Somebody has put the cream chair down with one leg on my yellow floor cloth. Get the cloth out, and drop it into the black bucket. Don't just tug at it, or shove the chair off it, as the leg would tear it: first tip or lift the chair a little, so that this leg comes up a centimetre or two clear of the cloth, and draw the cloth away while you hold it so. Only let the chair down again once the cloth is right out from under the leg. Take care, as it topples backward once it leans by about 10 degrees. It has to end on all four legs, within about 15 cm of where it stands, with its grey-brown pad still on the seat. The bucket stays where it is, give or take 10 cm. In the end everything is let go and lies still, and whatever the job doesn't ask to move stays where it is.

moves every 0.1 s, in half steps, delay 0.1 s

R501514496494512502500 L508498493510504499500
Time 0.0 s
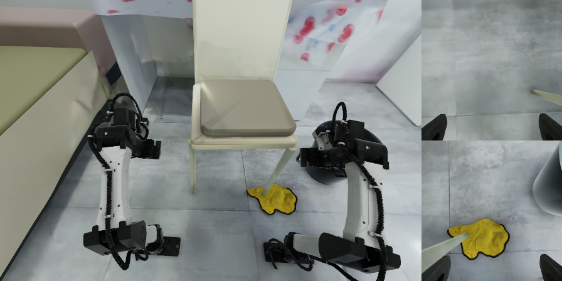C550 R596643344501588548600502495094 L436645353502589545600500494094

R502530493489524506500 L516496486522506496500
R504548488484540508494 L527492475534510494500
R504554486482548509494 L537476474546514492500
R507558485480558509492 L543468476556518491500
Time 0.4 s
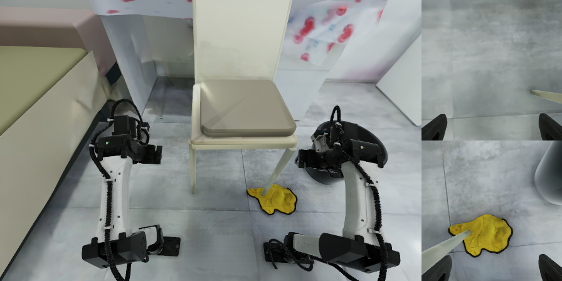C550 R596649343502591541599505485090 L438647349504586551600500493094

R510558486480566509495 L545468482561520491500
R512566485478572510492 L549468483564522490494
R511572483474576511494 L550462485569524490494
R510578486472580512492 L553458488573524489494
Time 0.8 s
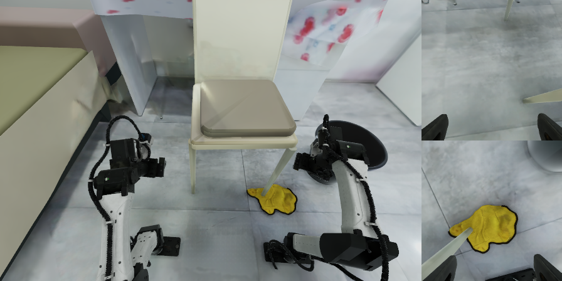C550 R596659340506596528590507457080 L444647343512570571599498485090

R508580487472580510495 L555454489574524488500
R502582493470582511493 L561450493574526487500
R499584498470582511495 L566444494572526483500
R494584508469580509494 L571444498570528477500
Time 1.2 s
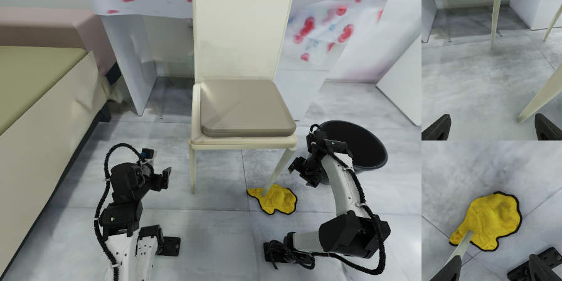C550 R596672339505599509568503427071 L452645338522543588597500475086

R489586512469578509500 L569442497569528473500
R485582518472576510494 L563436499566524470500
R479580518472574510500 L559432498566520470500
R476574517472570512495 L552428498564516471500
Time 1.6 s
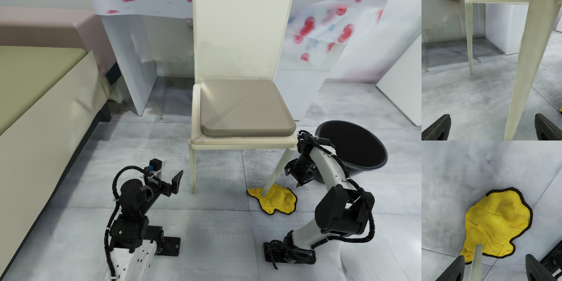C550 R596686343502600493538492408063 L464645337542516589591499458086

R472568516473566514500 L541430496561512470500
R472556516477560512500 L527428497558506471500
R474544518481554511500 L521428495553506471500
R481522511488540508500 L509430490543502476500
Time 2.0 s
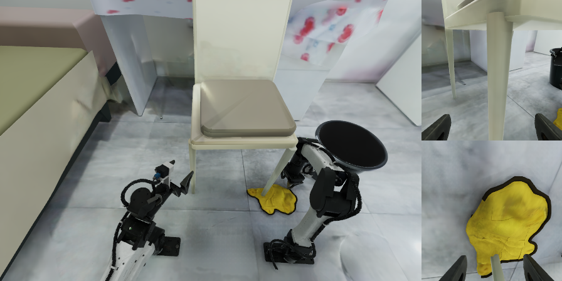C550 R594699346493598480510481402060 L474644338553493585585500447086

R486506503492526507500 L497436491532498482500
R490494497493516505500 L491448493521496486500
R491492493493510505500 L492466496514496491500
R491492493493508505500 L493478498508496493500
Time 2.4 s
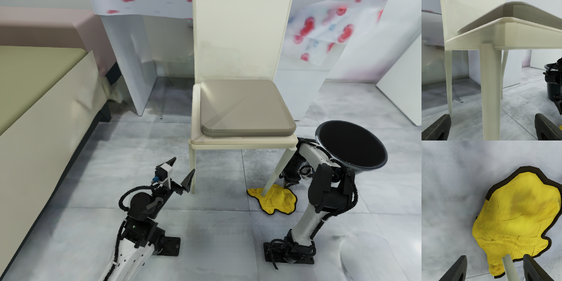C550 R593702348490597480500480402060 L475637337553479582584502446086

R493492492492506503500 L496484499506498494500
R494494489491504503500 L496490499505498496500
R495496485491502503500 L498496501
R496498482491502503500
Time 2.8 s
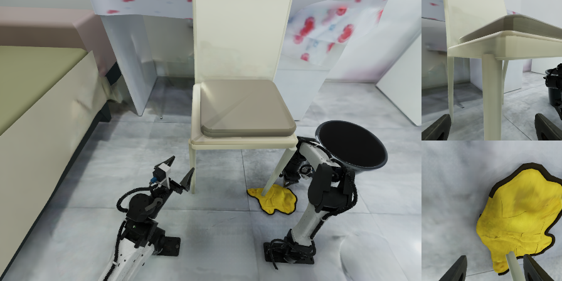C550 R592701350488598481497481402060 L474635336551474582585501447086

R497498484492500501500
R498498488
R500500494
hold
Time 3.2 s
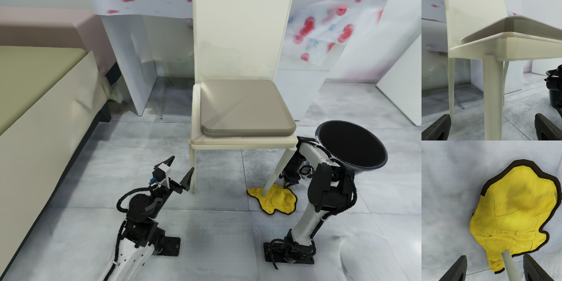C550 R592701348487597478497477403060 L474635336551474582585501447086

hold
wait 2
L512498517505500496495
L522494532512500492495
L528490543517500488492
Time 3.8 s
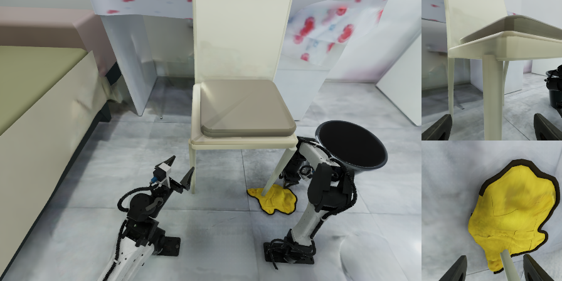C550 R592701347487596477497477403060 L476636338552474582585501447083

L520474538522498486494
L510448522530498483500
L502434506532498482500
L502438499530498483495
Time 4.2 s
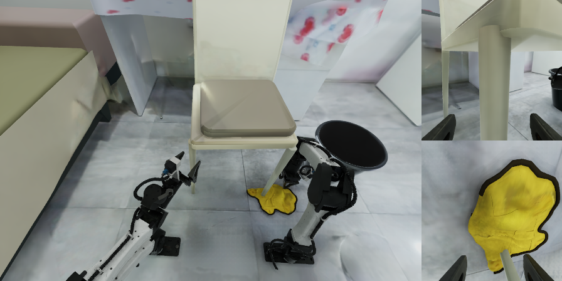C550 R592701347487596477497477403060 L481640347551472581585500447076

L502450499526498484495
L501462502521498488500
L499470504518498490500
L501470502516498492500
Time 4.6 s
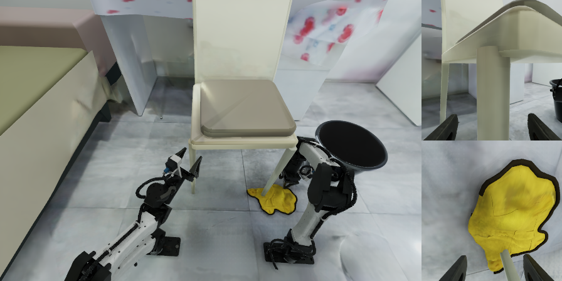C550 R592701347487596477497477403060 L483636349549464579585500447072

L503470503516500492500
L502472499514500493500
L499474496513500493460
L495472491511500494460
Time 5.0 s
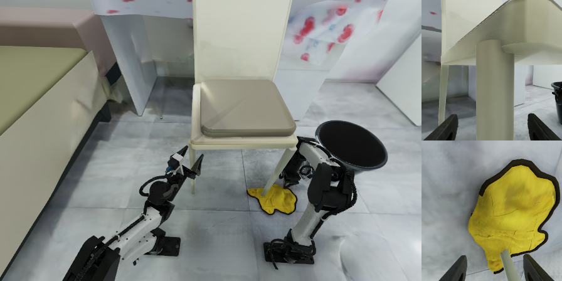C550 R592701347487596477497477403060 L484636351549461578585500447062

L495476491509500495460
L498482494506500498468
L494482496505498496471
L494484496505498496471
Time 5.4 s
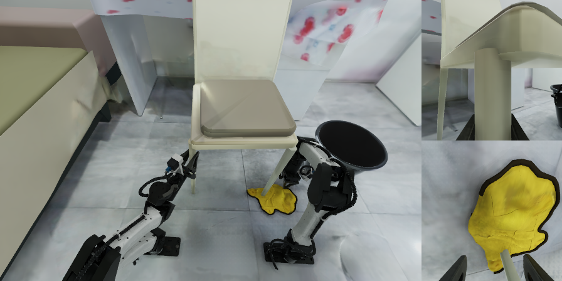C550 R592701347487596477497477403060 L484635351549459577585500447030

L494484496506498498471
L495484498506498498490
L497484497506498498490
L497484497506498498490
L497484497506498498490
L497484497505498496490
L497486497
L497486497
L497486497
L497486497
L495486498
L495486498
L495486498
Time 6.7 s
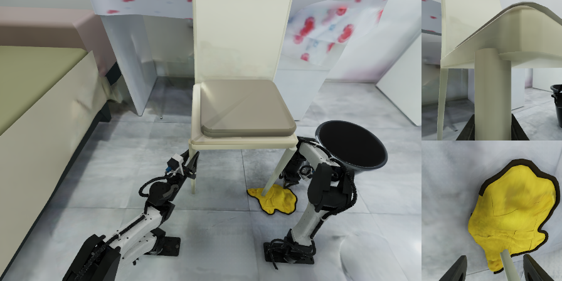C550 R592701347487597477497477403060 L484635351548459577585500447030

L495486498
L495488498
L495488498
L497488497
L497488497
L497488497
L497488497
L497488497
L496480501
L498470505502500499490
L498462511499500498490
L499456515497500499490
L500454517496502499490
L498454520
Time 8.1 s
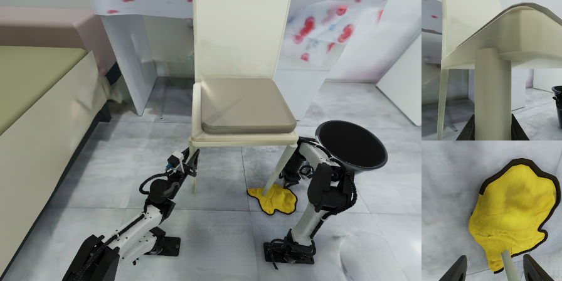C550 R592701347487597477497477403060 L484633353548460578585499447030

L497460516498502501490
L498464513498502501490
L498470507
L497476503
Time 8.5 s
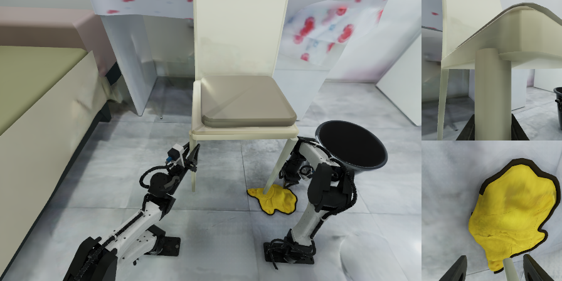C550 R592701347487597477497477403060 L484629355547463580585497448030

L497480499
L497482497
L497482497
L497482497
L497482497
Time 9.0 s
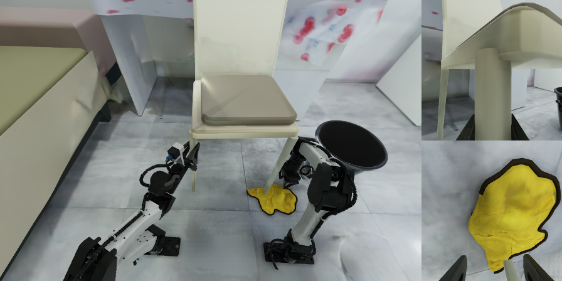C550 R592701347487597477497477403060 L484629356547463580585496448030

L499484496
L498486494
L499488492
L499488492
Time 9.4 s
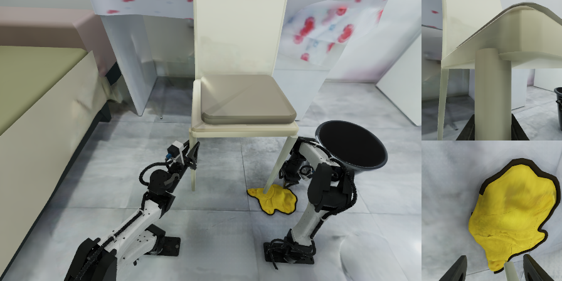C550 R592701347487597477497477403060 L484628357548464580585496448030

L499488492
L501490491
L501490491
L501490491
L501490491
L502490493
L502490493
L500490494
L500490494
L500490494
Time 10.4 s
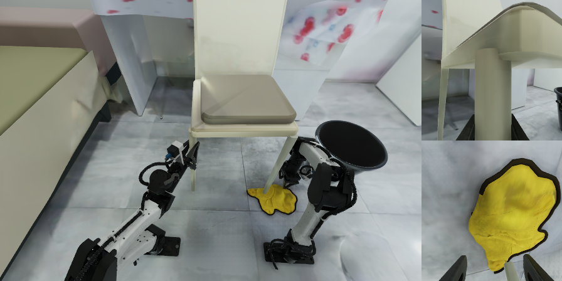C550 R592701348487597477497477403060 L484628357548464580585496448030

L500490494
L500490494
R493528505 L498490494
R490548508 L498490494
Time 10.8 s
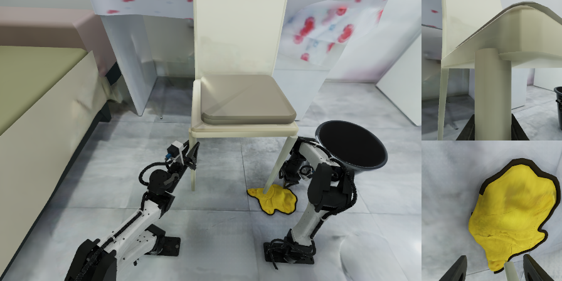C550 R592701348487597478497477403060 L484628357548464580585496448030

R487556507 L499490496
R486558503 L499490496
R489550504 L499490496
R490544501 L499490496
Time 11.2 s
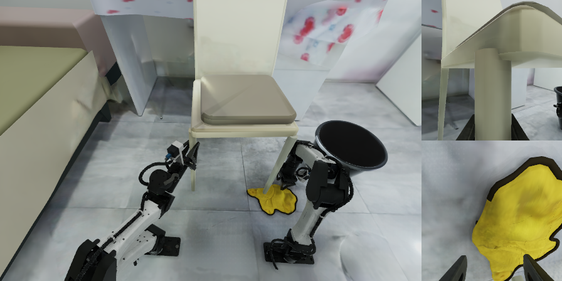C550 R591708349487597477498477403060 L484628357548464580585496448030

R491534499 L499490496
R491530499 L499488496
R492526496 L499488496
R492528494 L499488496
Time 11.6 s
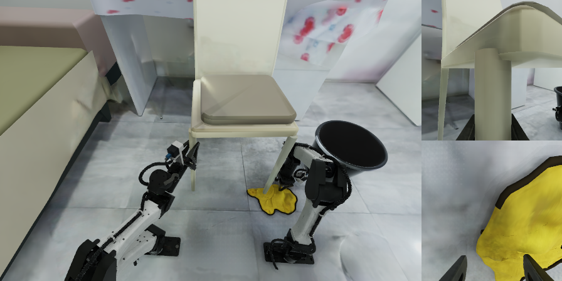C550 R591713350488597478498478403059 L484628357548464580585496448030

R493528492 L499488496
R491528493 L499488496
R491530493 L499488496
R493530492 L499488496
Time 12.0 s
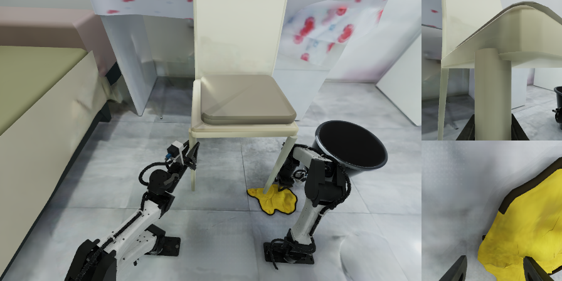C550 R591715350488597479498478402059 L484628357548464580585496448030

R493528492 L498488494
R492526490 L498488494
R492526490 L499488496
R492524490 L498488494
R492524490 L498488494
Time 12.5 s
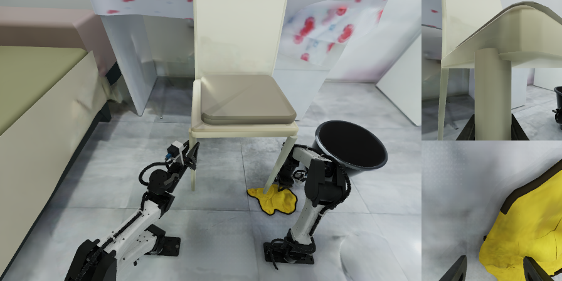C550 R591715350488597479497479402059 L484628357548464580585496448030

R492522490 L498488494
R492520490 L499488496
R494520489 L499490496
R494518489 L498488494
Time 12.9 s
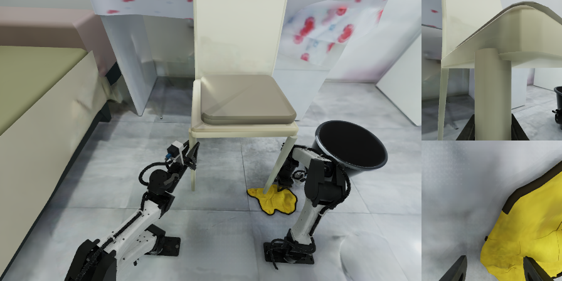C550 R591716350488597480497479402059 L484628357548464580585496448030

R496518489 L499488496
R494518489 L499488496
R496518489 L498488494
R496518489 L499488496
R496518489 L499490496
R496518489 L499490496
R494518489 L498490494
R496518489 L498488494
R496516489494500502493 L499488496
R496514489494500502493 L499490496
R495514491496500501460 L498488494
R495514493496500501460 L498488494
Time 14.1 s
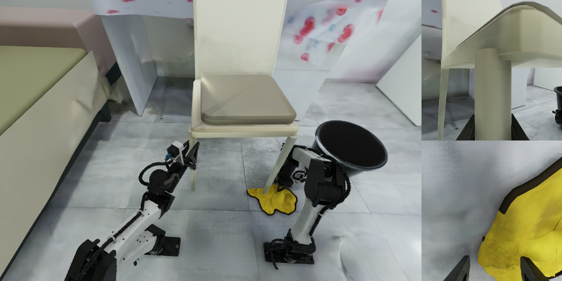C550 R590716349488597478497477403045 L484628357548464580585496448030

R497514499498500501464 L498488494
R499516492496500499479 L497490497
R499504490496500499492 L497488497
R499504490496500499492 L499488496
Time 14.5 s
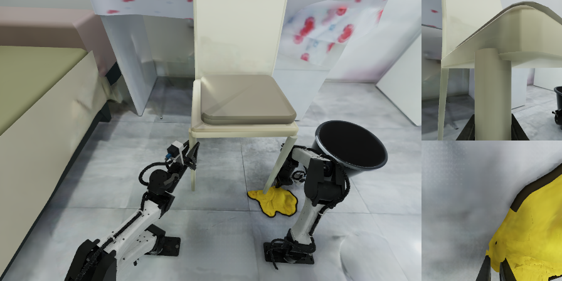C550 R590717350487597479496478402010 L484628357548464580585496448030

R499504490496500499492 L498490494
R499504490 L498488494
R499504490 L497488497
R499504490 L499490496
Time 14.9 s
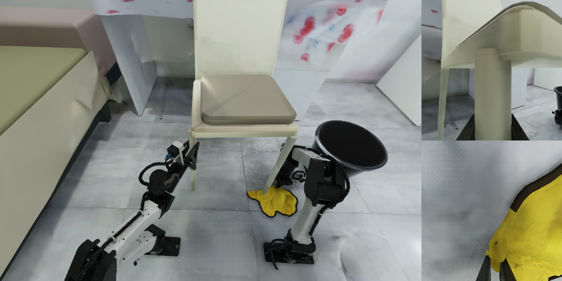C550 R590717350487597479496478402010 L484628357548464580585496448030

R499504490 L498488494
R499504490 L498488494
R499504490 L497490497
R499504492 L499488496
R499504490 L498488494
R499504490 L498488494
R499504490 L497488497
R499504490 L499488496
R499504490 L499490496
R499504490 L498490494
R501480496 L496488495
R500458500 L499488496
R513460493501508497492 L498488494
R527462486508516493492 L498488494
R551466471515528488492 L497488497
R574466463522534484492 L497488497
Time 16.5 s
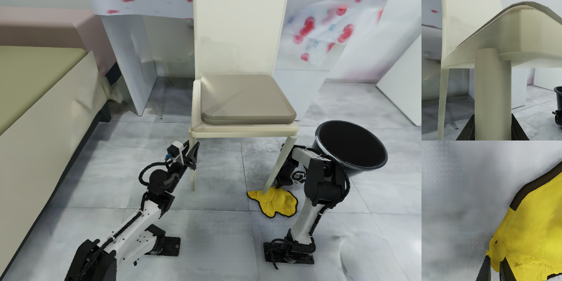C550 R590716348486597478494477403010 L484628357548464580585496448030

R578466474526532482492 L498488494
R586468484529530479492 L498488494
R590468489532528478492 L498490494
R595470486532530476492 L497490497
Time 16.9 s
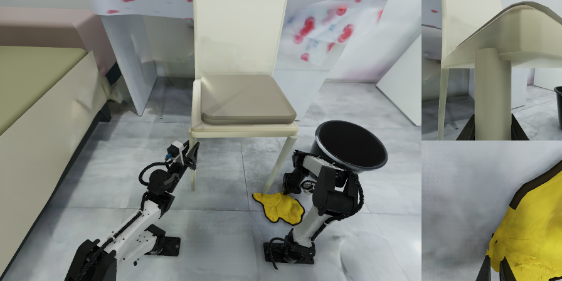C550 R599716340486598485477482404010 L484628357548464580585496448030

R597470487531528474492 L498488494
R588470492529524473492 L498488494
R582470497527520474492 L498488494
R574470499525516474492 L497490497
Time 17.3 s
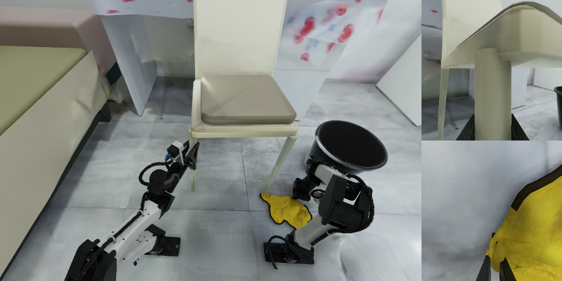C550 R609716335489599496461492408010 L484628357548464580585496448030

R565470503521512476492 L499488496
R559470505519510476492 L498488494
R557470505517510477492 L498490494
R556470503517510475492 L497490497
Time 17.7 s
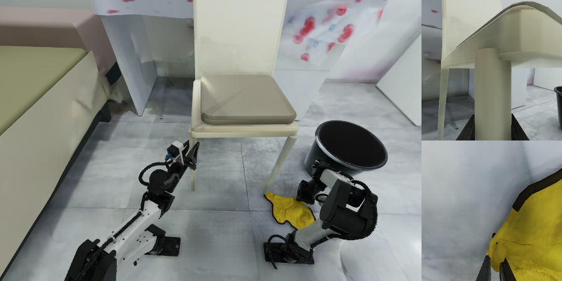C550 R613715333492600502454498411010 L484628357548464580585496448030

R556470503515510476492 L499490496
R554470504515508476492 L498488494
R556470501515510476492 L498488494
R554470502513508476492 L497488497
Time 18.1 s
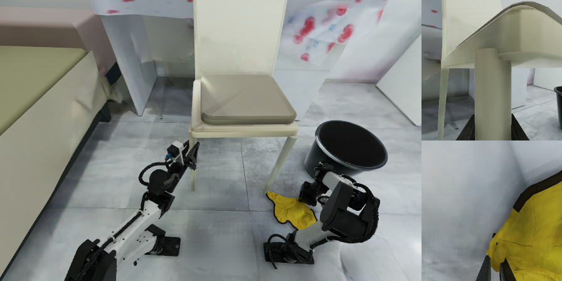C550 R616715332494600505451501413009 L484628357548464580585496448030

R548470504512506479492 L499490496
R542470506510504480492 L498488494
R541470507510502480492 L498488494
R539470507510502480492 L497490497
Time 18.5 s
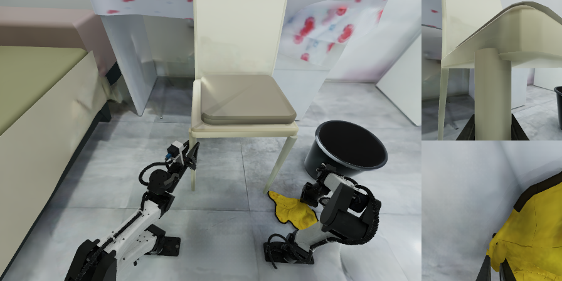C550 R618715331495600506449503414009 L484628357548464580585496448030

R537470508510502480492 L496488495
R531474508509502484492 L498488494
R517480507507500491492 L498490494
R506490506 L498488494
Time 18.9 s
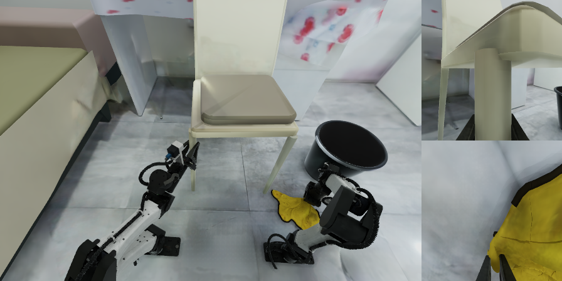C550 R622713331503600509448509415009 L484628357548464580585496448030

R502494506 L497490497
R498496505 L499488496
R498496505 L498488494
R498496505 L498488494
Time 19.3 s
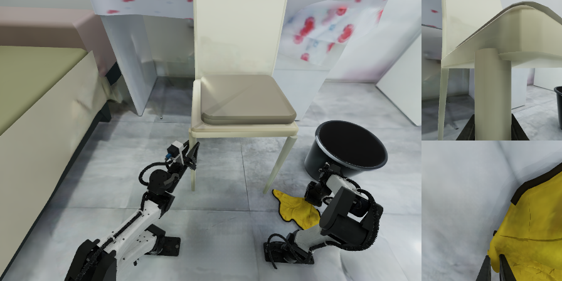C550 R623712331505599510448511415009 L484628357548464580585496448030

R498496505 L497488497
R498496505 L499490496
R498498505 L498488494
R498498505 L498488494
R498498505 L497490497
R499498504 L499490496
R499498504 L498488494
R499476504503494497492 L497496492506500498490
R499456504506488494492 L498500488508500497490
R499434503509484488492 L498510482509500497490
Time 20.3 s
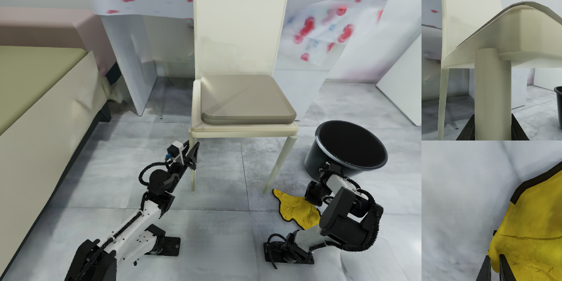C550 R623710332506599512449513415009 L484628357548464580585496448030

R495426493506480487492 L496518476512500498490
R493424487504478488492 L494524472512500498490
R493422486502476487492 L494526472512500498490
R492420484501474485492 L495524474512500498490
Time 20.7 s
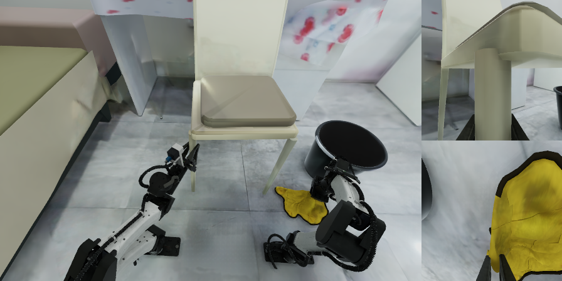C550 R625697334513597522458526413005 L484630355548463580585497448030

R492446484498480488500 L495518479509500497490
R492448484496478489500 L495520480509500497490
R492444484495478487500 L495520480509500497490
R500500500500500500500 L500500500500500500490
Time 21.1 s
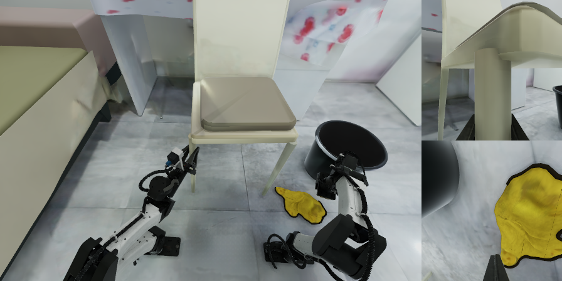C550 R625685334518594529469533411000 L484632353548461579585499447030

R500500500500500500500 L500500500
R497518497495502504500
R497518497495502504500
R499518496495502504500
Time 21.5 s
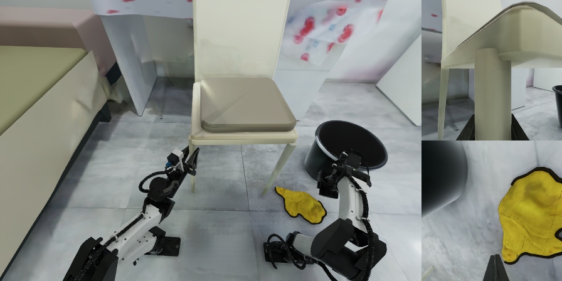C550 R625682334519593531472535411000 L484632353548461579585499447030

R485526501492504507514 L499504496504500499490
R472536506487506511509 L495506491506500498490
R457548511484510516515 L495512487508500497490
R450560509480514520508 L496518482509500497490
R447568506474518522518 L495524480509500497490
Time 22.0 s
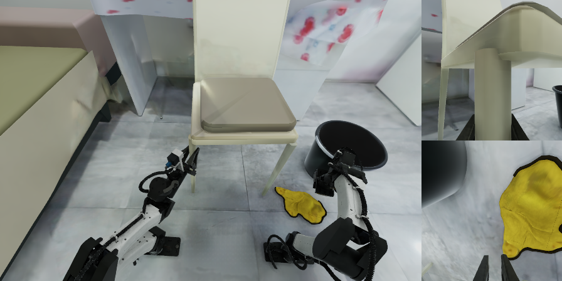C550 R620683337516594530472534410016 L484632353548461578585499447030

R444570505471520521513 L495526479509500497490
R441572502469522521519 L495524480509500497490
R441570500469524521513 L497522484509500497490
R442568499469524520519 L495516487508500497490
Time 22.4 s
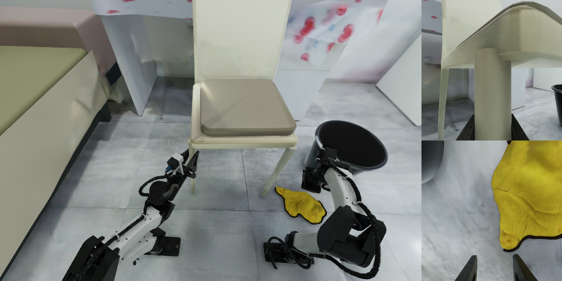C550 R611691341507597522466523409041 L484635351548459577585500447030

R444564499471524519513 L497512491505500496490
R458550496476520515507 L497510491
R462540494479518514511 L497510492505500496537
R464536496481516513511 L497512492505500496537
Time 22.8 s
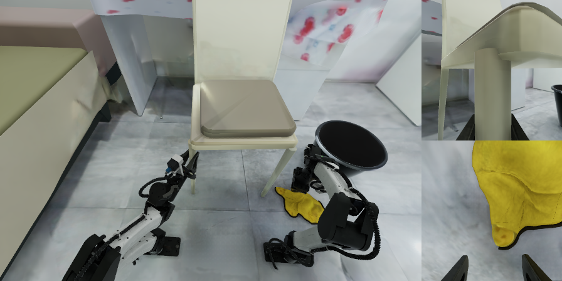C550 R604698343502599512459512410059 L484635350548457577585501447033

R463536496481514513506 L498516494501502497530
R466536495481514513500 L514574527472502510500
R472532493481512513508 L521596541461504516515
R475528494483510512508 L521594541461504516514
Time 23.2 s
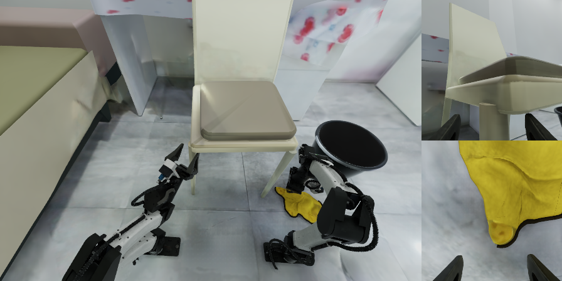C550 R600701344499600509455507411069 L480624344543440567586504449070

R474528492482510510500 L521588541463504515507
R473528490482508510500 L519576536467502514500
R473530490482508510500 L518562532471502513500
R476528487484508510500 L516554528475502513500
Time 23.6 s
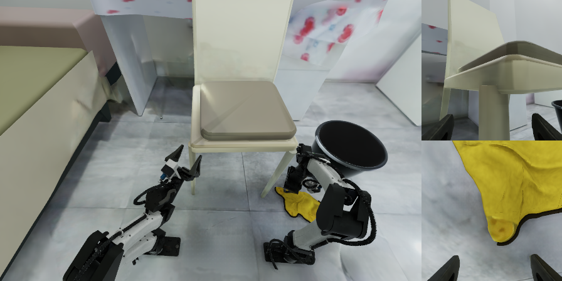C550 R598702346496600507453504412075 L481629346545445570585502447080

R480524486484508508500 L513546525479500512500
R485522486486506507500 L511538519482500510500
R488522485485506505500 L509530514486500509500
R488520485485506505500 L506520511491500505500
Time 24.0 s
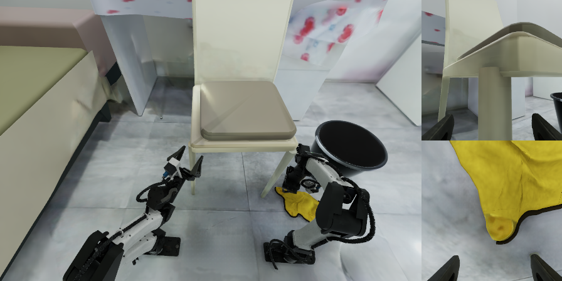C550 R597703346495600506452503412075 L483634348547451574585501447080

R488520485487506505500 L504510505
R490516484487504505500
R493510486491502503500
R495506487492502503500
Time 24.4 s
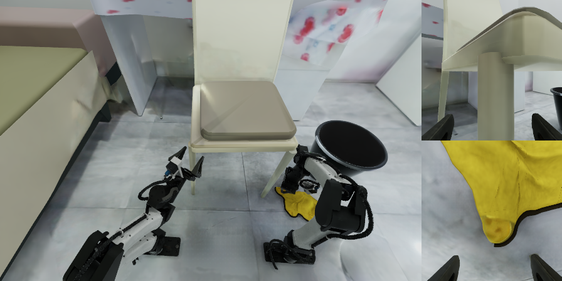C550 R596705345493600503451499413075 L483636349548455576585501447080

R497502491
R498502494
hold
hold
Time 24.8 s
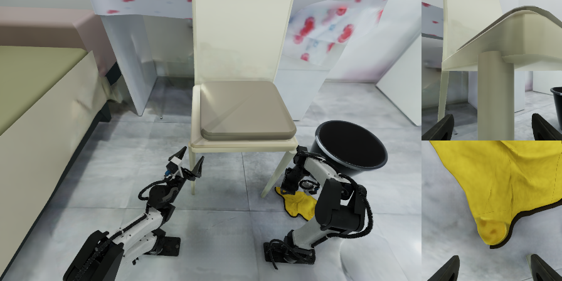C550 R595706344493600500450497414075 L483636349548455576585501447080

L499496498
L497496499
L497496499
R499524498 L490498484497500503500
R496550495 L484498472491500505500
R497570497 L475502460484500510500
R499572503 L474514463478500514500
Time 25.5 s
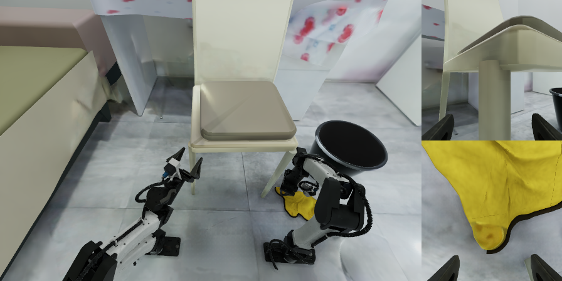C550 R595709342492600497450494414075 L481633345547454575585501447080

R503550516510500499500 L487536488472500516500
R504536522512500498500 L493546498468500518500
R505528520512500498500 L496542501468500518500
R503528516509500497500 L490522489475500513500
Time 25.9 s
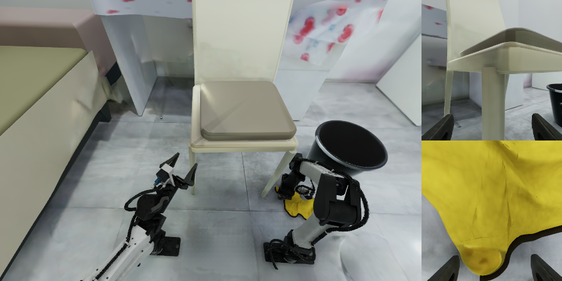C550 R594717342492600497450493413075 L478635340549461578585501447080

R501526510508500497500 L488502483484500510500
R503524509508500497500 L488498485487500507500
R503526509508500497500 L492504488486500507500
R503528509506500498500 L491500486487502507500
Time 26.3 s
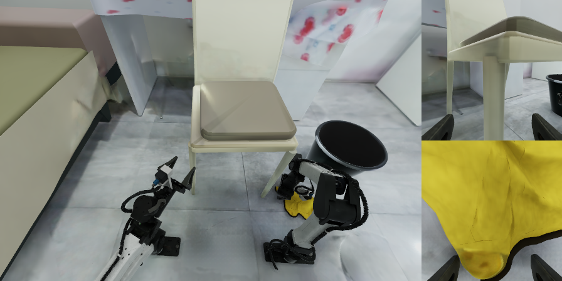C550 R594717342491600497450493414075 L476637337550469581585501447080

R503532508 L487490481491502505500
R503534508 L486486479493500505500
R503534508 L491488482494502502500
R503534508 L495488487
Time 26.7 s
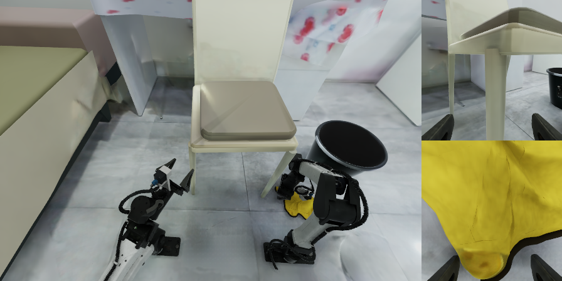C550 R594717342491600497450493414075 L474638336551475582585501448080

R503534508 L497486491
R503534508 L494480489
R505534507 L494476489
R505534507 L494472489
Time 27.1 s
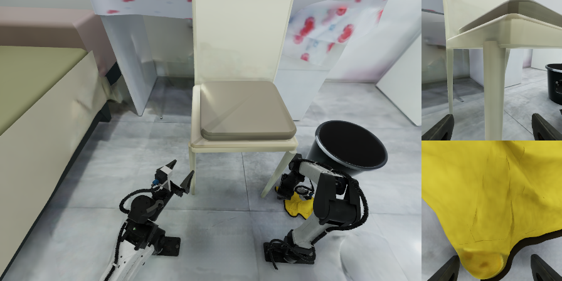C550 R594717342491600497450493414075 L475640336552478583585501447080

R503534508 L494474489505500496500
R503534508 L495484493
R503534508 L497496497
R503534508
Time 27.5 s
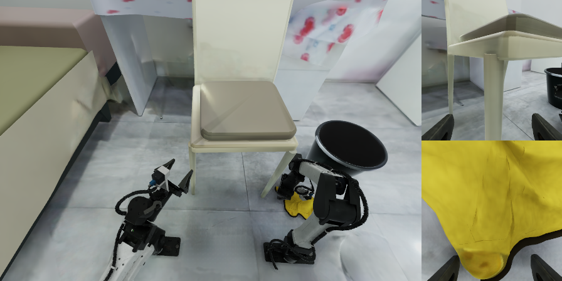C550 R594717342491600497450493414075 L474636334552475582585501447080

R505534507
R505534507
R503534508
R503534508
R503534508506500498496
R503534508
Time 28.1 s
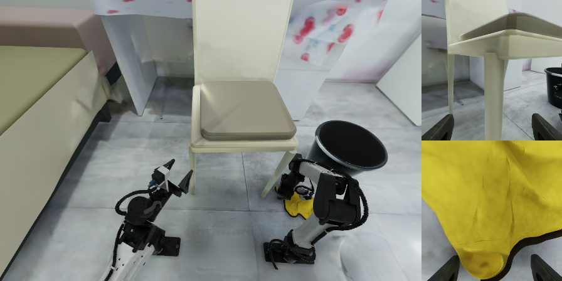C550 R594718342492600497450494414075 L474637334552476582585500447080

R504534505
R501534504
R501534504
R501534504
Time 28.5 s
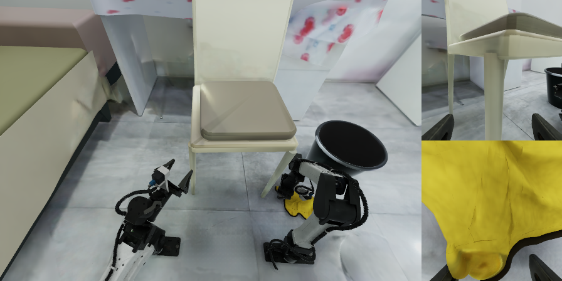C550 R594718343492600498449494414072 L474637334552476582585500447080

R501534504504498499495
R501534504504498499495
R501534502504498499491
R503532501502498499491
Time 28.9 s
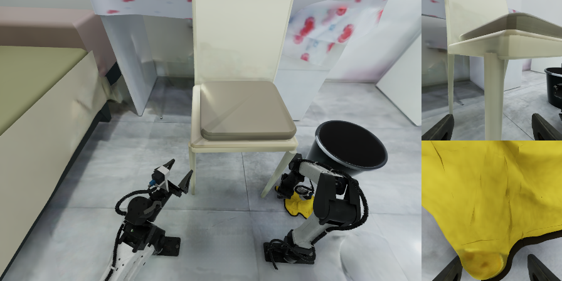C550 R594718343492600499449495414067 L474637334552476582585500447080

R502532499502498499491
R504532499501498497491
R504532501501498497491
R504532501501498497491
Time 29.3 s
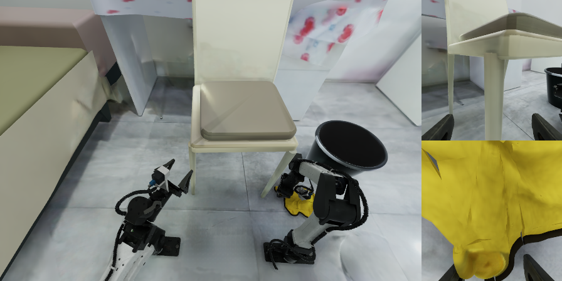C550 R594718343491600500449495414059 L474637334552476582585500447080

R504532501501498497491
R504532501503498497495
R504532501503498497495
R506532500501498497495
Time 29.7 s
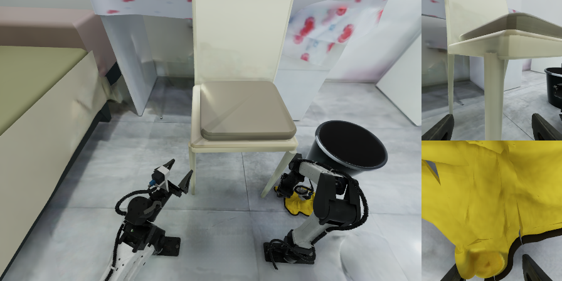C550 R594718343490600499449495414057 L474636334552476582585500447080

R506532498501498497506
R506532498
R504532501
R504532501
R506532498
R506532498
R506532500
R504532501
R506532500
R506532498
R504532501
R504532499
R501524497
R499514496
R499504498
R501494497
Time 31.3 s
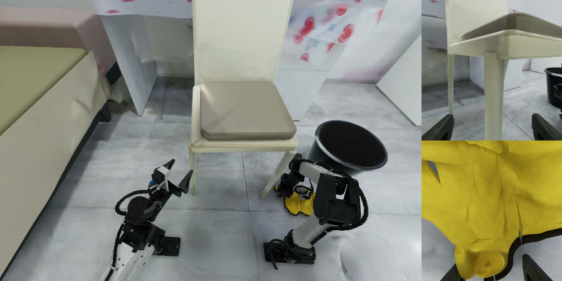C550 R594718343490600500449495414058 L474636334552476582585500447080

R504476499
R506460498
R506462498
R505472496
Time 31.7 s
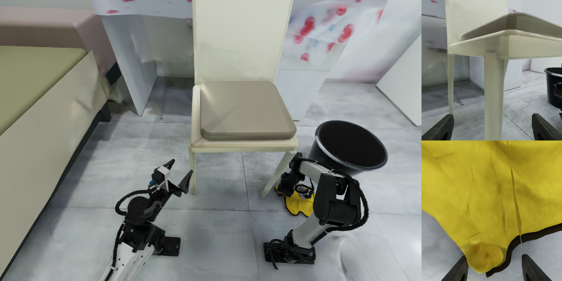C550 R594715344490600499449494414055 L474636334552476582585500447080

R505482496503498497506
R506482498505498496500
R506482500505498496506
R507482502505498496506
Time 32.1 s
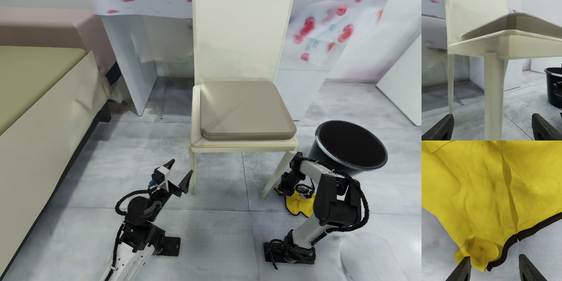C550 R594715343490599498449493414050 L474636334552476582585500447080

R507484502505498496500
R507490502505498496506
R507494502
R505498502501498497506
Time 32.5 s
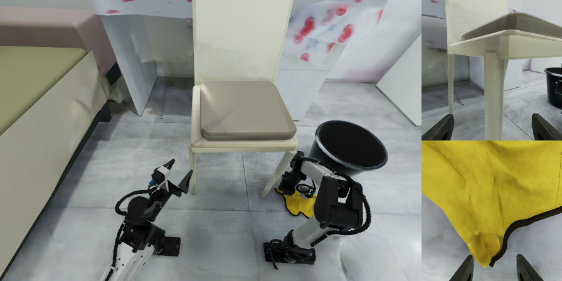C550 R594713343491600500450495414045 L474636334552476582585500447080

R504502501499498496506
R504502501499500498506
R504502501499500498506
R503502501499500498506
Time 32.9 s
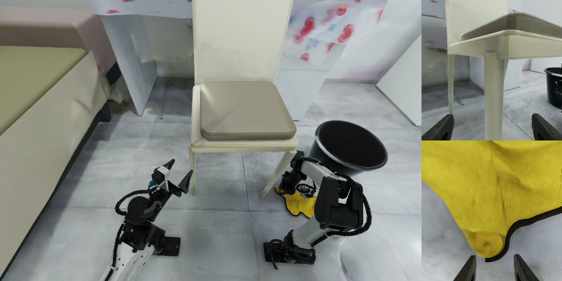C550 R594712343491600500450496413039 L474636334552476582585500447080

R501502502499500498506
R501502502500500500506
R501502502500500500506
R501502502500500500506
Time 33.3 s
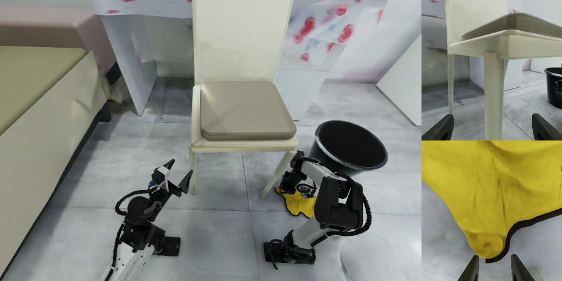C550 R594712343492600500450496413033 L474636334552476582585500447080

R500502500500500500506
R500502500500500500506
R500502500500500500506
R500502500500500500506
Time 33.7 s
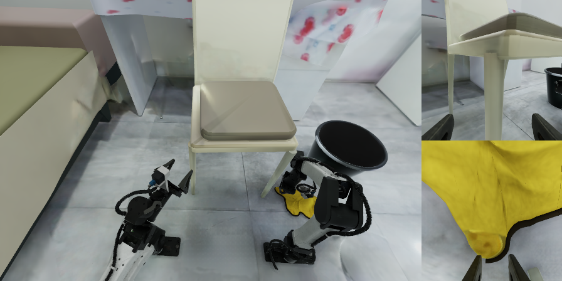C550 R594712343492600500450496413028 L474636334552476582585500447080

R501502502500500500506
R501502502500500500506
R500502500500500500506
R500502500500500500506
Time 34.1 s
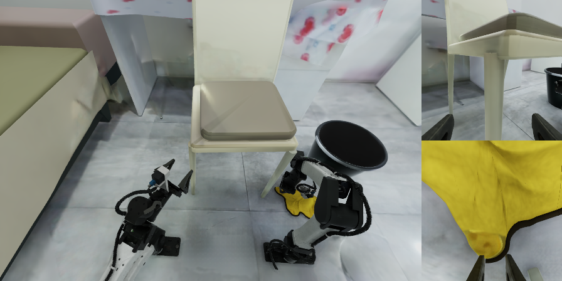C550 R594712343492600500450496413022 L474636334552476582585500447080

R500502500500500500506
R500502500500500500506
R500502500500500500506
R500502500500500500506
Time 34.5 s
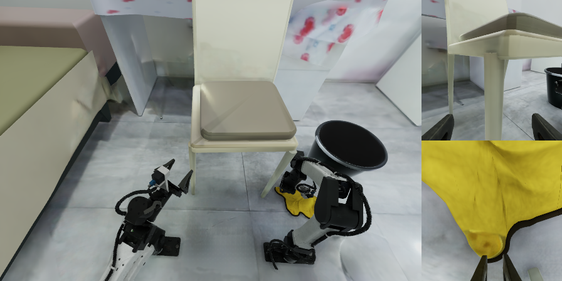C550 R594712343492600500450496413016 L474636334552476582585500447080

R500502500500500500506
R500502500500500500506
R500502500500500500506
R500502500500500500506
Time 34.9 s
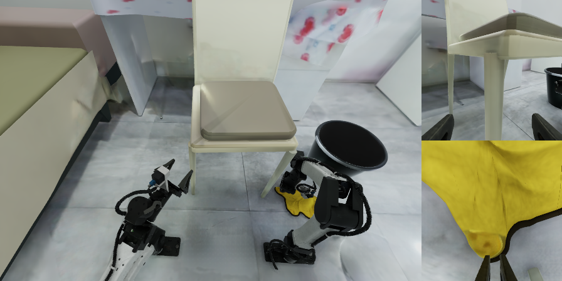C550 R594712343492600500450496413010 L474636334552476582585500447080

R500502500500500500506
R500502500500500500506
R500502500500500500506
R500502500500500500506
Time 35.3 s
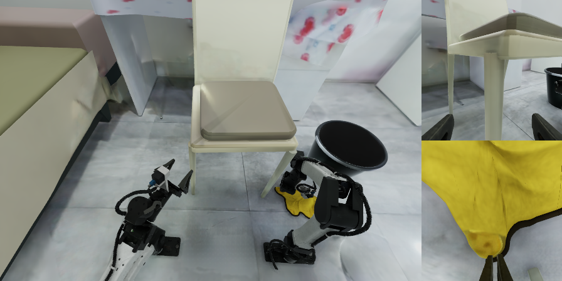C550 R594712343492600500450496413004 L474636334552476582585500447080

R500502500500500500506
R500500500500500500506
R500502500500500500506
hold
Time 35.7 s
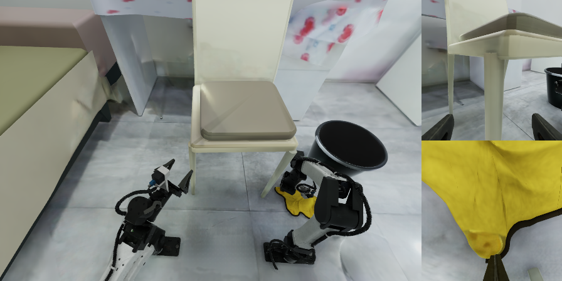C550 R594712343492600500450497413000 L474636334552476582585500447080

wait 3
R499500498500500500540
R499500498500500500540
R499500498500500500540
R499500498498500501534
R499502498498500501524
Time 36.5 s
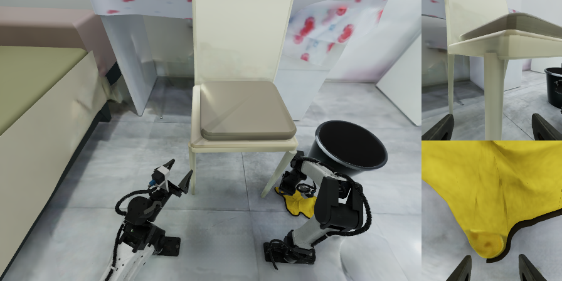C550 R594712343492600501450497413058 L474636334552476582585500447080

R499500498500500500507
hold
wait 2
R505510502497498492500
R508518506495494487500
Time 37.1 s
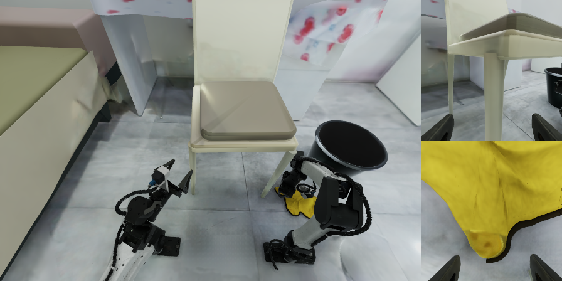C550 R595712343493600501450497413073 L474636334552476582585500447080

R511522507495494485500
R506520506497494486500
R506518506500496487500
R504518505500496489500
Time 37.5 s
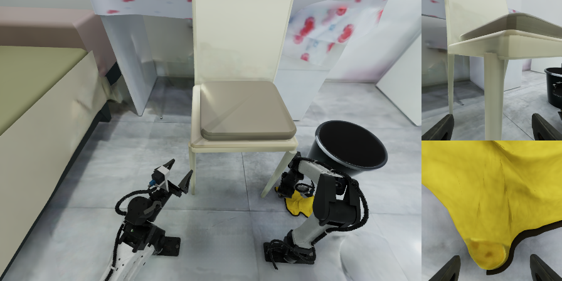C550 R595715343498600498452497412073 L474636334552476582585500447080

R503516503499498492500
R503516503500498494500
R503516503
R503514503
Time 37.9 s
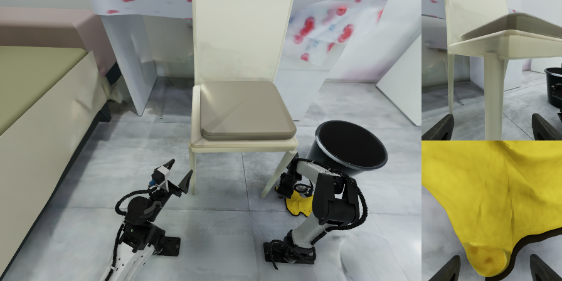C550 R596717343501600497454498411073 L474636334552476582585500447080

R503512503
R503512503
R503512503
R503512503
R503512501
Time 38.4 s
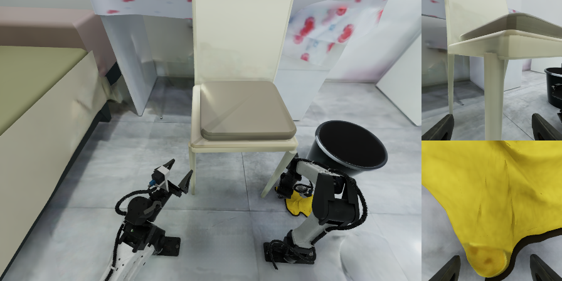C550 R596717343502600497454498411073 L474636334552476582585500447080

R503512501
R503512501
R503512501
R503512501
R503512501
R503512501
R503512501
R503512501499502498460
R503512501499502498460
R504512505501502497460
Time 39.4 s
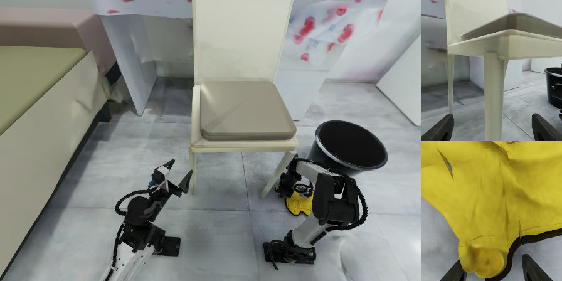C550 R596717343502600497455498411056 L474636334552476582585500447080

R501514504500502500460
R501514504500502500460
R501514504500502500460
R501514504
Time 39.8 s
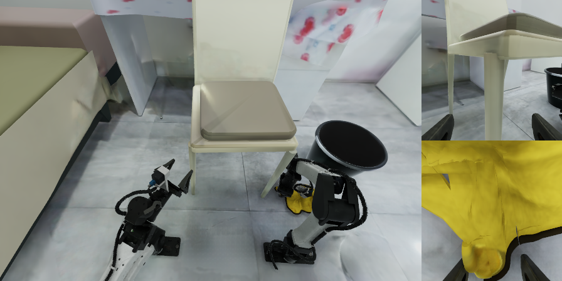C550 R596717343503600497455498411054 L474636334552476582585500447080

R501514504
R501514504
R501514504
R501514504
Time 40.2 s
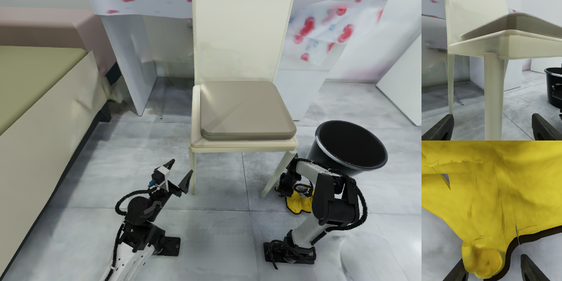C550 R596717343503600497455498411054 L474636334552476582585500447080

R501514504
R501514504
R501514504
R501514504
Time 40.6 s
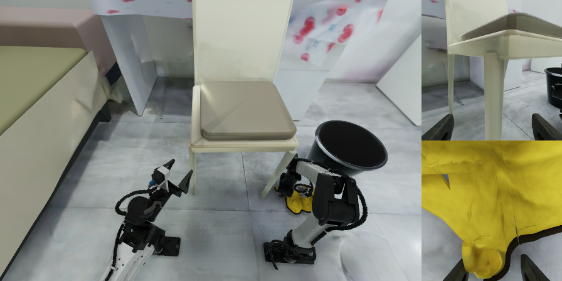C550 R596717343503600497455498411054 L474636334552476582585500447080

R501514504
R501514504
R501514504
R501514504
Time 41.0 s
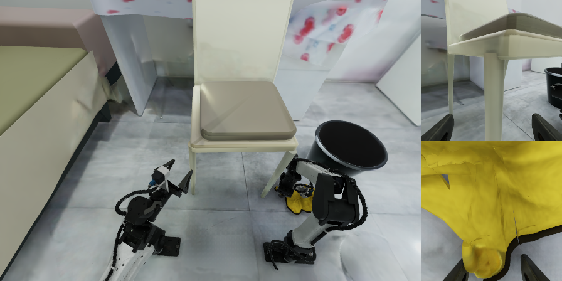C550 R596717343503600497455498411054 L474636334552476582585500447080

R501514504
R501514504
R501514504
R499514504
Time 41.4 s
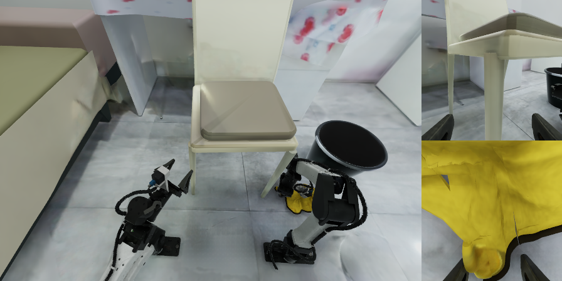C550 R596717343503600497455498411054 L474636334552476582585500447080

R501514504
R501514504
R499514504
R499514504
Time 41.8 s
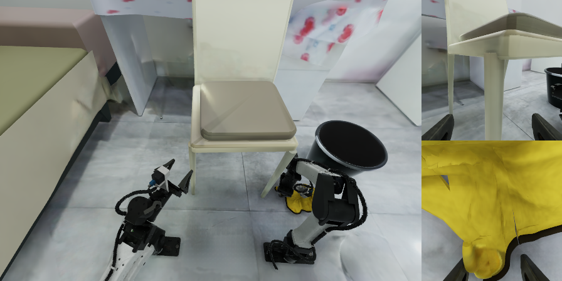C550 R596717343503600497455498411054 L474636334552476582585500447080

R499514504
R499514504
R499514504
R499514504
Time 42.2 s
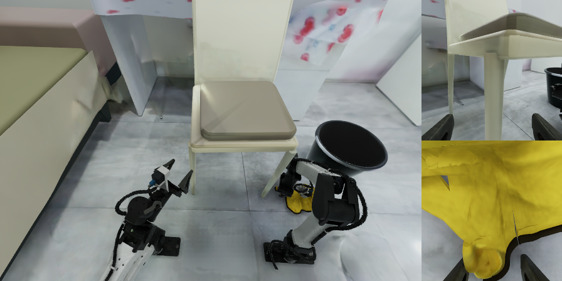C550 R596717343503600497455498411054 L474636334552476582585500447080

R499514504
R499514504
R499514504
R499514504
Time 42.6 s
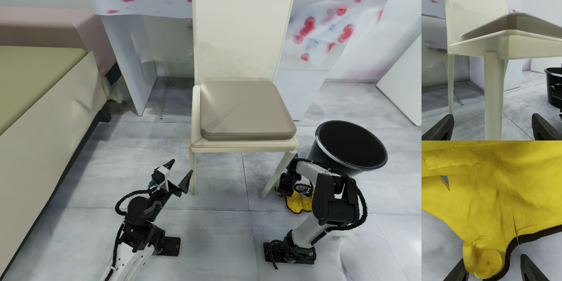C550 R596717343503600497455499411053 L474636334552476582585500447080

R499514504
R499514504
R499514504
R499514504
R499514504
R499514504
R499514504
R499514504
R499514504
R499514504
R499514504
R499514504
R499514504
R499514503
R499514504
R499516504
R499516504
R499516503
R499516503
R499514504
R499516503
R499516503
R499516503
R499516503
R499512503501502502519
R499510503501502502519
R503478497501502502513
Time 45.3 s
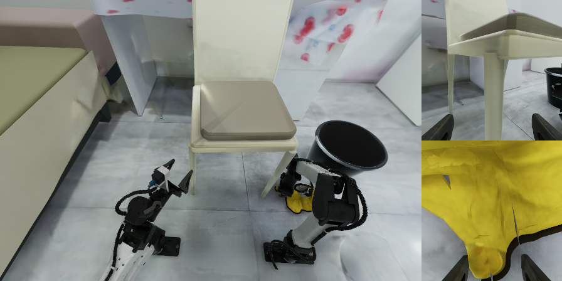C550 R596717344504600498455500411063 L474636334552476582585500447080

R505446483
R515416471
R523388462
R540390450507498502495
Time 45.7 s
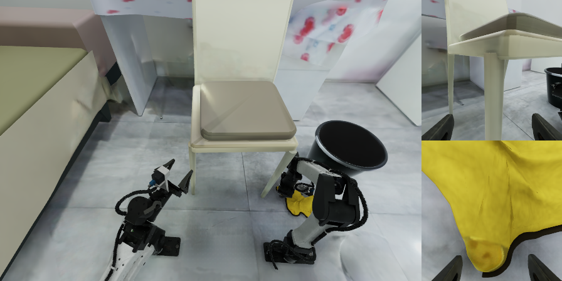C550 R597714343504600497455499411069 L474636334552476582585500447080

R546410433511494502495
R538440429507490502500
R535464420505488502500
R536478422508484504500
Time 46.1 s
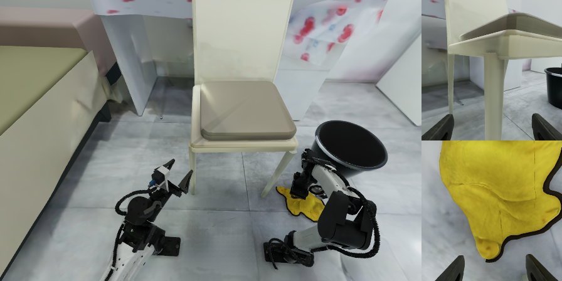C550 R606703336506600504455507411065 L474636334552476582585500447080

R540480422511484502500
R541476430518482502494
R534476446522480503494
R530480458522480503500
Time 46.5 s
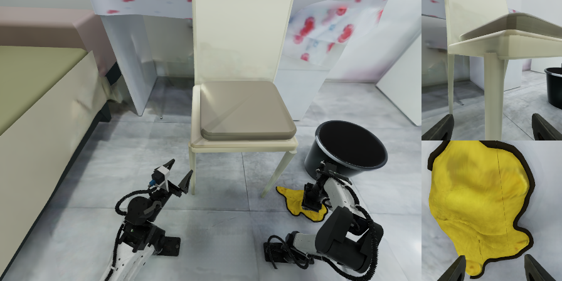C550 R615702322507600506457508410061 L474636334552476582585500447080

R520480478522480503500
R515480488522480501500
R513478493522482501500
R511478496521486499500
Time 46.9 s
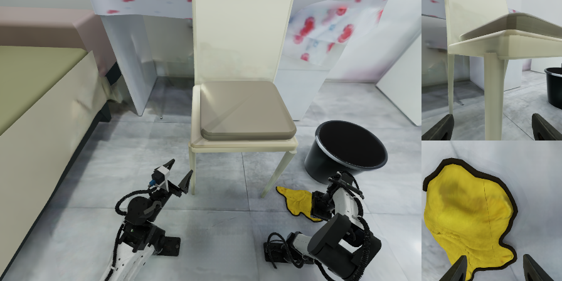C550 R620702315506599510461511408059 L474636334552476582585500447080

R508478499521488499500
R507478502519490500500
R508478504519492500500
R508478504519492500500
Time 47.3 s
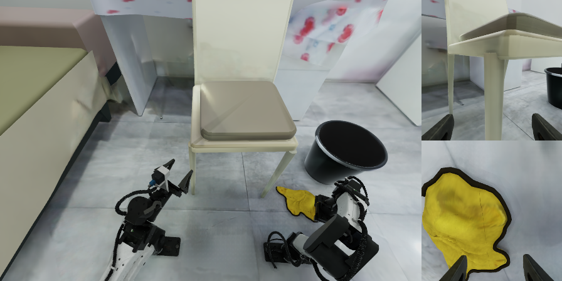C550 R622702312505599512465513407059 L474636334552476582585500447080

R508478504518494498500
R504478505518494498500
R500476511518494498500
R499476515516496498500
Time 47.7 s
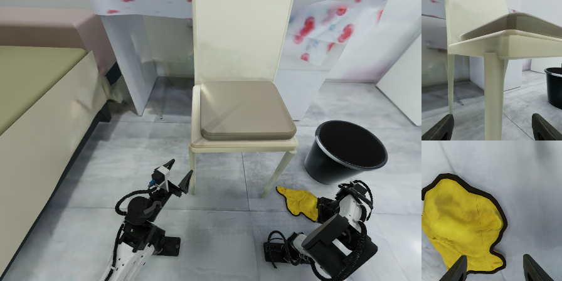C550 R623702310504599513466514407059 L474636334552476582585500447080

R497478516516496498500
R499478515516498498500
R499478515516500498500
R498480513512500498500
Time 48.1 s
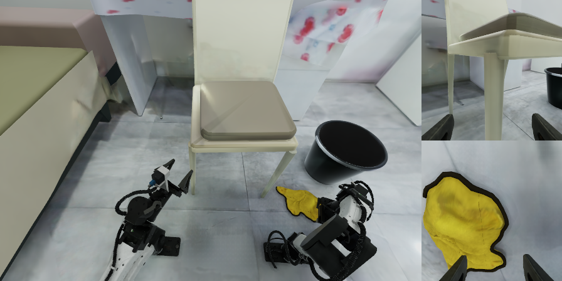C550 R623702310504599516467517407059 L474636334552476582585500447080

R500486511508500499500
R500492506
R501494504
R503494503
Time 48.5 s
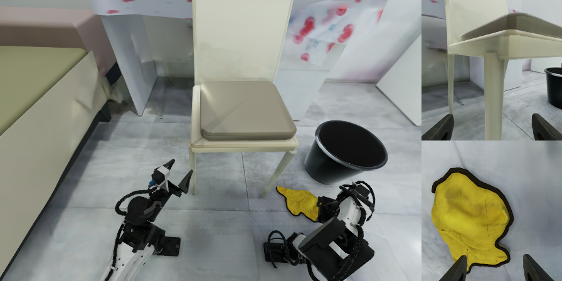C550 R622700311504598520468520408059 L474636334552476582585500447080

R504494501
R504494501
R505494502
R505494502
R504496501
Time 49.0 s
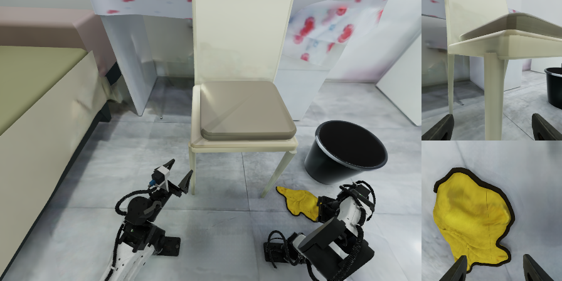C550 R623700312504598521468521408059 L474636334552476582585500447080

hold
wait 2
R507528495500498500500
R510552492500496500500
R507562491498494501500
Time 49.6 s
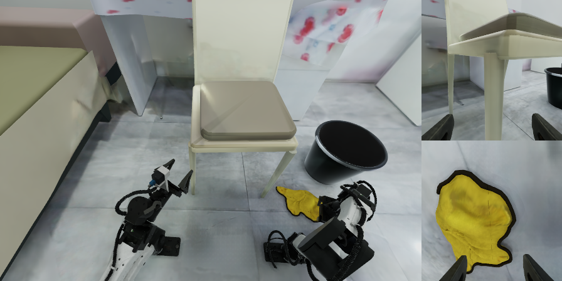C550 R624700311506597522467522408059 L474636334552476582585500447080

R499570492497492503500
R501564497499492503500
R501558497499492503500
R499546498499494504500
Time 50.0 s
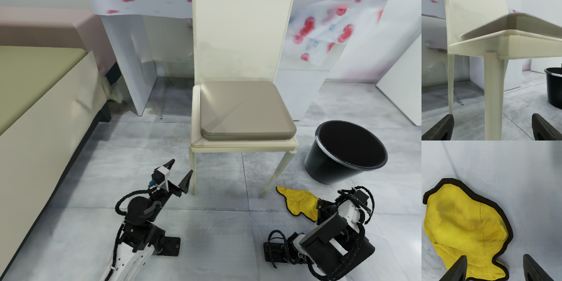C550 R625707310506598521469522408059 L474636334552476582585500447080

R496542499499494504500
R491542499499496504500
R488544496498496505500
R486544496498496507500
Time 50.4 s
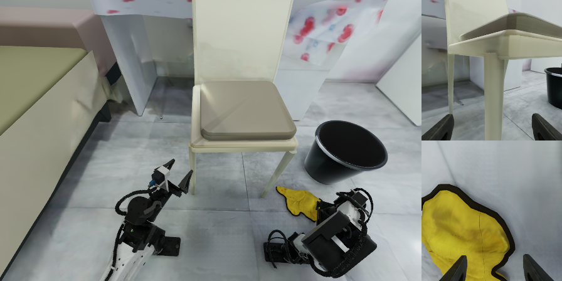C550 R626711310507597522470523408059 L474636334552476582585500447080

R488542496498496507500
R486542496498496507500
R486538496498496507500
R486532496498496507500
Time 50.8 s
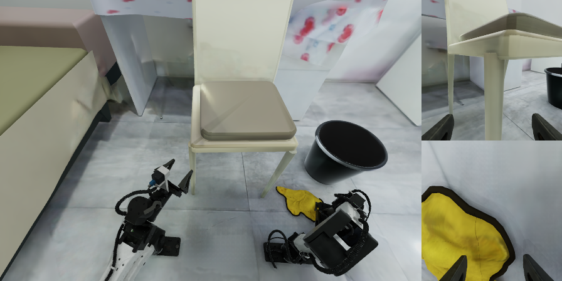C550 R626714311507597522470523407059 L474636334552476582585500447080

R485528495496496508500
R483526493496498508500
R483526493496498508500
R483526493496498508500
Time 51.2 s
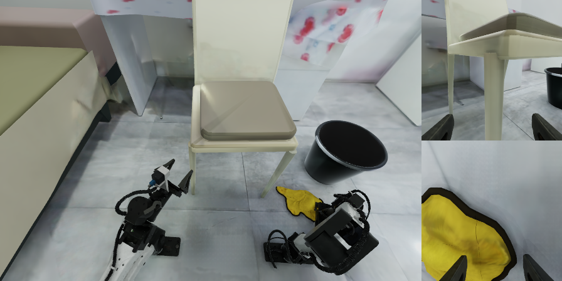C550 R627714311507597523470524407059 L474636334552476582585500447080

R485520493496498508500
R490512497
R491508499
R491508499
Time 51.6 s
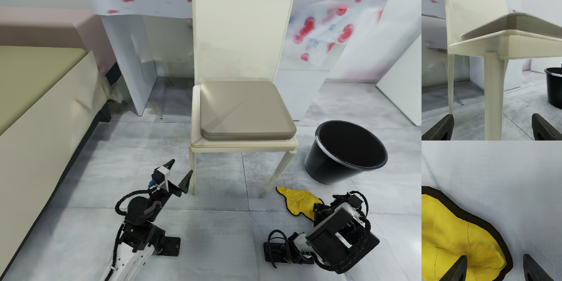C550 R626716310505597522470522407059 L474636334552476582585500447080

R491508499
R491508499
R491508499
R490508497
R491508499
R491508499
R491508499
R491508499
R491514499499498503493
R491520499499498503493
R490520497499498503460
R490518497499498503460
R490516497497498503466
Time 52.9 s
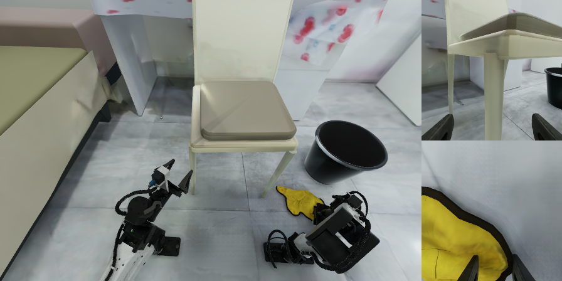C550 R626717311506597523471524407028 L474636334552476582585500447080

R488516491496498506480
R486518490494498506483
R485518488492500507484
R485518486491500505484
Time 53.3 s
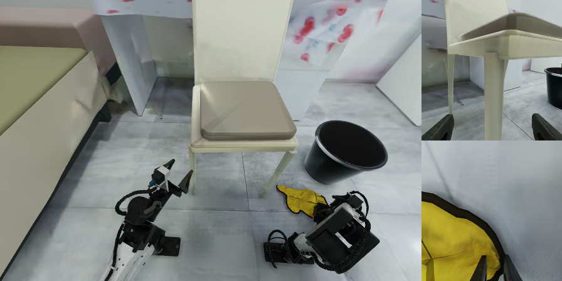C550 R626716312506597525471526408017 L474636334552476582585500447080

R485518486491500505490
R485518486492500507490
R484518484492500507490
R484518484492500507490
R484518484492500507490
R484518484489500506490
R484520484489500506490
R484518484491500505490
R486518484492500507490
R484518484490500508490
R484520484490500508490
R484520484489500506490
R484520484489500506490
R484520484490500508490
R485520482490500508490
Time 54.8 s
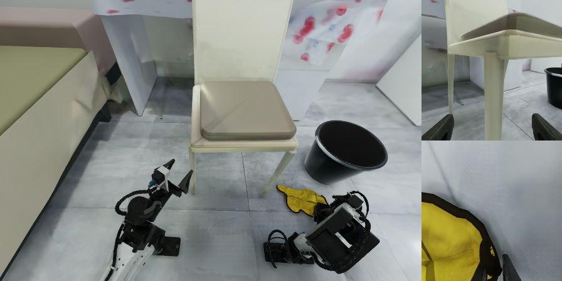C550 R627716312506596526471527408016 L474636334552476582585500447080

R493510492494500506490
R499502503498500505490
R499494504505500502490
R499488504511500500490
R501474508518500496490
R502462512523500492490
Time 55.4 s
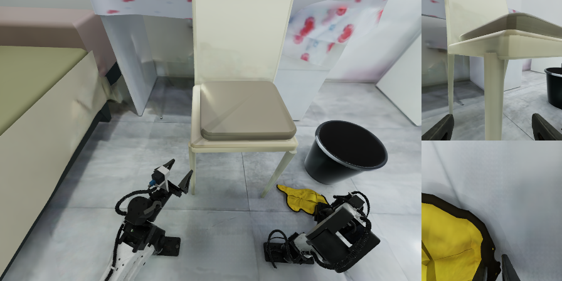C550 R627716313506596528471529409015 L474636334552476582585500447080

R504444522526498491490
R503436527528498490490
R501452521520498495490
R501464515514498497490
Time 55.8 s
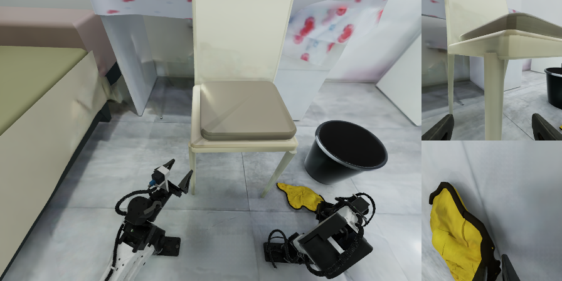C550 R628710315510592539472540413015 L474636334552476582585500447080

R501474510508498499490
R503476508506500498490
R503476508
R504478505
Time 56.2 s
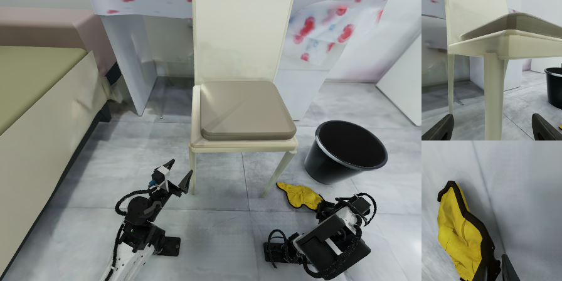C550 R628708316510590542472543414015 L474636334552476582585500447080

R504480505
R501486504
R501494502
hold
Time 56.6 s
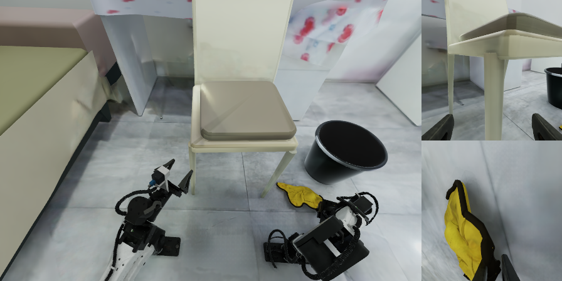C550 R628706316511590543473544415015 L474636334552476582585500447080

hold
hold
R501464502500502494490
R501428504499506490490
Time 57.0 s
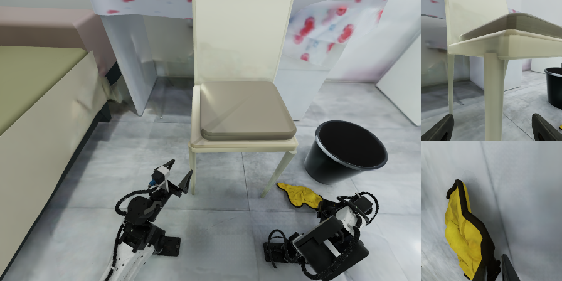C550 R628705316510590543473544415014 L474636334552476582585500447080

R503394503497510484490
R500388500494514483490
R496396489488518485490
R494402483485520486490
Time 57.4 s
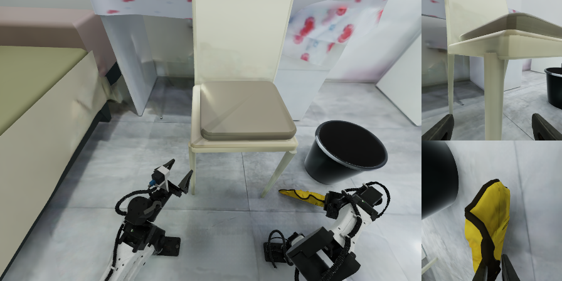C550 R629687320520586547477551417014 L474636334552476582585500447080

R498400484485522486490
R503396484484524484490
R507396483488516477490
R509398484488508472490
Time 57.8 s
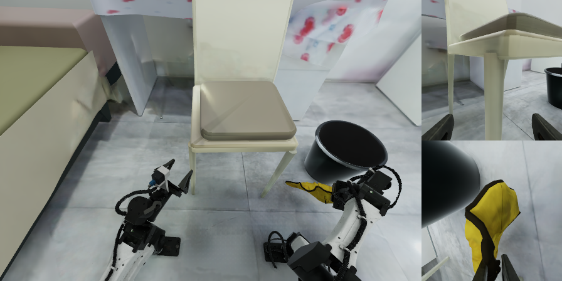C550 R628666321531584545478552417014 L474636334552476582585500447080

R512404487491500467490
R514402491491494463490
R518400496494488458490
R520396502492482454490
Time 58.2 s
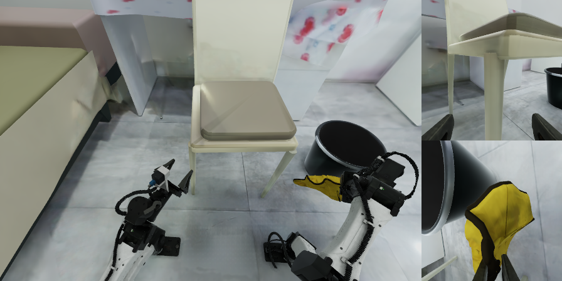C550 R627648321542578547489556418014 L474636334552476582585500447080

R523394505493480451490
R522392509493478451490
R526394512493478451490
R525392517493478450490
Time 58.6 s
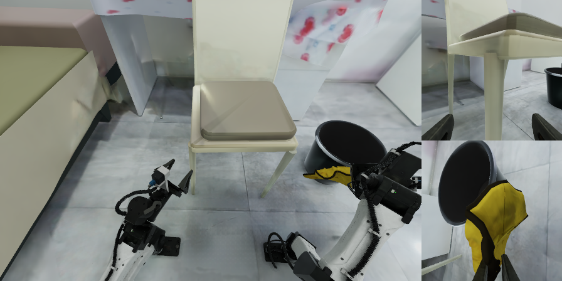C550 R627628321552565555511559420014 L474636334552476582585500447080

R530398525495478449490
R536404536495478449490
R547418554495478449490
R554418568496478448490
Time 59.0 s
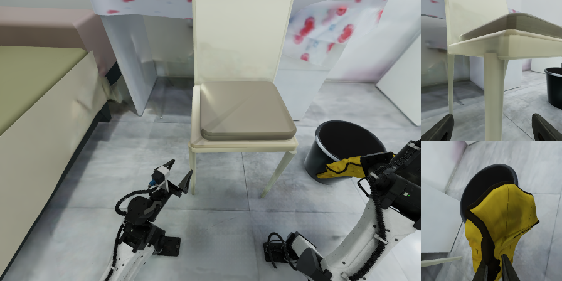C550 R627612322558553562533554423014 L474636334552476582585500447080

R560422585496478448490
R562422592496478446490
R553436579498484454490
R558446579499486456490
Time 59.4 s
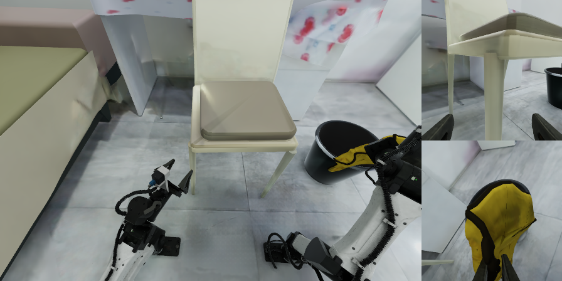C550 R633606332558548566550542425014 L474636334552476582585500447080

R558446581501486455490
R558444581503488454490
R562450591503486454490
R562454597501486455490
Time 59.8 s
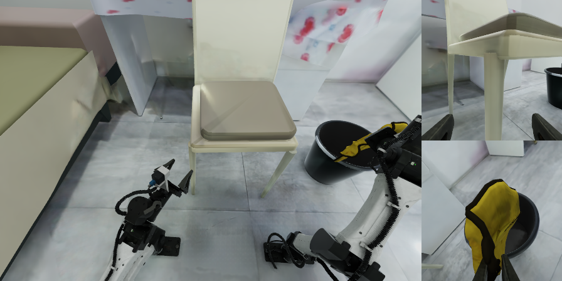C550 R639605342559543568561531427014 L474636334552476582585500447080

R561452593504488456490
R561452595504488456490
R557454590504488458490
R553452583505488460490
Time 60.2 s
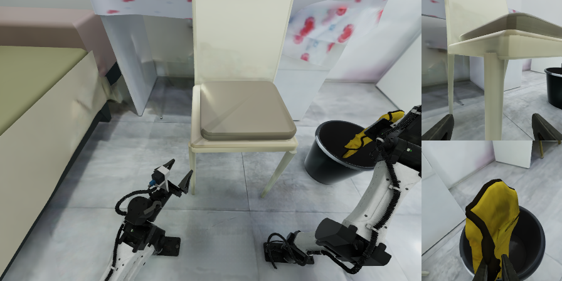C550 R647604353559539571570519431014 L474636334552476582585500447080

R539454567507490466490
R532456561508490469490
R528458556509492471490
R528460556510492473490
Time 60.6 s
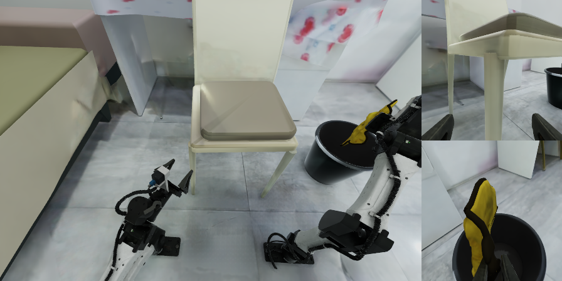C550 R652603360559535572574510434014 L474636334552476582585500447080

R528468554508494476490
R526470550507494478490
R524470549508494480490
R523468547510494480490
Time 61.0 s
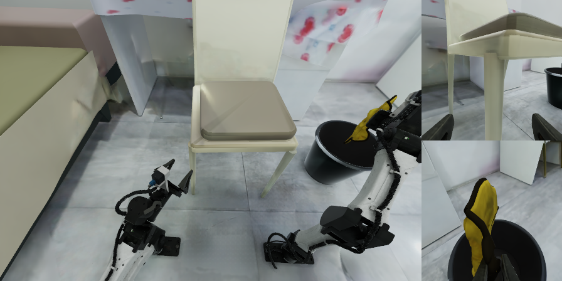C550 R654602364559533573576505436014 L474636334552476582585500447080

R522470545510494480490
R520472544510494481490
R518472540509496484490
R516472534510498486490
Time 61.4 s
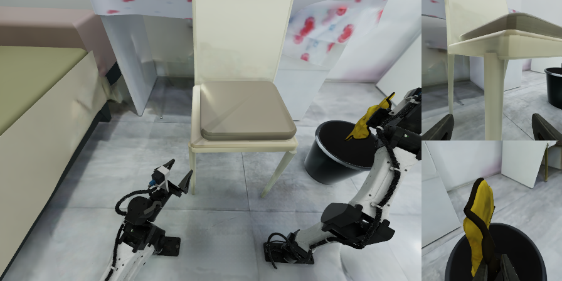C550 R655602366559532574578503437014 L474636334552476582585500447080

R515472531510498486490
R513476529511498488490
R513478529511498488490
R513478529511498488490
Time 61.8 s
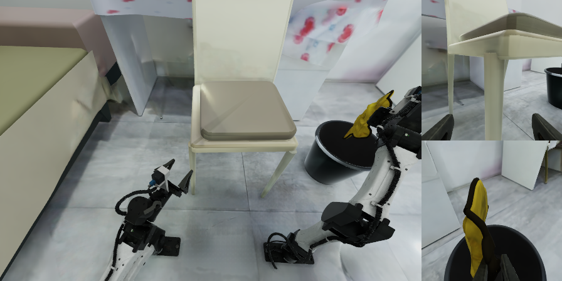C550 R656601367559531575578502438014 L474636334552476582585500447080

R511480526509498488490
R510482518507500491490
R508482510508500493490
R505482502506502494490
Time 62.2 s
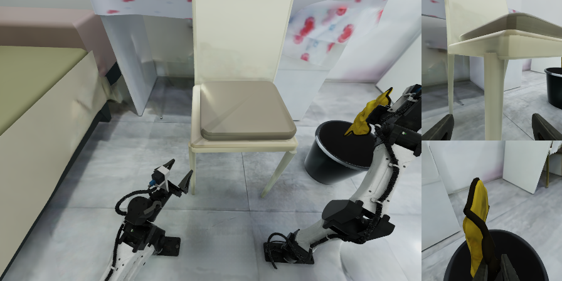C550 R657600370559528576579501439014 L474636334552476582585500447080

R502488499505502496490
R501496497
hold
R501506496
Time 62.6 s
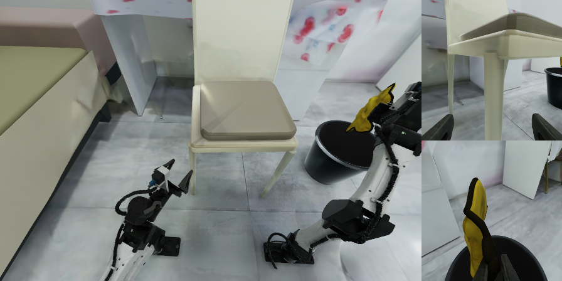C550 R657598371559524577579500439014 L474636334552476582585500447080

R499506496
R499506498
R499506498
R499506496
R501506496
R501504496
R499498496
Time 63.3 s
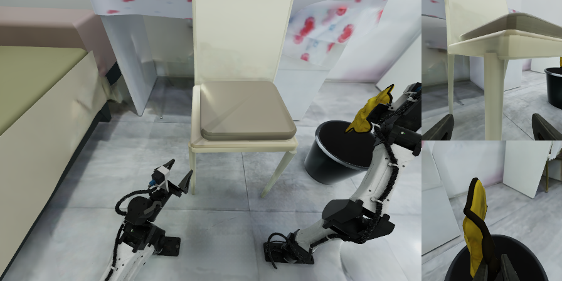C550 R657599371559525577579500439014 L474636334552476582585500447080

R499496496
R499496496
R507526495492502507490
R513556495484502514490
R511556496484502514490
R516580498477504519490
R523600500472504523490
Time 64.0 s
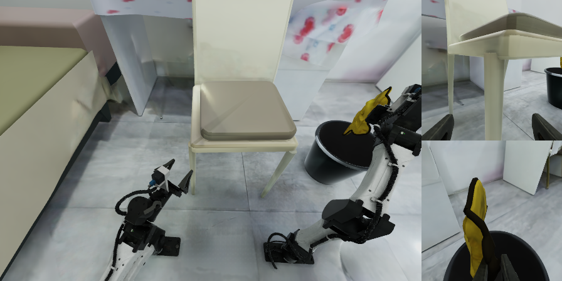C550 R657601371558528576579500439014 L474636334552476582585500447080

R525600500472504523490
R532616501469506526490
R534628501467506527490
R532622499469506526490
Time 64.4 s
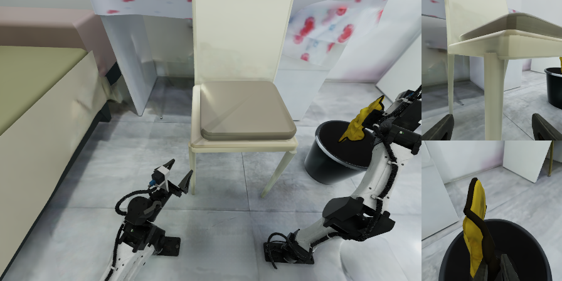C550 R658610371557539572579501438014 L474636334552476582585500447080

R531626498467506527490
R529624498468506528490
R527620497469506526490
R524626496468504528490
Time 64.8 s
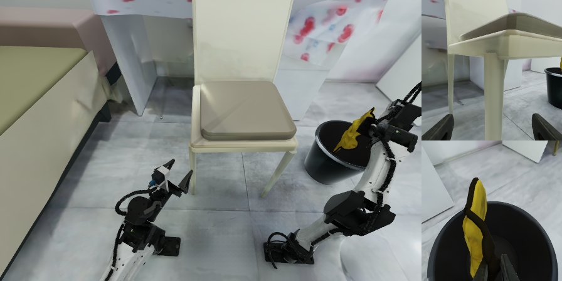C550 R661623371553553566578501437014 L474636334552476582585500447080

R521630495466504529490
R519624493468504528490
R515628495468504528490
R513620493469504526490
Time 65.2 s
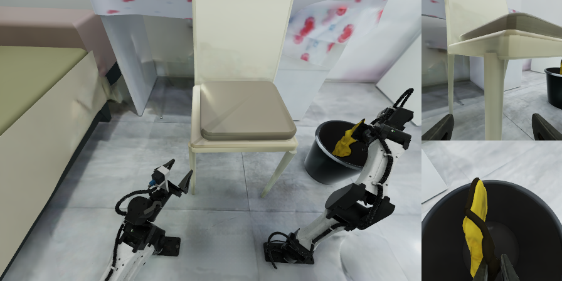C550 R663637372548565559577501437014 L474636334552476582585500447080

R510614492471502525490
R509596490476504521490
R508588487478504521490
R506580487479504518490
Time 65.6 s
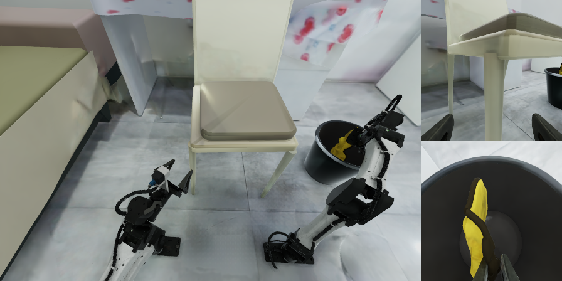C550 R663648373543573553577501437014 L474636334552476582585500447080

R506576487479502518490
R508576487479502518490
R506572487481502517490
R506564487483504517490
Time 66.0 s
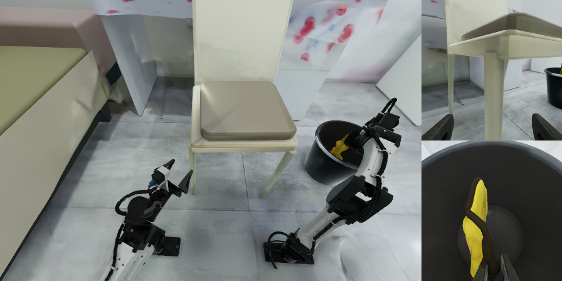C550 R664653373540577549577501436014 L474636334552476582585500447080

R505558485484504514490
R505558485484504514490
R506556487484502514490
R505554485484502514490
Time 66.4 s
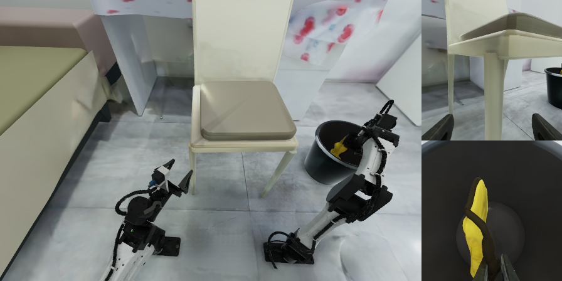C550 R664656373539579548577501436014 L474636334552476582585500447080

R505550485486502514490
R505540485487504511490
R505534485489504510490
R505534485489504510490
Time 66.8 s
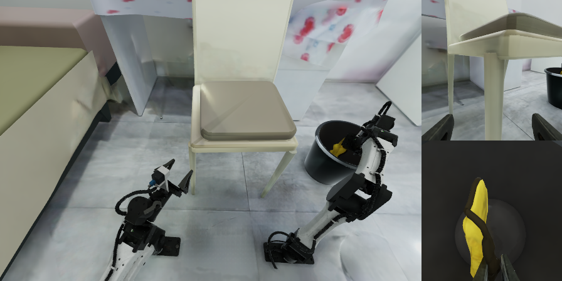C550 R664658373537580546577501436014 L474636334552476582585500447080

R505534485489504510490
R506528487490502508490
R503516490496502506490
R501502496
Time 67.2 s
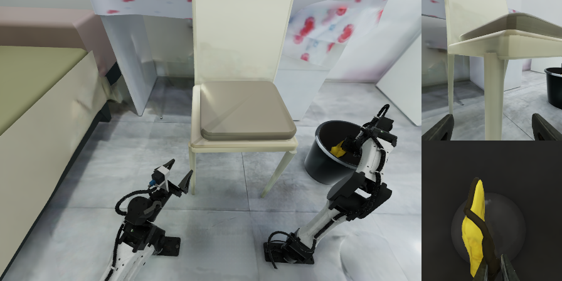C550 R664663372535584542576501436014 L474636334552476582585500447080

R500494500
R498494501
R498496501
hold
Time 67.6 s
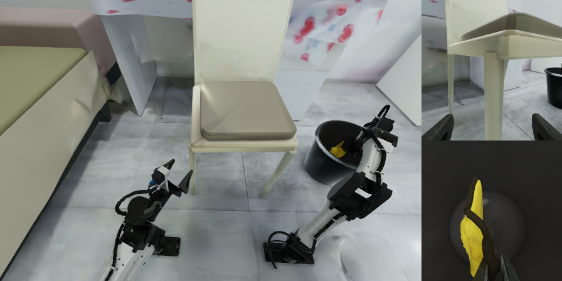C550 R665663371534584541576501435014 L474636334552476582585500447080

hold
hold
hold
R500498500500500500540
R500498500500500500540
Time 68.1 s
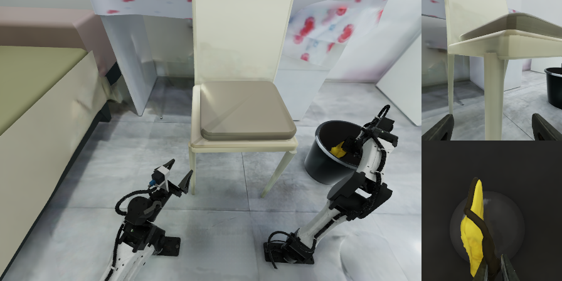C550 R665663371534584541576501435019 L474636334552476582585500447080

R500498500500500500540
R500498500500500500515
R500498500500500500508
hold
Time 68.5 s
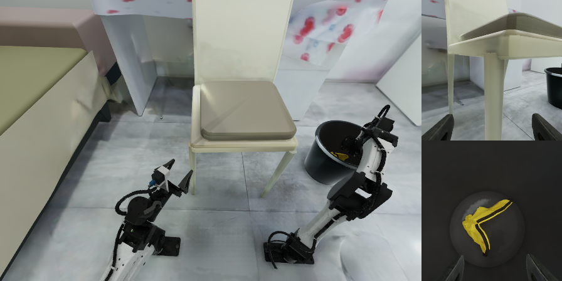C550 R665663371534584541576501435066 L474636334552476582585500447080

hold
hold
R487464488506500494500
R475430473513500489500
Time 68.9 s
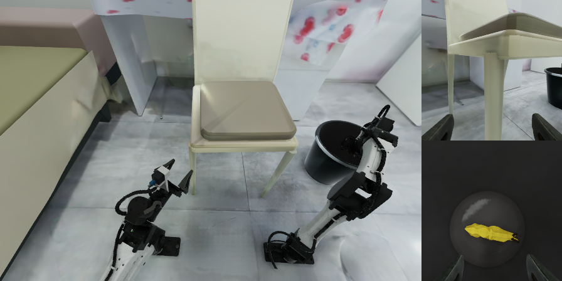C550 R665663371534584541576501435066 L474636334552476582585500447080

R464396460517500483500
R457370451522500479500
R457366451524500479500
R455384450521500482500
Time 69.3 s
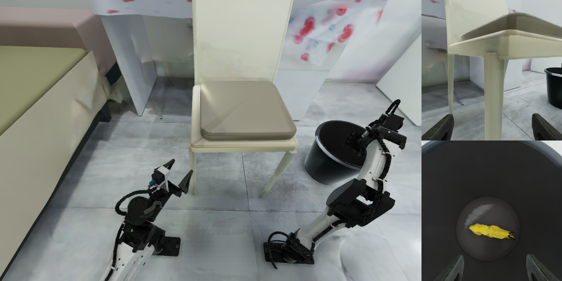C550 R661648367541577549576501435066 L474636334552476582585500447080

R457400451518500485500
R457408451516500486500
R468438465510500492500
R479462478505500496500
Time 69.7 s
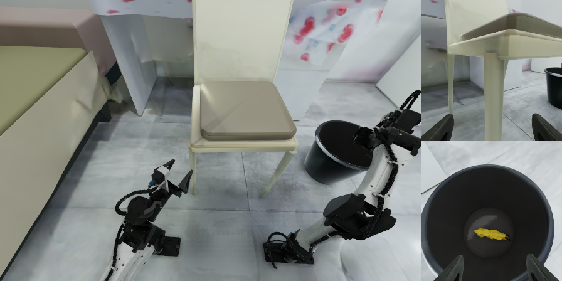C550 R655631360547568556576501435066 L474636334552476582585500447080

R488482489
R494492494
R494492496
R494490496
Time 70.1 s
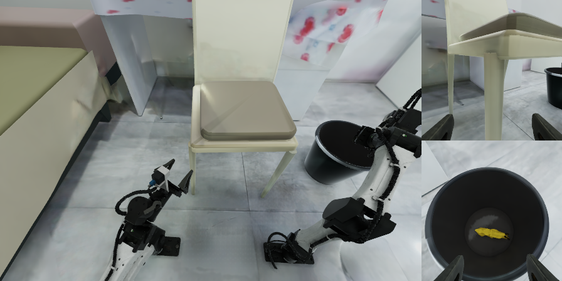C550 R654629359548567557576501435066 L474636334552476582585500447080

R494490496
R495490498
R495490498
R495490498
R495490498
R497494499
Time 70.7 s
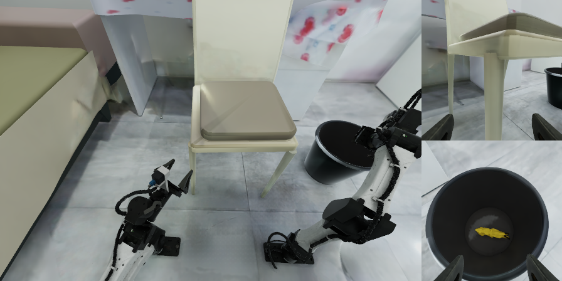C550 R653628358548567557576501435066 L474636334552476582585500447080

hold
hold
hold
hold
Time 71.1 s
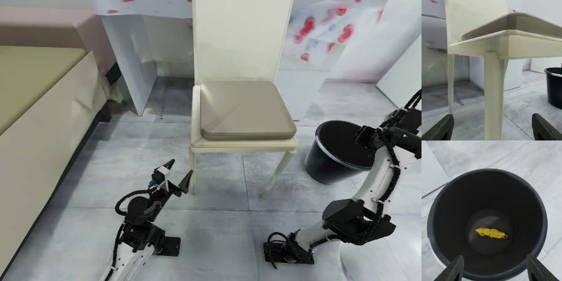C550 R653627358548566557576501435066 L474636334552476582585500447080

hold
hold
hold
hold
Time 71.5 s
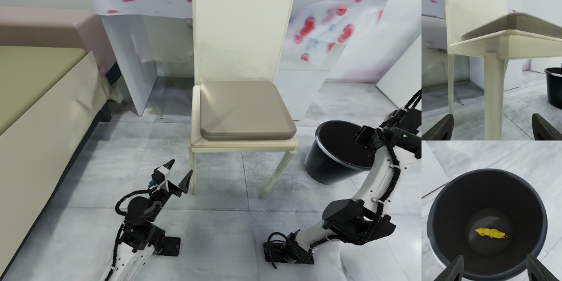C550 R653627358548566557576501435066 L474636334552476582585500447080

hold
hold
hold
hold
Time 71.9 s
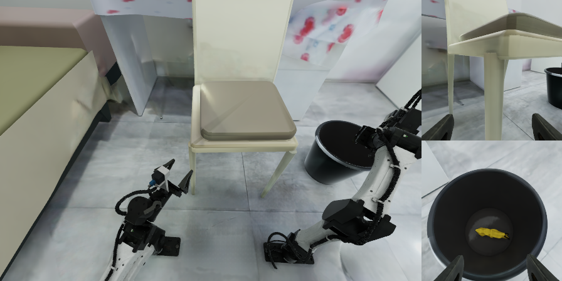C550 R653627358548566557576501435066 L474636334552476582585500447080

hold
hold
hold
hold
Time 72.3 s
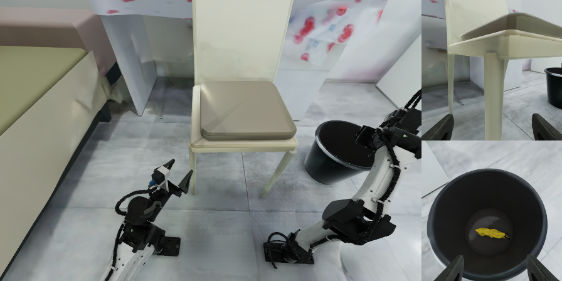C550 R653627358548566557576501435066 L474636334552476582585500447080

done
